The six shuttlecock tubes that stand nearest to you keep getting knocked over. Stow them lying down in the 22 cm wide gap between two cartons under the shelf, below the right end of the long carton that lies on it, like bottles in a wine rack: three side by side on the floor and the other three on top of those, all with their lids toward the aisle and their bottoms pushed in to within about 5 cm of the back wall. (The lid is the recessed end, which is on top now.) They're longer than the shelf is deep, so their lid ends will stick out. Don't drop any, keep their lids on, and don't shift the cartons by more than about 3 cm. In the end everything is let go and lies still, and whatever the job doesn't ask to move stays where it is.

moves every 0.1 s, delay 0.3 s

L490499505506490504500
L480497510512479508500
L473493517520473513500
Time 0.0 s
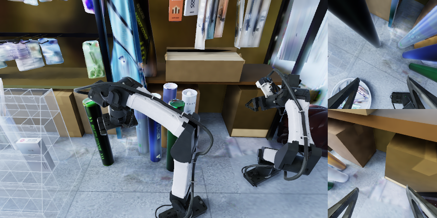C534 R612626449465555576592503540092 L454623393476587542589502546092

L473488522527471516500
L475487524531475515500
L477490524532479513500
L483496519525486508500
L490500514518491504500
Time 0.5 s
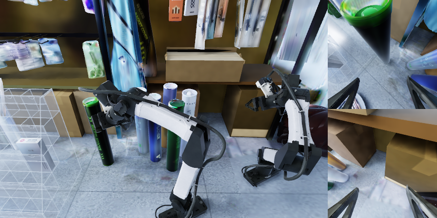C534 R612626449465555576592503540092 L441620401446565553575509566092

L496500507511494501500
L501497502506496500500
L503495499503498500500
L503493499503499501500
L503493499
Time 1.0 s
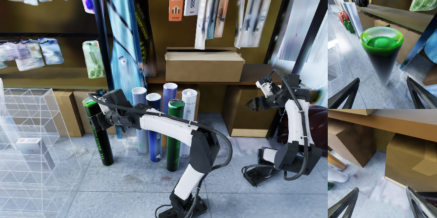C534 R612626449465555576592503540092 L434620409431542559564498577092

L503493499
L503494500
L501497500
L500500501
hold
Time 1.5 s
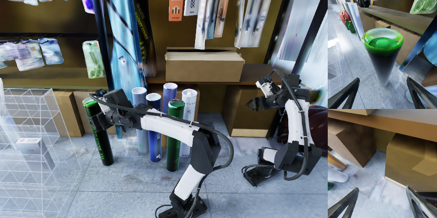C534 R612626449465555576592503540092 L434618408430540559563496577092

hold
L494501505499499499500
L487501509
L478500516
L472495520
L473490521
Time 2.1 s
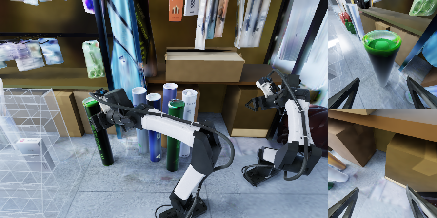C534 R612626449465555576592503540092 L434618409430540559563496577092

L476488519
L482488514
L486489510
L490489506501500502490
L492489504501500502490
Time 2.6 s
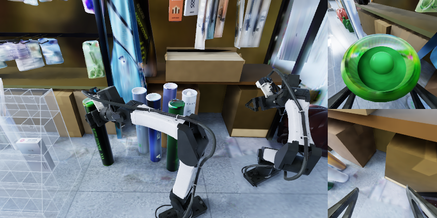C534 R612626449465555576592503540092 L426621416431543558563496578092

L494490503501500502495
L495491502
L495491503
L496493502
L497497501500500501462
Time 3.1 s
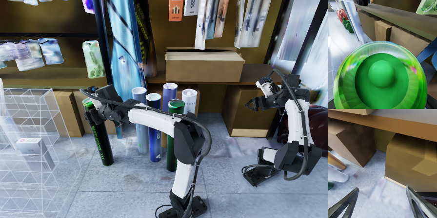C534 R612626449465555576592503540092 L424620418430542558563496578082

L499500500500500500462
L499500500500500500481
L499500500500500500481
L499500500500500500482
L500497499
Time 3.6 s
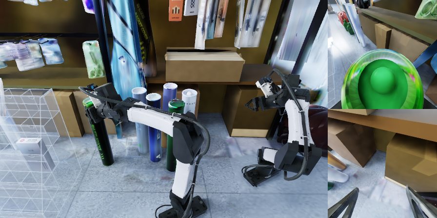C534 R612626449465555576592503540092 L423618418430541559563496578063

L501493498
L513487492500499500490
L526480487
L541479480
L552478477502499503490
L557483474503498504490
L557491473502498502490
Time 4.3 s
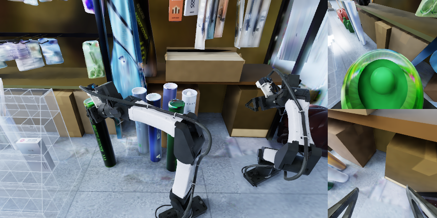C534 R612626449465555576592503540092 L426617416431544557562496578063

L555500474
L553505475
L544509479501499500490
L534511483
L521513489
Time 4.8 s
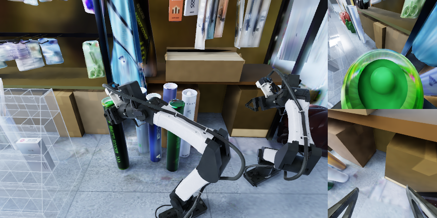C534 R612626449465555576592503540092 L449612407430542558563497578063

L514517492
L508516494
L505512495501499500490
L503507497
L503503497
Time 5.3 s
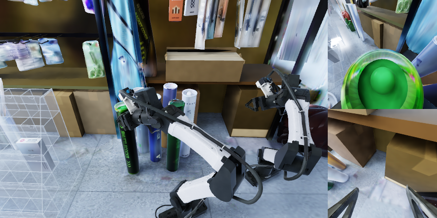C534 R612626449465555576592503540092 L460615403430541558563497578063

L503503497
L503502497
L503502497
L502501498
L501501499
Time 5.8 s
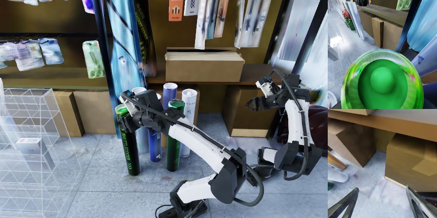C534 R612626449465555576592503540092 L461617403430541558563497578063

hold
hold
hold
hold
hold
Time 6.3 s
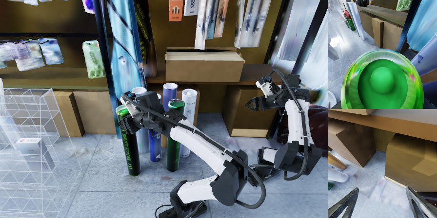C534 R612626449465555576592503540092 L461618402430541558563496578063

R497504499499494491500 L500500500499500500518
R495508497498488483500 L500500500499500500518
R487510495498479476500 L500500500500500500525
R482507495499473471500 L500501500499500500512
R478503493502467468500 L504501496499500499506
R478501493505466466500 L508500493
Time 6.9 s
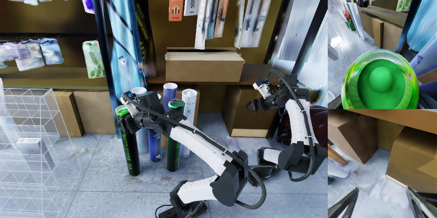C534 R609629448463561570588499548092 L461617402429540559562496578082

R478499493509464465500 L517496484
R479497493513464466500 L524492478500499500500
R479494493517464467500 L531483471499499502500
R479491493520464468500 L534476467498498503500
R477488493523464470500 L517449483502499508500
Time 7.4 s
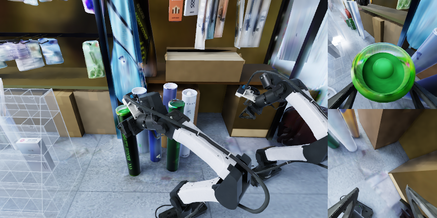C534 R596634440459579546541471587092 L466617397430542558562496578091

R475487494525464472500 L498429500504499512500
R472486494527465473500 L490421511507500515500
R469485493528465474500 L489427515507501515500
R465484490530465476500 L495427513509502517500
R462483488531466477500 L500422510511503519500
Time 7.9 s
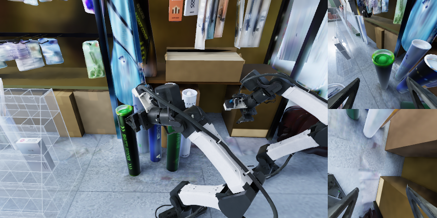C534 R585634433464584541481450584092 L474599391426532559562498579091

R459482485533466479500 L509425501511504518500
R458479483534467481500 L515431495510504516500
R456479480536468481500 L516450494506504512500
R454479477537469482500 L514466495504503508500
R451479474539471482500 L506485500500502504500
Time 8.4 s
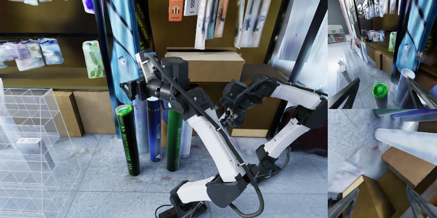C534 R568632425468581550427445541092 L474567394424503565565499576091

R450477472540473483500 L500496503
R446477473541477484500 L496501505497500501500
R443477474543480486500 L496503506497500500500
R439482480540487488500 L497502505497500500500
R436486484538492490500 L497502505497500500500
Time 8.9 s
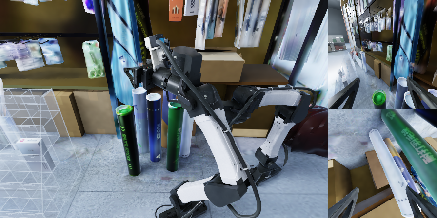C534 R548629412462565565408463484092 L479555391426491567567499574091

R448489492530496495500 L497502504
R463490496523498497500
R481485499515499500500
R490483500510499502500 L501499499
R495487500507499502500 L501499499
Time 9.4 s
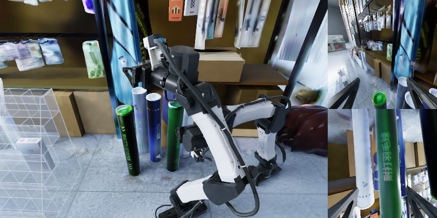C534 R524629404461542582409492460092 L478556393426493567567501574091

R497489500505499502500
R497490500505499501500
R498491499504500502500
R498492499503500502500
R498495498
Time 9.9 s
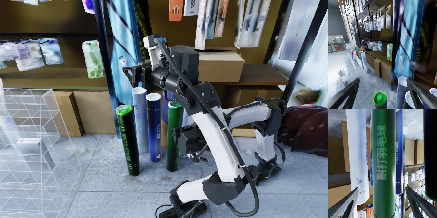C534 R521628404460536584409496459092 L478556393426492567567501574091

R498500498
R499501498
hold
hold
hold
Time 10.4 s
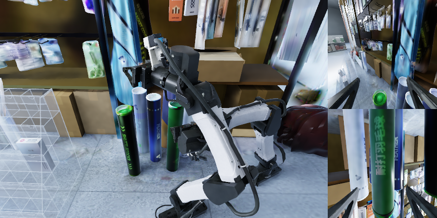C534 R520625404459533585409495459092 L478556393426493567567501574091

hold
hold
R496501506500501499500
R493501512500502498500
R489501522500505498500
R487501530500506498500
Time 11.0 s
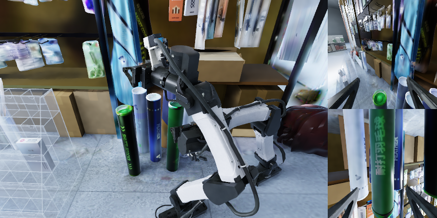C534 R520625404459533585409495459092 L478556393426493567567501574091

R488501532499507499500
R491501529500506498500
R493501520499504499500
R494503515499503499500
R496502510499502499490
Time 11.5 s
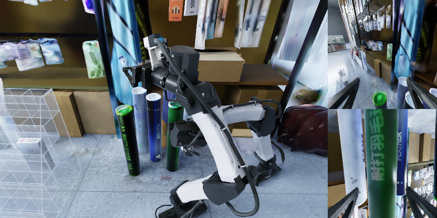C534 R516624412465532588406495465092 L478556393426493567567501574091

R498502507499501499490
R499502506499501499495
R499502506
R499502506
R499502506
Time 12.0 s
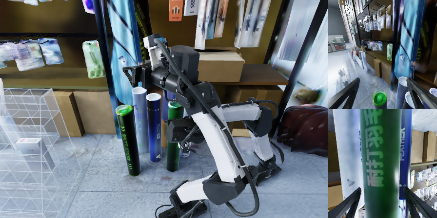C534 R515625415467532589406495467083 L478556393426493567567501574091

R500503505499500499462
R499503503499500499462
R501503501499499498481
R502503501499500498484
R502503501499500498484
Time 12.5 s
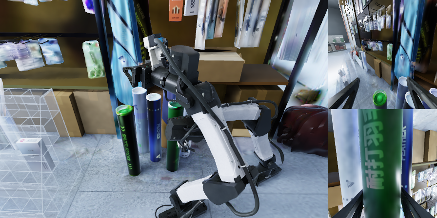C534 R514624416468532589406494468062 L478556393426493567567501574091

R502503501499500499484
R503498499498500501490
R505494498497500501490
R515487492494499504490
R525480486491497506490
R541476485488497509490
R555473484486496513490
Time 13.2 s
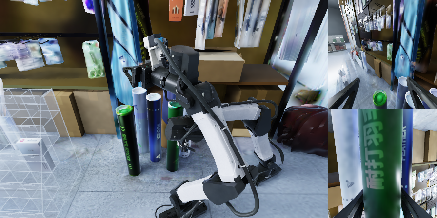C534 R515624416468533589405494468061 L478556393426493567567501574091

R566472495485500517490
R573472508484503519490
R574478521484508519490
R573484526484510518490
R570491531484513517490
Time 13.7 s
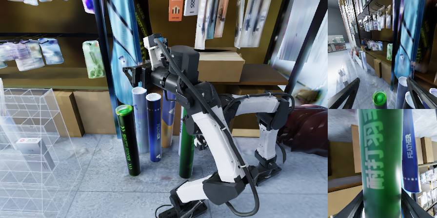C534 R533621413465546581407487467061 L478556393426493567567501574091

R567496535485516517490
R567500536487519516490
R567503535488520516490
R566507533490523515490
R566509531492525515490
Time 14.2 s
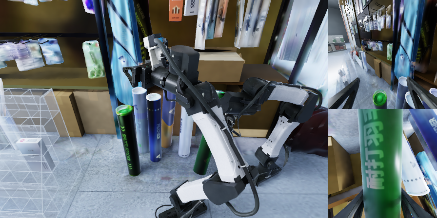C534 R564619425468557576407467485061 L478556393426493567567501574091

R562513526494529515490
R560515523495531515490
R554516518496534515490
R549516515497536516490
R542518510498537517490
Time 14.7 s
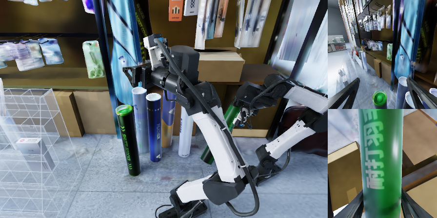C534 R593624438485563576414454522061 L478556393426493567567501574091

R539519508499538518490
R533519504501539520490
R529519502502540521490
R523521501502539519490
R521523500502537517490
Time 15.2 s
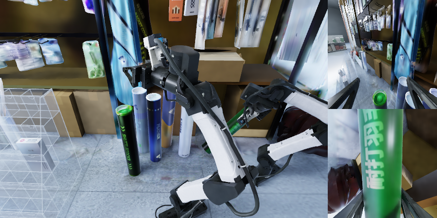C534 R613634443514568572441448561061 L478556393426493567567501574091

R513518500503529513490
R507514501503522510490
R501506502504514507490
R500500503505509506490
R499497503505506505490
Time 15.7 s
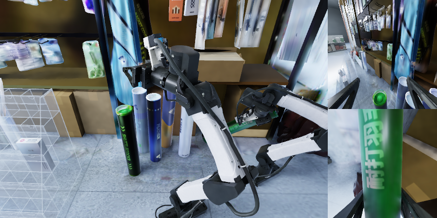C534 R623644441532574560480444580061 L478556393426493567567501574091

R500496503505504504490
R500496504505504503490
R500496504505503503490
R500496503505503502490
R501496503504502501490
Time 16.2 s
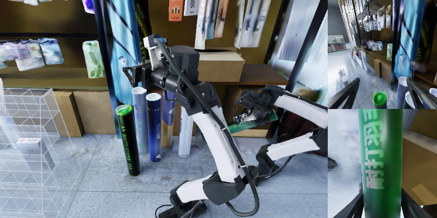C534 R623646441534575557487444582061 L478556393426493567567501574091

R501497502503501500490
R501497502
R500498501
hold
hold
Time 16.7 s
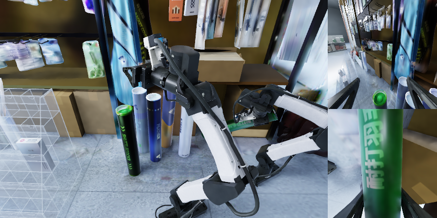C534 R622646442534574558491441580061 L478556392426493567567501574091

hold
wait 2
R502505495499506506490
R505510491498513512490
R508520483496523519490
R509528478495530524490
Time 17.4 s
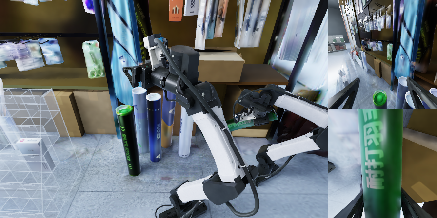C534 R623645442535573559491440580061 L478556392426493567567501574091

R498530479492534526490
R487529482491536526490
R472524489490537524490
R462522494488539521490
R456516497490540521490
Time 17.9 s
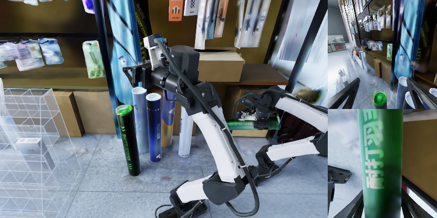C534 R624653437533583545534445576061 L478556392426493567567501574091

R453509499494540521490
R451508500499538523490
R451511503502537523490
R455517508506533524490
R459520513509530524490
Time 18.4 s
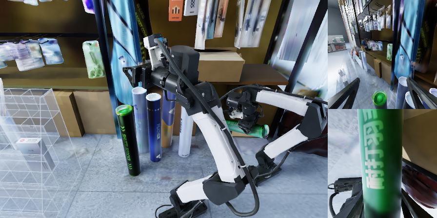C534 R612661437533592520571462559061 L478556392426493567567501574091

R469534519512525520490
R481548520512522514490
R497555518509519506490
R509555516507518500490
R516547514503516496490
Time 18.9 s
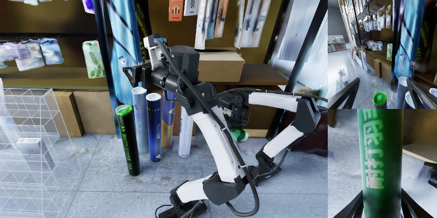C534 R594670447511595528596483521061 L478556392426493567567501574091

R518536513501514496490
R516527513501511497490
R513523512501508498490
R510520506499505497490
R507516502499502497490
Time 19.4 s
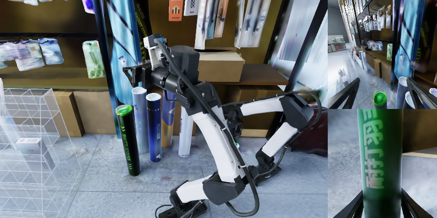C534 R595690455514593534599486499061 L478556392426493567567501574091

R505510500
R505505500
R504503500
R504502500
R504503500
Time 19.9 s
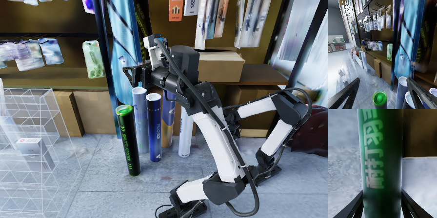C534 R596696457516593533599485494061 L478556392426493567567501574091

R504502500
R504502499
R503502499
R502501499
hold
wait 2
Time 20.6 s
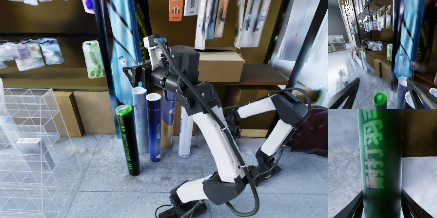C534 R597696458518593534598484493061 L478556392426493567567501574091

R500501500499500500514
R500501500499500500511
R500501499499500500507
R498500499
R498500499
R498500499
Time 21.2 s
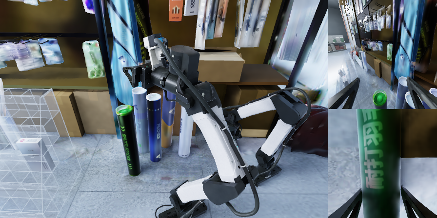C534 R598697458519592534598483493071 L478556392426493567567501574091

R497494497
R497488496499501502500
R494473496
R491458496502500503500
R481438496504494506505
R472426494505488508505
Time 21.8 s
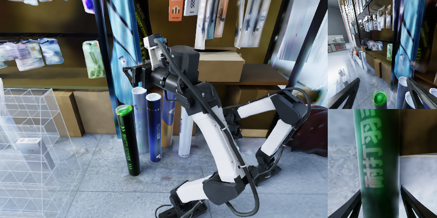C534 R599696456520593531598481494071 L478556392426493567567501574091

R459426488509478514511
R450431482510469518508
R446438475511462520512
R445442472511458521508
R444442471511458522505
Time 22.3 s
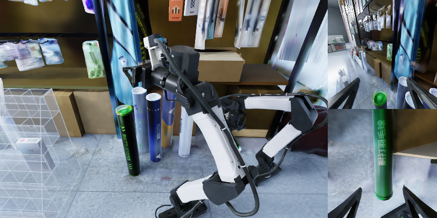C534 R592673451511593536599485507081 L478556392426493567567501574091

R443439471512457522500
R443436471513458522500
R445434469514458521500
R446432469516460520500
R448430468518461520500
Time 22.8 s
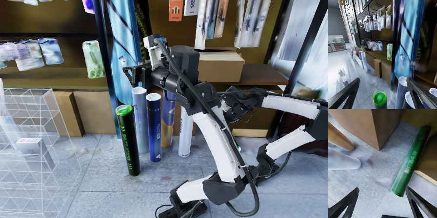C534 R571651442467582546584504554091 L478556392426493567567501574091

R451430470518465519500
R453432473519469518500
R462447478515476515500
R473461482511482510500
R486476485506488506500
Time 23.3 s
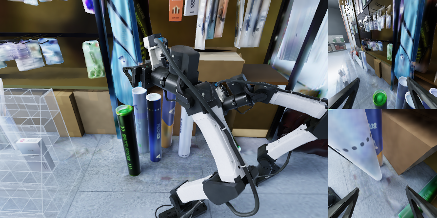C534 R550626434429558539551505586091 L478556392426493567567501574091

R491480488503491505500
R495484489501493505500
R496484489501494505500
R496484490500495505500
R497485491500496505500
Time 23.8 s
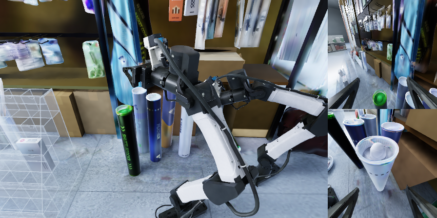C534 R542617432419548534538498593091 L478556392426493567567501574091

R497486492500496504500
R499491494500498502500
R500495496
R501499498
hold
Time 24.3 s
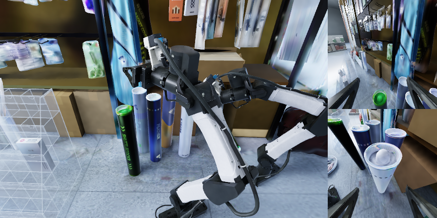C534 R541614430416545531534499594091 L478556392426493567567501574091

hold
R495501504
R488501507499500501500
R478502511
R471504514
R472504514
R475502513
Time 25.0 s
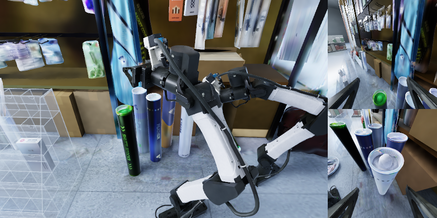C534 R538613430415544529532499595091 L478556392426493567567501574091

R483499510
R488499509
R493499507500501501491
R495500506500501500491
R497501505500501500495
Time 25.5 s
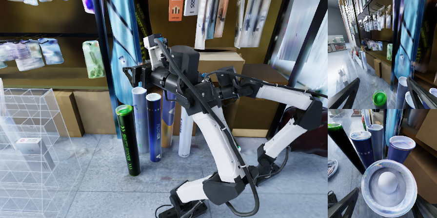C534 R529614432415545528532500595091 L478556392426493567567501574091

R498501505
R498502505
R498502505
R498502505500501500461
R499501504500501500461
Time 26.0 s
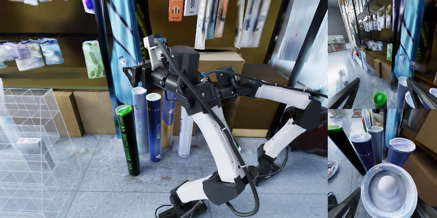C534 R528613433415544528532500595083 L478556392426493567567501574091

R500500502500501500482
R500501502500501500484
R500500502500501500484
R500500502500501500484
R502495503504501498490
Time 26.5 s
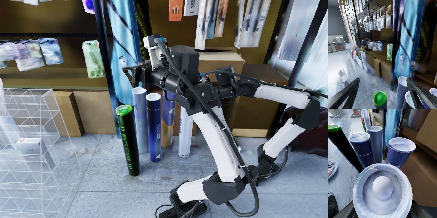C534 R528613434415544529532500595061 L478556392426493567567501574091

R503490504507501496490
R509486499512498492490
R515484494517496489490
R518487490521494486490
R518489486523491485490
R519496484525488482490
R521500484527486480490
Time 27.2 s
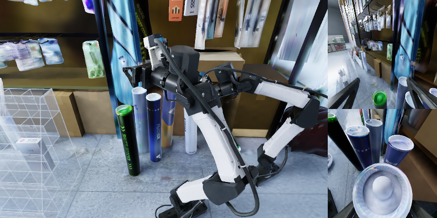C534 R532613433421553531529487595061 L478556392426493567567501574091

R521505483526484479490
R521507483525482480490
R517505488520485484490
R514502491516488489490
R509496496512493495490
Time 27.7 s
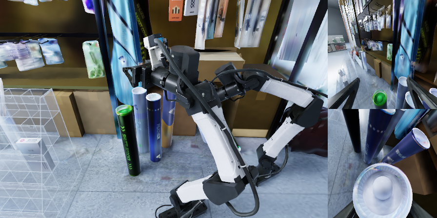C534 R539617426431565532505461592061 L478556392426493567567501574091

R507494498508496498490
R507494499506498499490
R506494499505499500490
R506494498505499500490
R506494498504499500490
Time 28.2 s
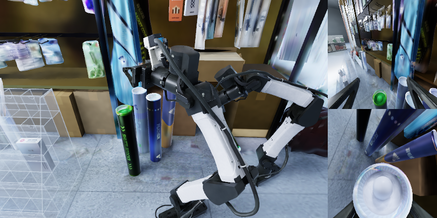C534 R542620424436570532489450586060 L478556392426493567567501574091

R506494499503499501490
R505494500
R503495500
hold
hold
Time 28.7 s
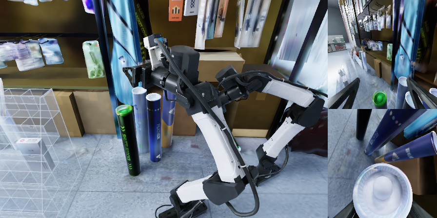C534 R543619423436569534488447584060 L478556392426493567567501574091

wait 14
R502504500506495495490
R505507500513491490490
R510515497519484484490
R515522497522481479490
R520532498523479474490
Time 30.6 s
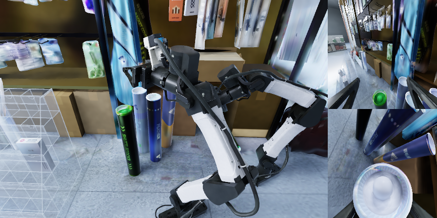C534 R544619423435568534485445582060 L478556392426493567567501574091

R523539500523478472490
R525544505521477471490
R527547509520478470490
R529550514519479469490
R530551518518481469490
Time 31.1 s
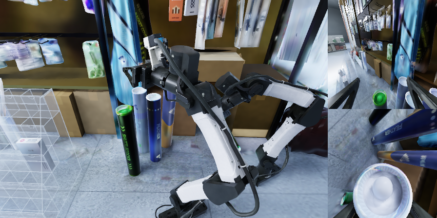C534 R549629421446577534450438561060 L478556392426493567567501574091

R532552522517482467490
R533553527516484466490
R534555530515484464490
R535557530513485462490
R536555531511485462490
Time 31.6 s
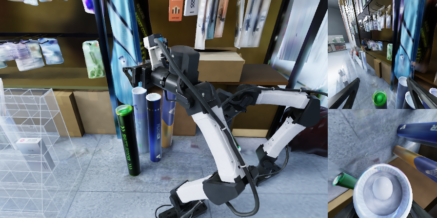C534 R558648424467587537417455532060 L478556392426493567567501574091

R537553532510486463490
R541553533508489464490
R544553533505491464490
R540545529503494469490
R535537524502495475490
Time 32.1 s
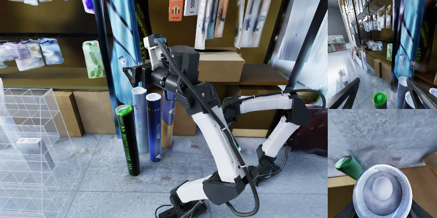C534 R569669433499591542401494512060 L478556392426493567567501574091

R525530521503497484490
R519529519504498489490
R517528517504500491490
R519528514503501491490
R520522510503501492490
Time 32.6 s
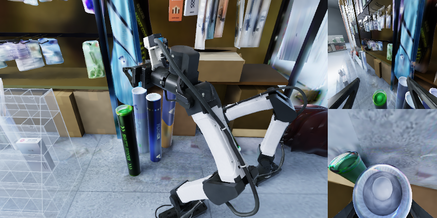C534 R577686442520588543402520505060 L478556392426493567567501574091

R521517506503501492490
R519510505503501493490
R518508504502501493490
R518506503502502494490
R518506502502502494490
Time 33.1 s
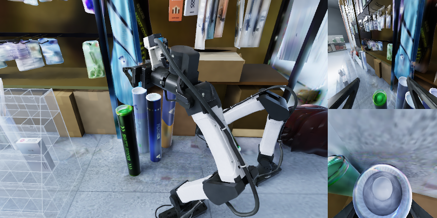C534 R578694445521587544402522504060 L478556392426493567567501574091

R518505502502502494490
R518505502501502494490
R514504502501502495490
R509503501501501497490
R507502501
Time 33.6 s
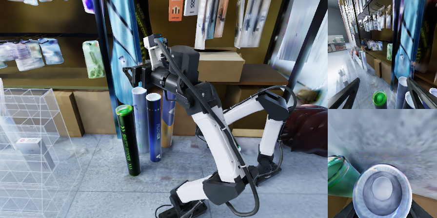C534 R579695446523586545403523505060 L478556392426493567567501574091

R507502500
R507502500
R506502500
R506502500500501498514
R506502500500501498511
R505502500500501498508
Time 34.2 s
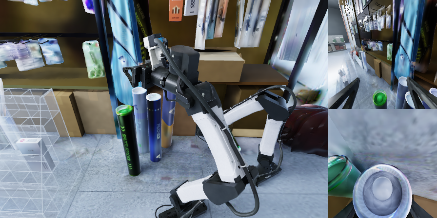C534 R580695446524586545403525505060 L478556392426493567567501574091

R498501498
R497501497
R497500497
R496494496498501502500
R495488494498502502500
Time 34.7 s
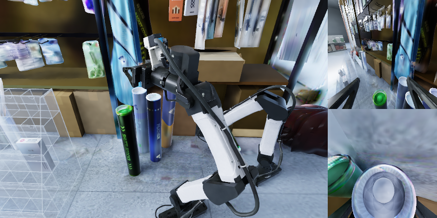C534 R583695447527584547404527506071 L478556392426493567567501574091

R490474491499503505500
R483460491501504508500
R472442487503508516500
R464430485505512523500
R454431486507519536509
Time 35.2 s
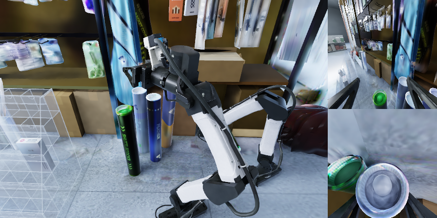C534 R586692445533583544406533509071 L478556392426493567567501574091

R449438487508524545509
R450445487506528548510
R452449485503530549506
R451452485500531550508
R450453485498531552506
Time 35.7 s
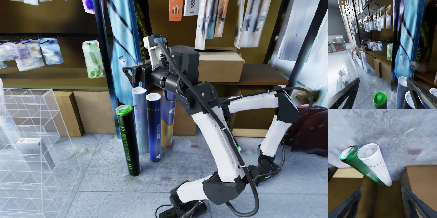C534 R571667441511587549405495530082 L478556392426493567567501574091

R448453484494531553500
R449453483491531552500
R449453482488530552500
R448452481485530552500
R448452479482528551500
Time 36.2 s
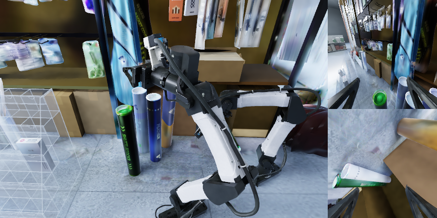C534 R553655437482584552435450558091 L478556392426493567567501574091

R447452479479527550500
R446456479476525548500
R445458479474523547500
R445457478473520546500
R446454477472518546500
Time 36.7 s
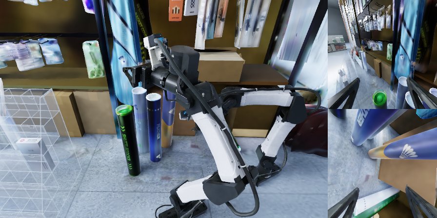C534 R531640431451570553498439579091 L478556392426493567567501574091

R448453478473514543500
R450453480475511540500
R461460484481507531500
R472466486486504523500
R485474489491502515500
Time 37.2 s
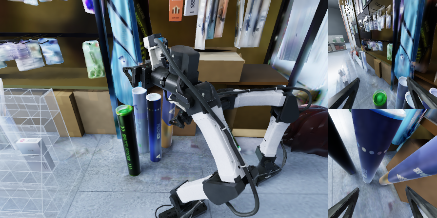C534 R508626425429550549544477587091 L478556392426493567567501574091

R491477491495500511500
R494480493497500508500
R495481493498499507500
R495481493499499506500
R496481493500499506500
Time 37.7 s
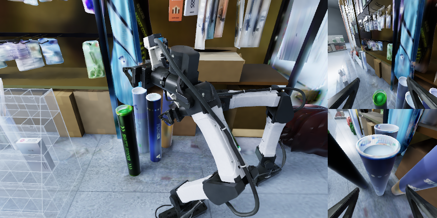C534 R500621423423542548552499585091 L478556392426493567567501574091

R497485495500499505500
R499491498
R500495500
R500496500
R500498500
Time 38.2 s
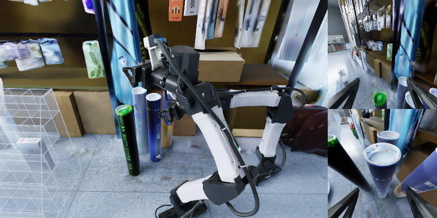C534 R498617421421539547552502586091 L478556392426493567567501574091

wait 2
R494498502500499500500
R487497505500498500500
R479498512
R473504516
R474508519501499497500
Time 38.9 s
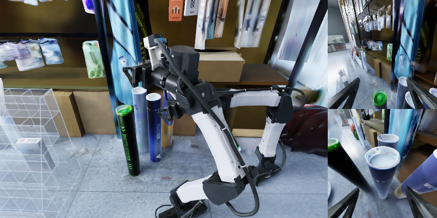C534 R497615421420537547552503586091 L478556392426493567567501574091

R478509517501499496500
R485509513501498496500
R490507510500498496500
R495507507500498497492
R497507505500498497492
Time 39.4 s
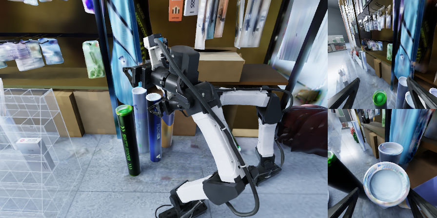C534 R488613426420535548552504585091 L478556392426493567567501574091

R498509505500498497495
R498509505500499497500
R498509505501499497500
R498509505501499497500
R499508504500499497462
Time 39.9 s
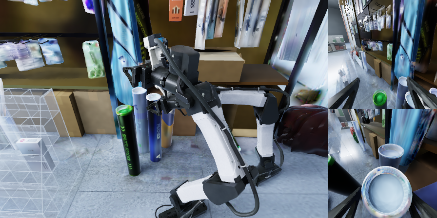C534 R486612427420535548552504585083 L478556392426493567567501574091

R499506502500499498462
R500504500500499498481
R500504500500499498481
R500504500500499498481
R501499498501499498490
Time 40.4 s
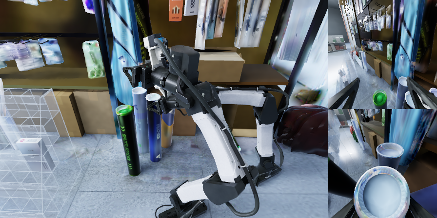C534 R486614428420536547552503585064 L478556392426493567567501574091

R502494497502498497490
R511489491503496492490
R520485485505493489490
R528486482509491486490
R532486479512490486490
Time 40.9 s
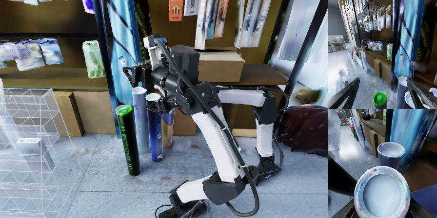C534 R487614428420540546550501587064 L478556392426493567567501574091

R536487476516487483490
R538487477519486482490
R537486481521485483490
R537482484522485484490
R537480487523484485490
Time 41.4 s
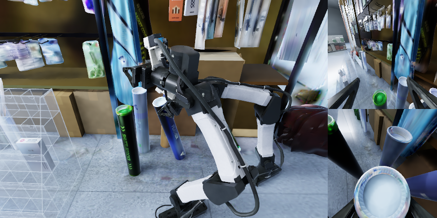C534 R498617421429557541536480591064 L478556392426493567567501574091

R537480490523483486490
R537484493521484486490
R538491495520485485490
R532494497516489488490
R526496500513492491490
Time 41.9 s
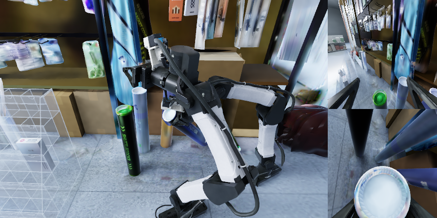C534 R511625414442572538501454589063 L478556392426493567567501574091

R518493502509496496490
R513490503507498500490
R511486503506500503490
R510486503506500503490
R510485503505501504490
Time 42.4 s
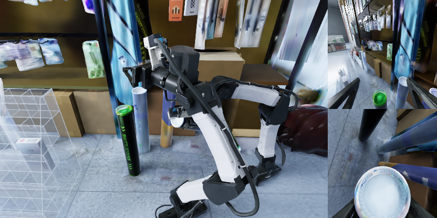C534 R519628412450577539480446582063 L478556392426493567567501574091

R510485503505501504490
R508486503504501504490
R504491503503501503490
R501498502
R499502500
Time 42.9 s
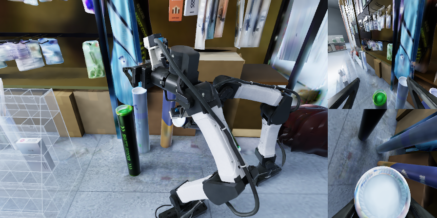C534 R521626412449576541480443580063 L478556392426493567567501574091

R499502499
R498501499
hold
hold
hold
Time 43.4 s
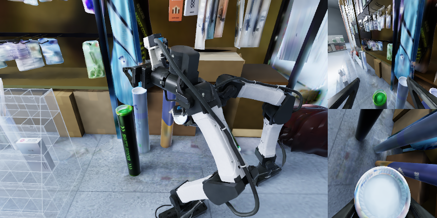C534 R522624413448574543482441579063 L478556392426493567567501574091

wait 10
R504506498503494494490
R509511496505488489490
R520524496507482480490
R532536495508477472490
R541543497508474468490
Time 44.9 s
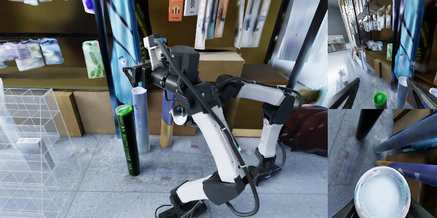C534 R522625413448574543479441578063 L478556392426493567567501574091

R544539500507473470490
R547535505506472471490
R549534510505473471490
R550536518505474469490
R550539523506475468490
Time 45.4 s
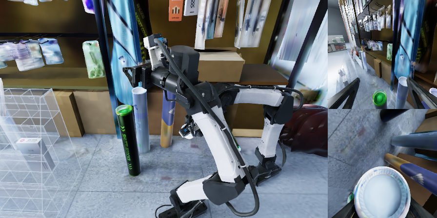C534 R534641411467587537438450561063 L478556392426493567567501574091

R549541531506477468490
R549541536506478468490
R546542543505479469490
R541543548504479470490
R533547551502480473490
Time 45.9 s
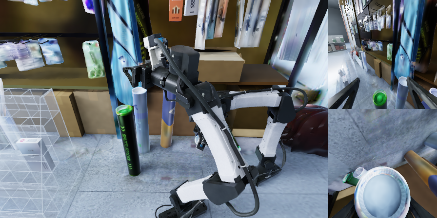C534 R554660421498593536407485534063 L478556392426493567567501574091

R527554551500480474490
R522551543498483478490
R520544534497486482490
R515535524498490488490
R512532519500493491490
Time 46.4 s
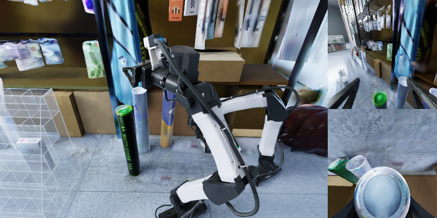C534 R562677438514592537402508516063 L478556392426493567567501574091

R513530514500496493490
R514529512501499494490
R516523508501501494490
R517518504501501494490
R516510502501501495490
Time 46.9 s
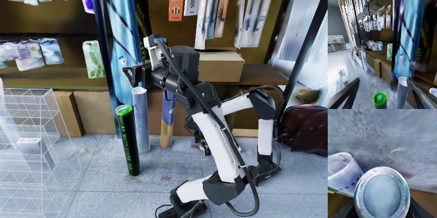C534 R562692447517592536401516505063 L478556392426493567567501574091

R515506503502502496490
R514504502501502496490
R514504502501502496490
R514504502501502496490
R514504502501502496490
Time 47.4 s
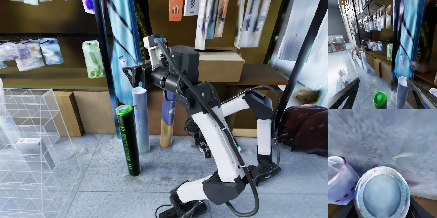C534 R563696448517591537402517505063 L478556392426493567567501574091

R511503501501502497490
R510503501500501497490
R510503501500501497490
R510503501500501497490
R510503501500501497514
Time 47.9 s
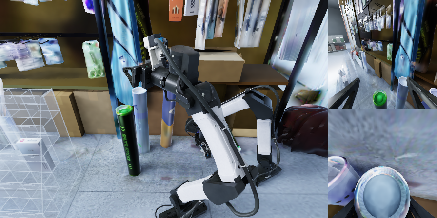C534 R564696448518591537402518505063 L478556392426493567567501574091

R509503501500501497511
R508503500500501497508
hold
R498501497
R498501497
R497495495499501501500
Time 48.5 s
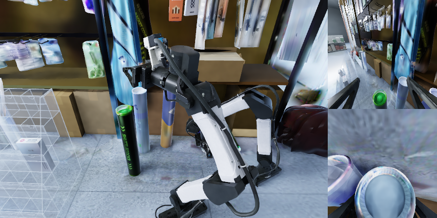C534 R566697450521590538402520507074 L478556392426493567567501574091

R497489494
R495474493499503502500
R490459493501505505500
R479438493506510513500
R474424493509516519500
R467422496514524530507
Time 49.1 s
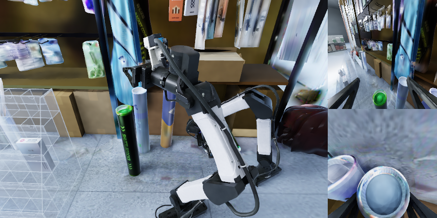C534 R570693448528589535404527508074 L478556392426493567567501574091

R466428499518531537507
R470436498518536540508
R473440498517538542500
R474444498515539544506
R475446498514540547505
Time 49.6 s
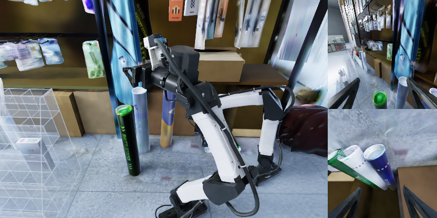C534 R561669446513589544407496536083 L478556392426493567567501574091

R473448498511540549505
R472448497510539551500
R471449496507538552500
R472449496506537553500
R471449496503536554500
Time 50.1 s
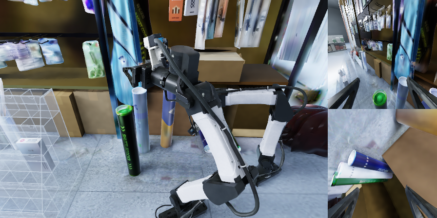C534 R552656445495582557440452564091 L478556392426493567567501574091

R471449495501535555500
R469449495499534556500
R469450495498532556500
R468451496496531556500
R468455496495529555500
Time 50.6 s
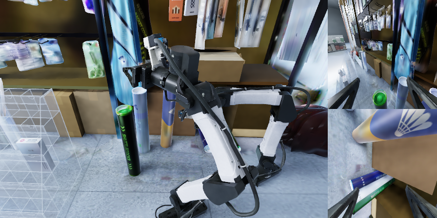C534 R538642443476568570513431571091 L478556392426493567567501574091

R466457498494528554500
R466460499493526553500
R466460500493523551500
R467459501494519548500
R475465500495514537500
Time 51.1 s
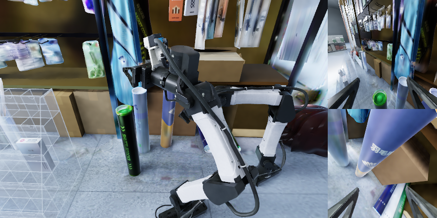C534 R525629443463551578569459560091 L478556392426493567567501574091

R482471499497510527500
R489478498498506518500
R493482496499503513500
R496485496499502509500
R496486496499501507500
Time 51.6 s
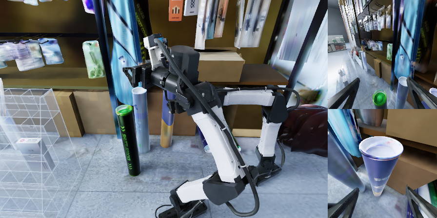C534 R513619445460537584590499544091 L478556392426493567567501574091

R496486495500500506500
R496487495500500506500
R497490496500500504500
R498492498500500503500
R499495500
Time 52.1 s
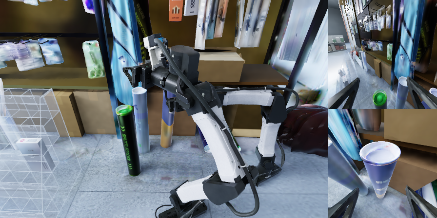C534 R513618444459536584590504542091 L478556392426493567567501574091

R499500500
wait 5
R495500505500498499500
R491500510500497499500
R488500520
R487500528499498498500
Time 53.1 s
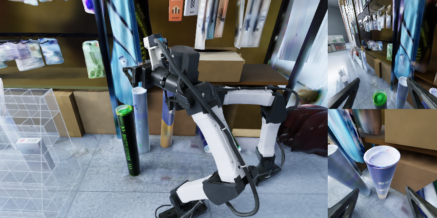C534 R512615444458534584590507542091 L478556392426493567567501574091

R488501531
R489501527499499498500
R492501519
R494501514500499499500
R497501509500499499491
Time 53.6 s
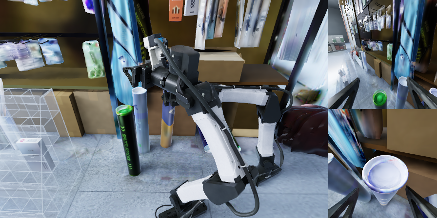C534 R507614451458533584590508542091 L478556392426493567567501574091

R499501506500499499491
R500502506499499498495
R500502506
R501502506
R501504505
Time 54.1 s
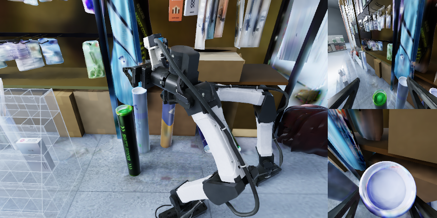C534 R505614454458533584590508542083 L478556392426493567567501574091

R501504504499499498462
R500503502500499499462
R500502500500499499479
R500502500500499499479
R500502500500499499480
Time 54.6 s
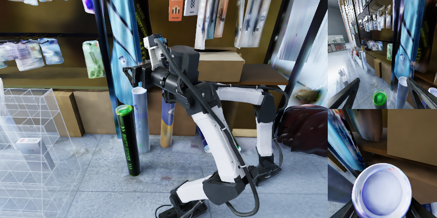C534 R506614456458534584590508542066 L478556392426493567567501574091

R500497498501498497490
R500492497502497494490
R502486489504494489490
R502481482506491486490
R504479475508488483490
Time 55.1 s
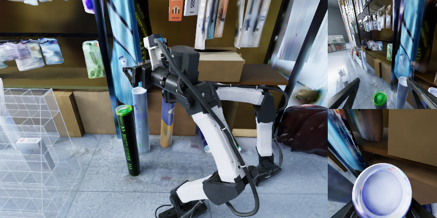C534 R505614455457535583590506544065 L478556392426493567567501574091

R502478468509486483490
R504477463510483482490
R507476462511481480490
R513477461511479478490
R517474461511478478490
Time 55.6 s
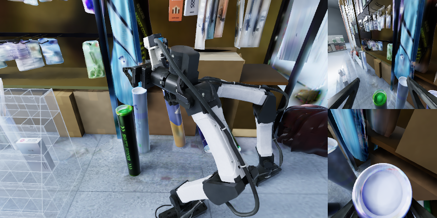C534 R507613447455543578579479557065 L478556392426493567567501574091

R521475462510477479490
R523476465510476480490
R526480470508477482490
R527483473507478483490
R524484480506483488490
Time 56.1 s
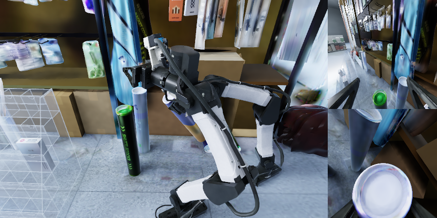C534 R511617433453555569547450572065 L478556392426493567567501574091

R519485485505487493490
R514484491504492498490
R513485495503496500490
R511486496503498501490
R510486497503499502490
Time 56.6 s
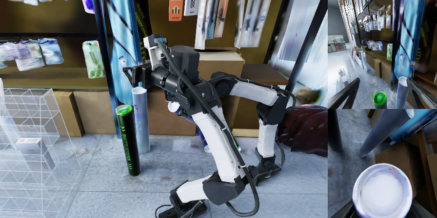C534 R518618425451564560516439578065 L478556392426493567567501574091

R509485498503500503490
R509485498503500503490
R509486499503501503490
R507490501503501502490
R504495503502502501490
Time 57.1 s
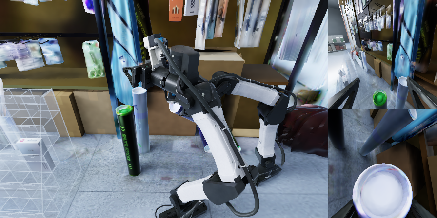C534 R519617424450564558512439578065 L478556392426493567567501574091

R501500503
R500503501
R499503501
R499503500
R499503500
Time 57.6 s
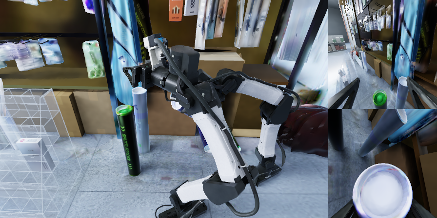C534 R521614424449562560515438577065 L478556392426493567567501574091

R499503500
R499503500
R499503500
R499503500
R499502500
R499502500
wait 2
R500506494500493495490
R502512489501486489490
R509521483501478482490
R517526480501472478490
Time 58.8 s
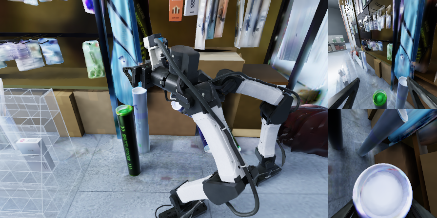C534 R521614424450562560514437577065 L478556392426493567567501574091

R524526478500469476490
R528523478500468477490
R530524481500467478490
R531527484500467477490
R533529489500468476490
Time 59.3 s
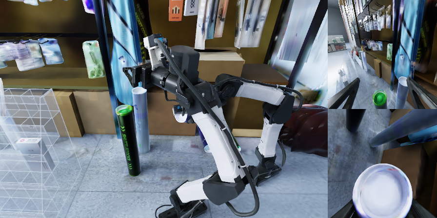C534 R527626419455575549478438575065 L478556392426493567567501574091

R534530493501469476490
R536532501502470475490
R538532506503471474490
R538533515505473473490
R537533521505475473490
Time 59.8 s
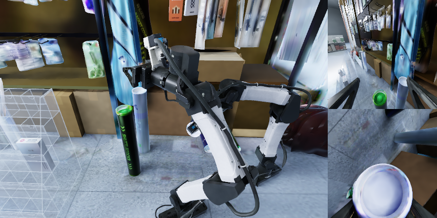C534 R541640414468588534434453559065 L478556392426493567567501574091

R535536530505477473490
R533537536505479473490
R526540544505480475490
R516543551505481478490
R507543551504482481490
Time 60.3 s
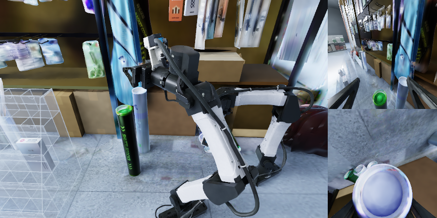C534 R559658424497594533407486533065 L478556392426493567567501574091

R503542546503482483490
R500533536502484489490
R500528529502486492490
R501523522501490494490
R501522518501493495490
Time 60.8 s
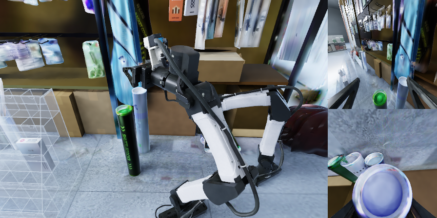C534 R561674442508592537401502516065 L478556392426493567567501574091

R502519512501496496490
R503516508501497497490
R502510505501498498490
R502507504500498498490
R502506503499498498490
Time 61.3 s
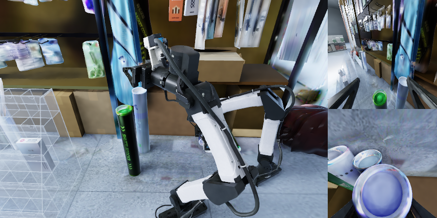C534 R560682448507592539400504509065 L478556392426493567567501574091

R501505502499498498490
R501505502
R501505502
R501505502
R501505500
R500504499
R500504498
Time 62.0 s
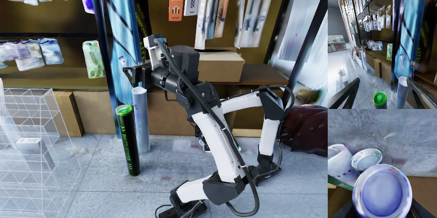C534 R560682449508591541400505508065 L478556392426493567567501574091

R500503498
R500503498
R500503498
R500503498
R500502498
R500502498
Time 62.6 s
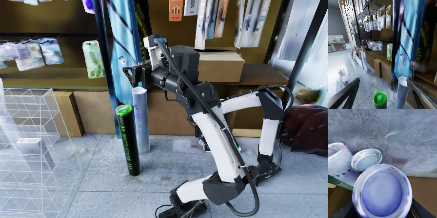C534 R561683450508591541400506508065 L478556392426493567567501574091

R500502498
R500501498
R500502498
R500501498499500500514 L493511498487494506500
R500501498499500500511 L486523496473487511500
R500495497499501500508 L484539499459486515500
R499484498501504502500 L484550502450487516500
R496466496502505504500 L488552500445489517500
R494449496503506505500 L491548497444492519500
R499429497506507508500 L493543495444494520500
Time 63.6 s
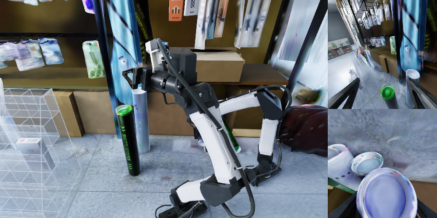C534 R561685448510592538400509504076 L476563393422503563561525575091

R507415497508509509500 L495540494443497521500
R532417503511513511507 L497537496443499521500
R551426510514517512507 L498535498443501521500
R570438512516521510508 L498532501444503521500
R581446514517524508505 L499530503444504521500
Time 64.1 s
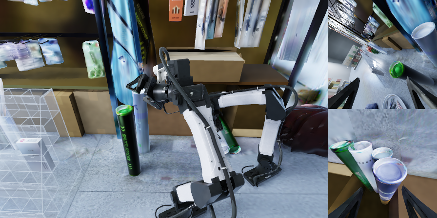C534 R567668445517592535401516505077 L476582393418526550548579537091

R587455511518526506507 L500529506445506521500
R589459509519528504505 L501528508445507521500
R590461504522530503500 L501529508445508520500
R590461501523532501500 L501529509445508519500
R589461495524536499500 L498533508445507517500
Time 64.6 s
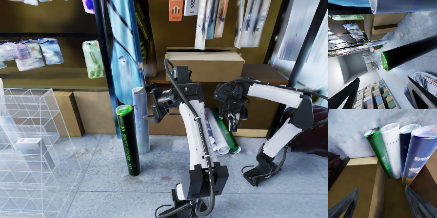C534 R596648447519588543405506529090 L478595397414537535527591468091

R588460491524538496500 L495535508446505515500
R584458486523541493500 L491538505448503512500
R581455481523543492500 L488540505450501510500
R574447477524545491500 L488531501462500507500
R569440474526546489500 L489522499472498506500
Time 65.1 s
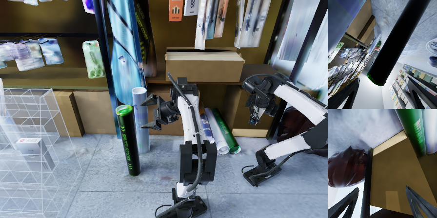C534 R634635445543576549431493572091 L478614403410541513506542409091

R562434469529545489500 L492509496484499504500
R557431465531545488500 L494503497491499504500
R546431463533540489500 L496499497495499504500
R538431462535537488500 L497499498496499503500
R526443467531528490500 L497499498496499503500
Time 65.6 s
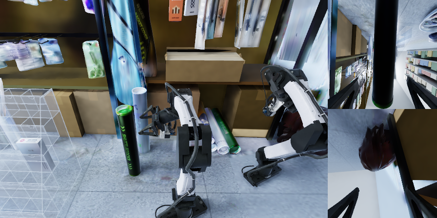C534 R658619436571562533473481594091 L476623405408540500504509401091

R517455471526522491500 L497499499497499503500
R509470479519514494500 L497499499498500503500
R505478484515510495500 L498500498
R504482487513508496500
R503483487512508496500
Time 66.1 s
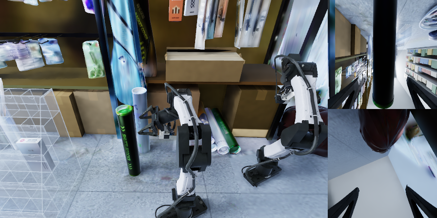C534 R669602427586547520502457590091 L475623405408538499504507400091

R502483487512507496500
R502484487511507497500
R502487488509506497500
R501492491507504498500
R500496494504502499500
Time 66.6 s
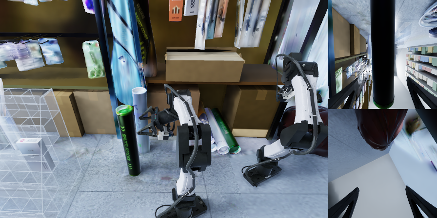C534 R670600426587545519505452588091 L475624404407537498504505400091

R500498497
hold
hold
hold
L493501501497498499500
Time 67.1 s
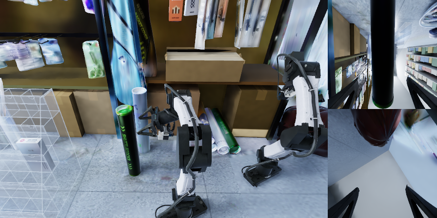C534 R670597424589541518507446584091 L475623404407537499504506400091

L486502502495497498500
L476502502496495498500
L471502503497493498500
L472502501497493498500
L476503502497494497500
L483500503499497498500
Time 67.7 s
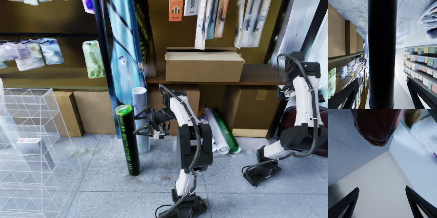C534 R670597424589541518508446584091 L469623403407536493510507401091

L488499504500498498500
L494498505500500498490
L497498506501501498490
L499498508502501498495
L499498507
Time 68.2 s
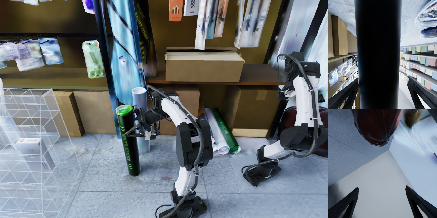C534 R670597424589541518507447584091 L460624401408536483520504402087

L499498506
L499498506
L500499505501501499462
L500500503500500499462
L500500502500500500482
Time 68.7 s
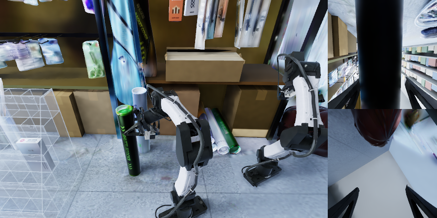C534 R670597424589542519507446584091 L460624402409537484519505402082

L500500501500500500483
L501500500500500500483
L501500500500500500483
L503498502503501498490
L505495503505502496490
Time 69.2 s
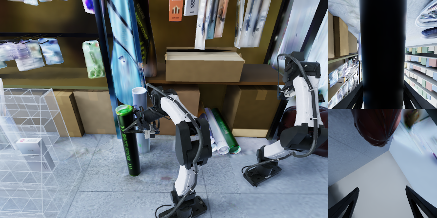C534 R670597424589542519507446584091 L460624403409538484519505402061

L514491504511504492490
L523487503515505489490
L532486503522505487490
L538486502529504486490
L543487501534502484490
L546488501537501482490
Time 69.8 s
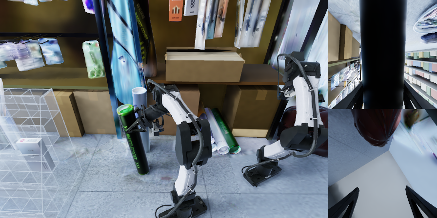C534 R670597424589542519507446584091 L464623404413549490515507401061

L548491504538499479490
L550494505537498477490
L553497507535497474490
L556499508534496471490
L560502510530494469490
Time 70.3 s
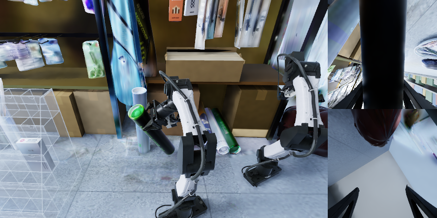C534 R670597424589542519507446584091 L481619404427567515515538409061

L562505511527493467490
L564511515519494469490
L564515518513494471490
L552516517507495478490
L540515515503495484490
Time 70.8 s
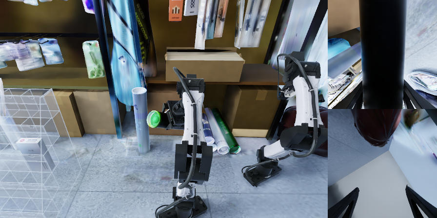C534 R670597424589542519507446584091 L504621407452579539531557424061

L523508509503495490490
L512502504504496494490
L505499502504496496490
L504498502504497497490
L503498502504498497490
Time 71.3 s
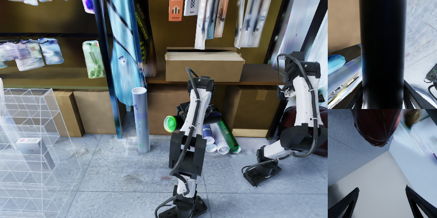C534 R670597424589542519507446584091 L520627412468585541544552426061

L503498502503499498490
L502499500
L502499499
hold
hold
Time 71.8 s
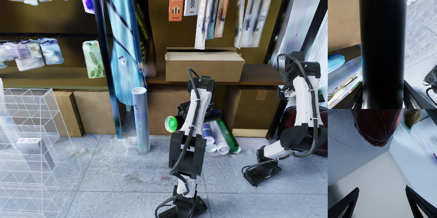C534 R670597424589542519507446584091 L521627413469585543547552429061

hold
hold
hold
hold
hold
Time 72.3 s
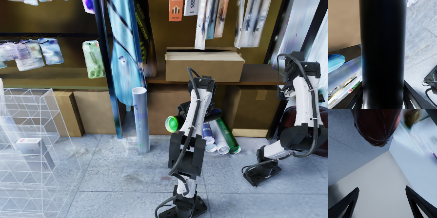C534 R670597424589542519507446584091 L521627413470585544547553430061

L509506503501492493490
L519511505503484487490
L536522511501478482490
L549532517498475480490
L555537521497472480490
L555536522498470481490
L553533525501469482490
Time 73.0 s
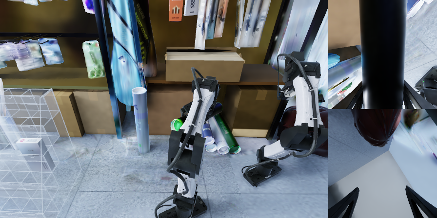C534 R670597424589542519507446584091 L528630414475587543561549437061

L552529529504468483490
L551527535506470483490
L550525540508471484490
L549527544508474485490
L549531545506477486490
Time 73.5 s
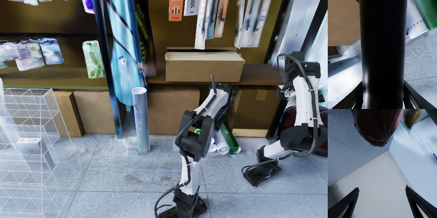C534 R670597424589542519507446584091 L552646424483592535587531461061

L540536547504481488490
L531540550502483490490
L518536545500485493490
L509531540500487494490
L504524532500490497490
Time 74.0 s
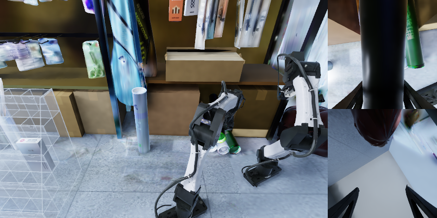C534 R670597424589542519507446584091 L573661442490592539598515489061

L506520527500493499490
L507520521500497500490
L505521517
L497518512501501502490
L490515509502501502490
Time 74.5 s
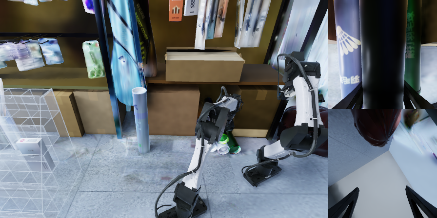C534 R670597424589542519507446584091 L579674453492593536600508501061

L484515505501501503490
L479514501499501504490
L483504503500501503490
L487502502500502504490
L488501502500502504490
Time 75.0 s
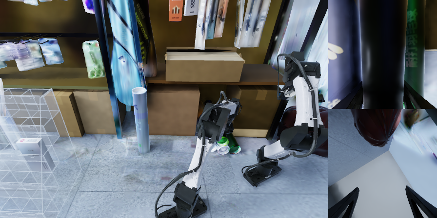C534 R670597424589542519507446584091 L580681456494593537600506502061

L488501502500501504490
L489501502500501504490
L489501502500501504490
L490501501500501504490
L491501501500501503490
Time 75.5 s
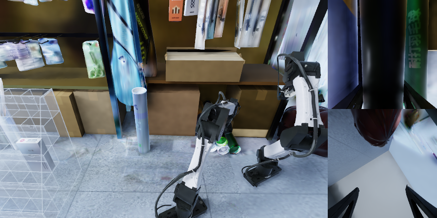C534 R670597424589542519507446584091 L579681457494593537600506502061

L494501500
L496501500
hold
hold
hold
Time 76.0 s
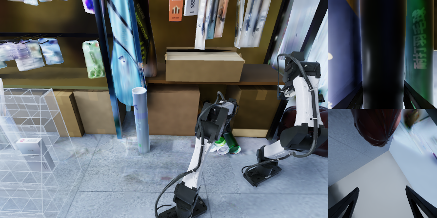C534 R670597424589542519507446584091 L577682457492592538600509500061

L500500500500499500514
L500500499500499500511
L500500499500499500508
hold
L502500499
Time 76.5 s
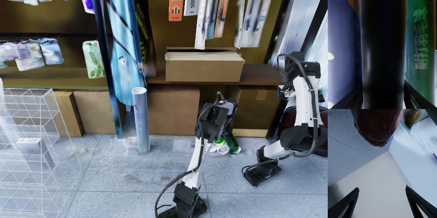C534 R670597424589542519507446584091 L576682457491592538600510500068

L502499499
L502494498
L502488497
L501472496501498500500
L501456497503497500500
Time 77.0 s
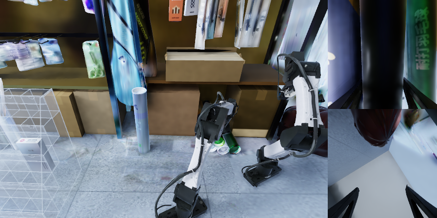C534 R670597424589542519507446584091 L576682457491592538600510500072

L498442494506493502500
L495436490509490504500
L490452471505488504506
L488470454501486504506
L477481446495481495507
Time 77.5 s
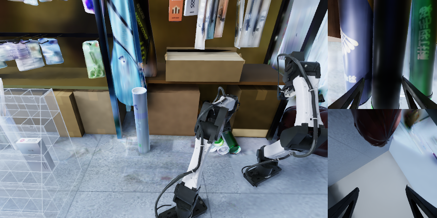C534 R670597424589542519507446584091 L572672452484593533599515504072

L468485446490475486505
L465481457489469475506
L466476467489465467500
L469478471489463465506
L472481472488463464505
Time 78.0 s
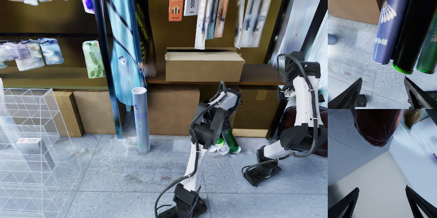C534 R670597424589542519507446584091 L561659432478595524596516525082

L474483475489462464505
L474482479491462465500
L473480483493461465500
L473479488495461466500
L471479492497460466500
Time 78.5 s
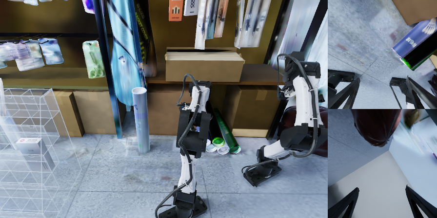C534 R670597424589542519507446584091 L539648421511599512563484576091

L469479496498460467500
L466479498500460467500
L463478501502460468500
L460478503503460468500
L457477505504460468500
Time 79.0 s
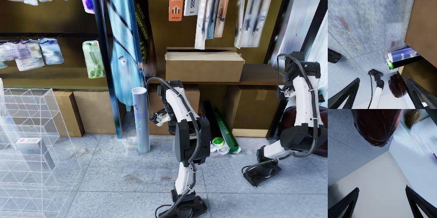C534 R670597424589542519507446584091 L521640416533592523507474596091

L452476509507461467500
L447475513508462466500
L441473521511466465500
L438471526514469464500
L439474536516477468500
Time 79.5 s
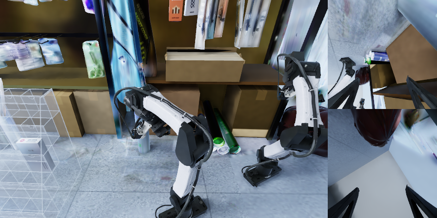C534 R670597424589542519507446584091 L499634414540578548443480580091

L440478544517484471500
L455483542516492479500
L469487535513496484500
L485487523510499489500
L493488515508500493500
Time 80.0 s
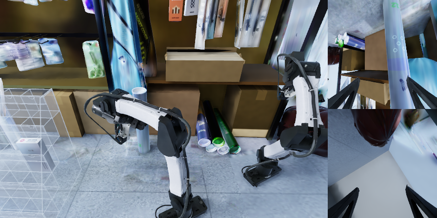C534 R670597424589542519507446584091 L473628424541556572414498552091

L497491511506501494500
L497494509505501495500
L497495509505501496500
L497496509505501496500
L498497507504501496500
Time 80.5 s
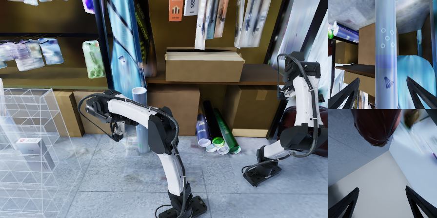C534 R670597424589542519507446584091 L468626429543549576413501549091

L499497504503500498500
L500497502
L500498501
hold
hold
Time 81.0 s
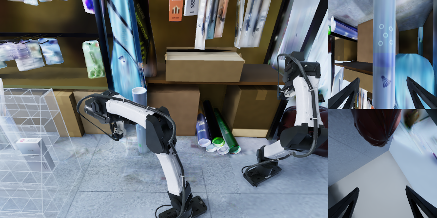C534 R670597424589542519507446584091 L467625431545544578413503549091

hold
hold
hold
L504501506498500499500
L507501512497501497500
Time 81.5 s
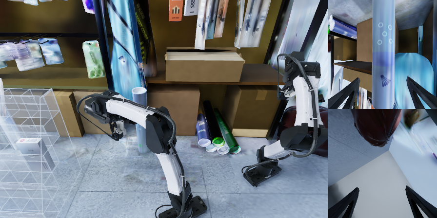C534 R670597424589542519507446584091 L467625431545543578413503549091

L514501521497503497500
L516501527499504499500
L514502527499504501500
L514503523498503499500
L510504515497502499500
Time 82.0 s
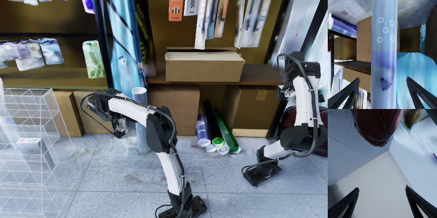C534 R670597424589542519507446584091 L470625437547543577414501552091

L506505511497501499500
L502505506497500500491
L500506504498500500491
L499506503498500500495
L499506502
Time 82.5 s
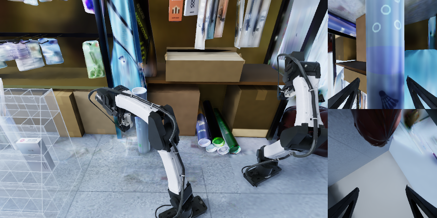C534 R670597424589542519507446584091 L474624443550542576416501555089

L499506502
L499506502
L499506502498500500461
L499504502498500500461
L499503501499500500481
L500502501499500501481
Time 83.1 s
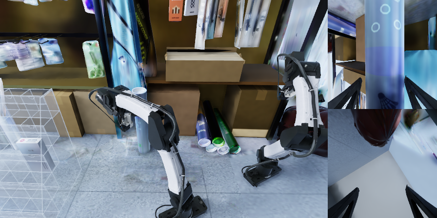C534 R670597424589542519507446584091 L474624444550542575416501555073

L500502500499500501481
L501498499
L502493498499501503490
L512485491499502504490
L521477485500503505490
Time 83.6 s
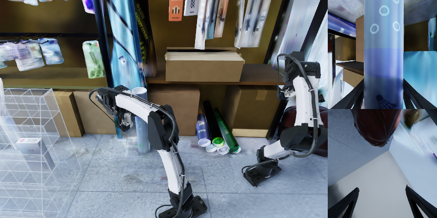C534 R670597424589542519507446584091 L474625444550543575416502555063

L536470480502506507490
L549463474503508509490
L562456473509512512490
L570453473512515513490
L574458474514518513490
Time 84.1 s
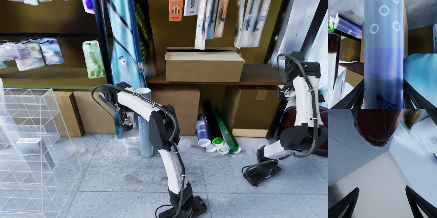C534 R670597424589542519507446584091 L481623441553549569419507558063

L574464475514520512490
L571469475515522512490
L570471474516523512490
L568473472518524513490
L567474469519525512490
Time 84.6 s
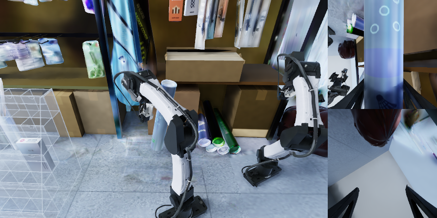C534 R670597424589542519507446584091 L508609432559552561434488574063

L564477467519526511490
L562480467519528510490
L559484469519529508490
L558485469520530507490
L555489470521531507490
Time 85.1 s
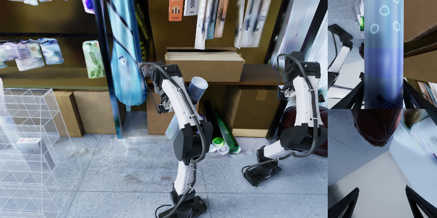C534 R670597424589542519507446584091 L536601422570553548467465588063

L553491471522532507490
L549497475521531508490
L547501479521530507490
L535502488518523505490
L524501493515517504490
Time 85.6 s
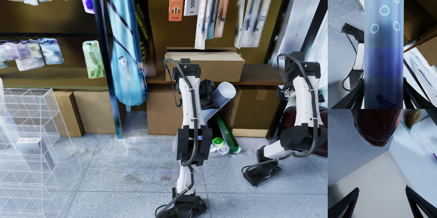C534 R670597424589542519507446584091 L560601412581554524509449585063

L511498495511509502490
L504494497510506500490
L500491497509503498490
L500490496508503498490
L500490496507503497490
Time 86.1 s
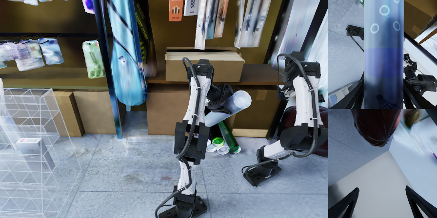C534 R670597424589542519507446584091 L572605409580559510534441573063

L500490495506503497490
L500490495505502497490
L500491494504502497490
L500492494503501497490
L500494496
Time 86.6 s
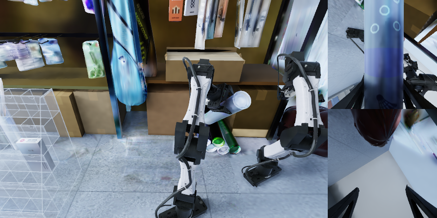C534 R670597424589542519507446584091 L572605409580559511535439570063

L500498498
L500502500
L500503501
L500503501
L500503501
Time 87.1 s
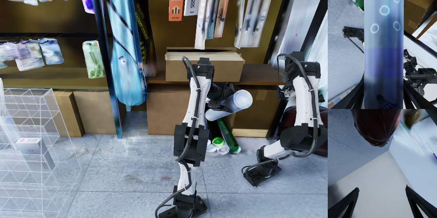C534 R670597424589542519507446584091 L572602407582556512535434567063

L500503501
L500503501
L500502501
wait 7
L502508506506503506490
L503515510513506510490
L509526518520510517490
L514534521524513522490
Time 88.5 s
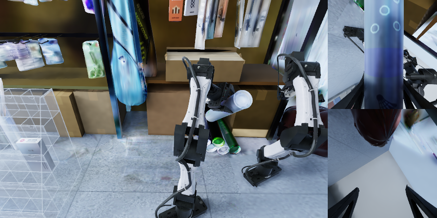C534 R670597424589542519507446584091 L572602407582556511535435568063

L515542526524513527490
L511546530524511530490
L506548534524508533490
L502548535525507535490
L499548536524505537490
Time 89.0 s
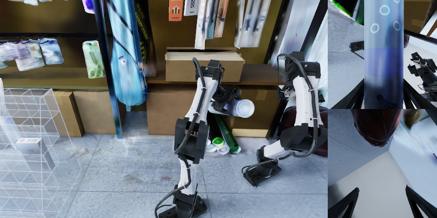C534 R670597424589542519507446584091 L579612413572568514556431546063

L496547537523504538490
L494546538522502539490
L492544540522501539490
L494544539521501539490
L495544538520501538490
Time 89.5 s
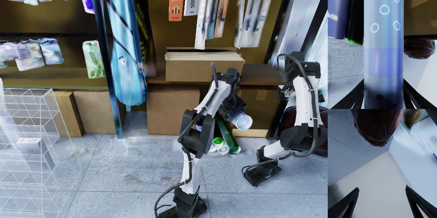C534 R670597424589542519507446584091 L585632425542586529586452519063

L501549541515502535490
L506552543511504531490
L509549548507504524490
L513537551507505517490
L511521547507504510490
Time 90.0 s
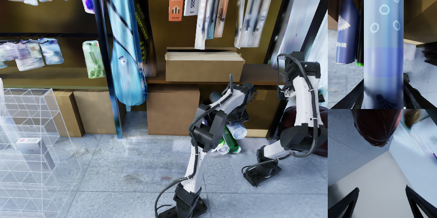C534 R670597424589542519507446584091 L589651437512590541598483509063

L507514541507503507490
L501512534507500505490
L498514530507499504490
L496514523506499504490
L493514519505499505490
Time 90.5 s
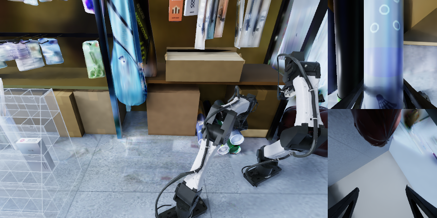C534 R670597424589542519507446584091 L596671450501592539600498501063

L490513513505499505490
L488514509504500506490
L488510505503500506490
L489502505503499506490
L489500504502499505490
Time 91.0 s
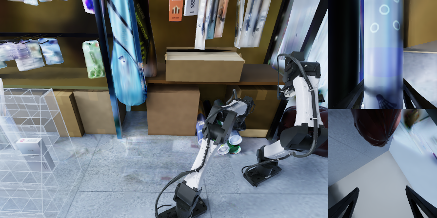C534 R670597424589542519507446584091 L597677456502590543600497501063

L489500504502499505490
L489500504502499505490
L490500504502499505490
L490499504502498505490
L491499503502498504490
L494499503502498503490
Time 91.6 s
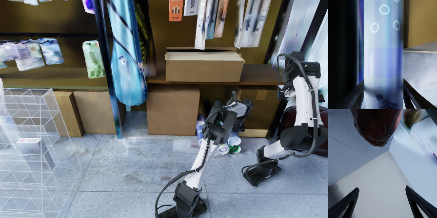C534 R670597424589542519507446584091 L597679456502590543600498500063

L498499502
L500498501
hold
L502499500
L502499500
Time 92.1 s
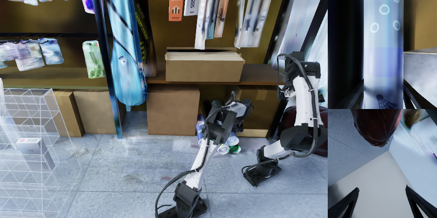C534 R670597424589542519507446584091 L594679457497589545600502502063

L502499500
L502499500
L502499500
L502499500
L502499500
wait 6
L501499501500500499514
L501499501500500499511
L501499500500500499508
hold
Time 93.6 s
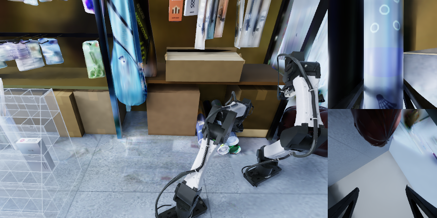C534 R670597424589542519507446584091 L594679457497589545600503502065

L500502499
hold
L500496497
L500491496
L499477494
L499463494501499500500
L498448491503499501506
L498438487505499503506
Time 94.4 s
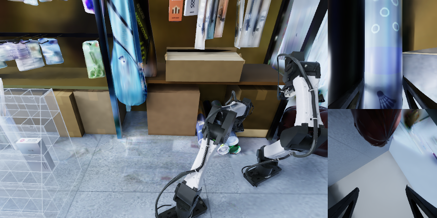C534 R670597424589542519507446584091 L593677457496590544600504502074

L491452476503502505515
L485468468502504506513
L474485472499503503506
L468495479497502500500
L467498489499501497500
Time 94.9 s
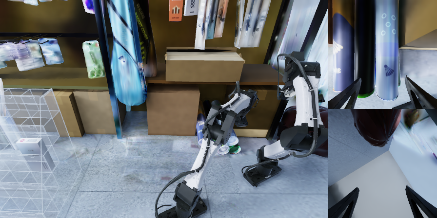C534 R670597424589542519507446584091 L592662451492589544600509501088

L466497494500500494500
L472495495500500494500
L480494495500501495500
L490498494499502497500
L494501493498503499500
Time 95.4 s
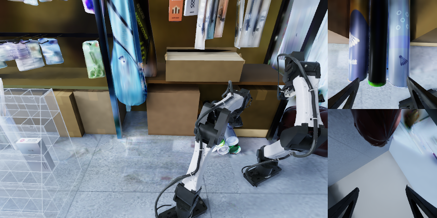C534 R670597424589542519507446584091 L579658446495589546600504503091

L496503493497503500500
L497502494498502500500
L496502495
L496501495
L497500496
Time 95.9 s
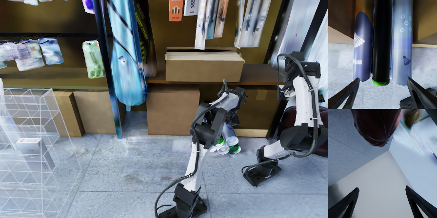C534 R670597424589542519507446584091 L578658446497589546600502503091

L498499497
L499500498
hold
hold
hold
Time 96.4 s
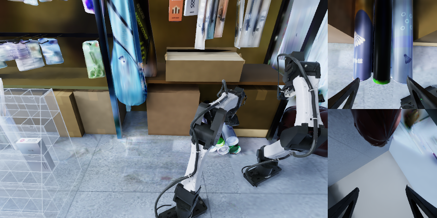C534 R670597424589542519507446584091 L577657445498589545600502502091

hold
hold
hold
hold
hold
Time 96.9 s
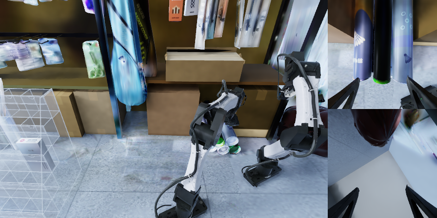C534 R670597424589542519507446584091 L577658445498589545600502501091

hold
hold
hold
hold
hold
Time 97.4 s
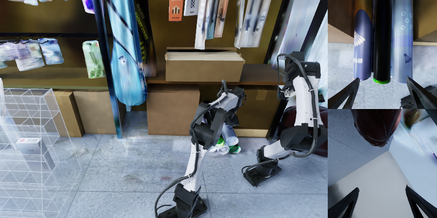C534 R670597424589541519507446584091 L577658445498589545600502501091

done
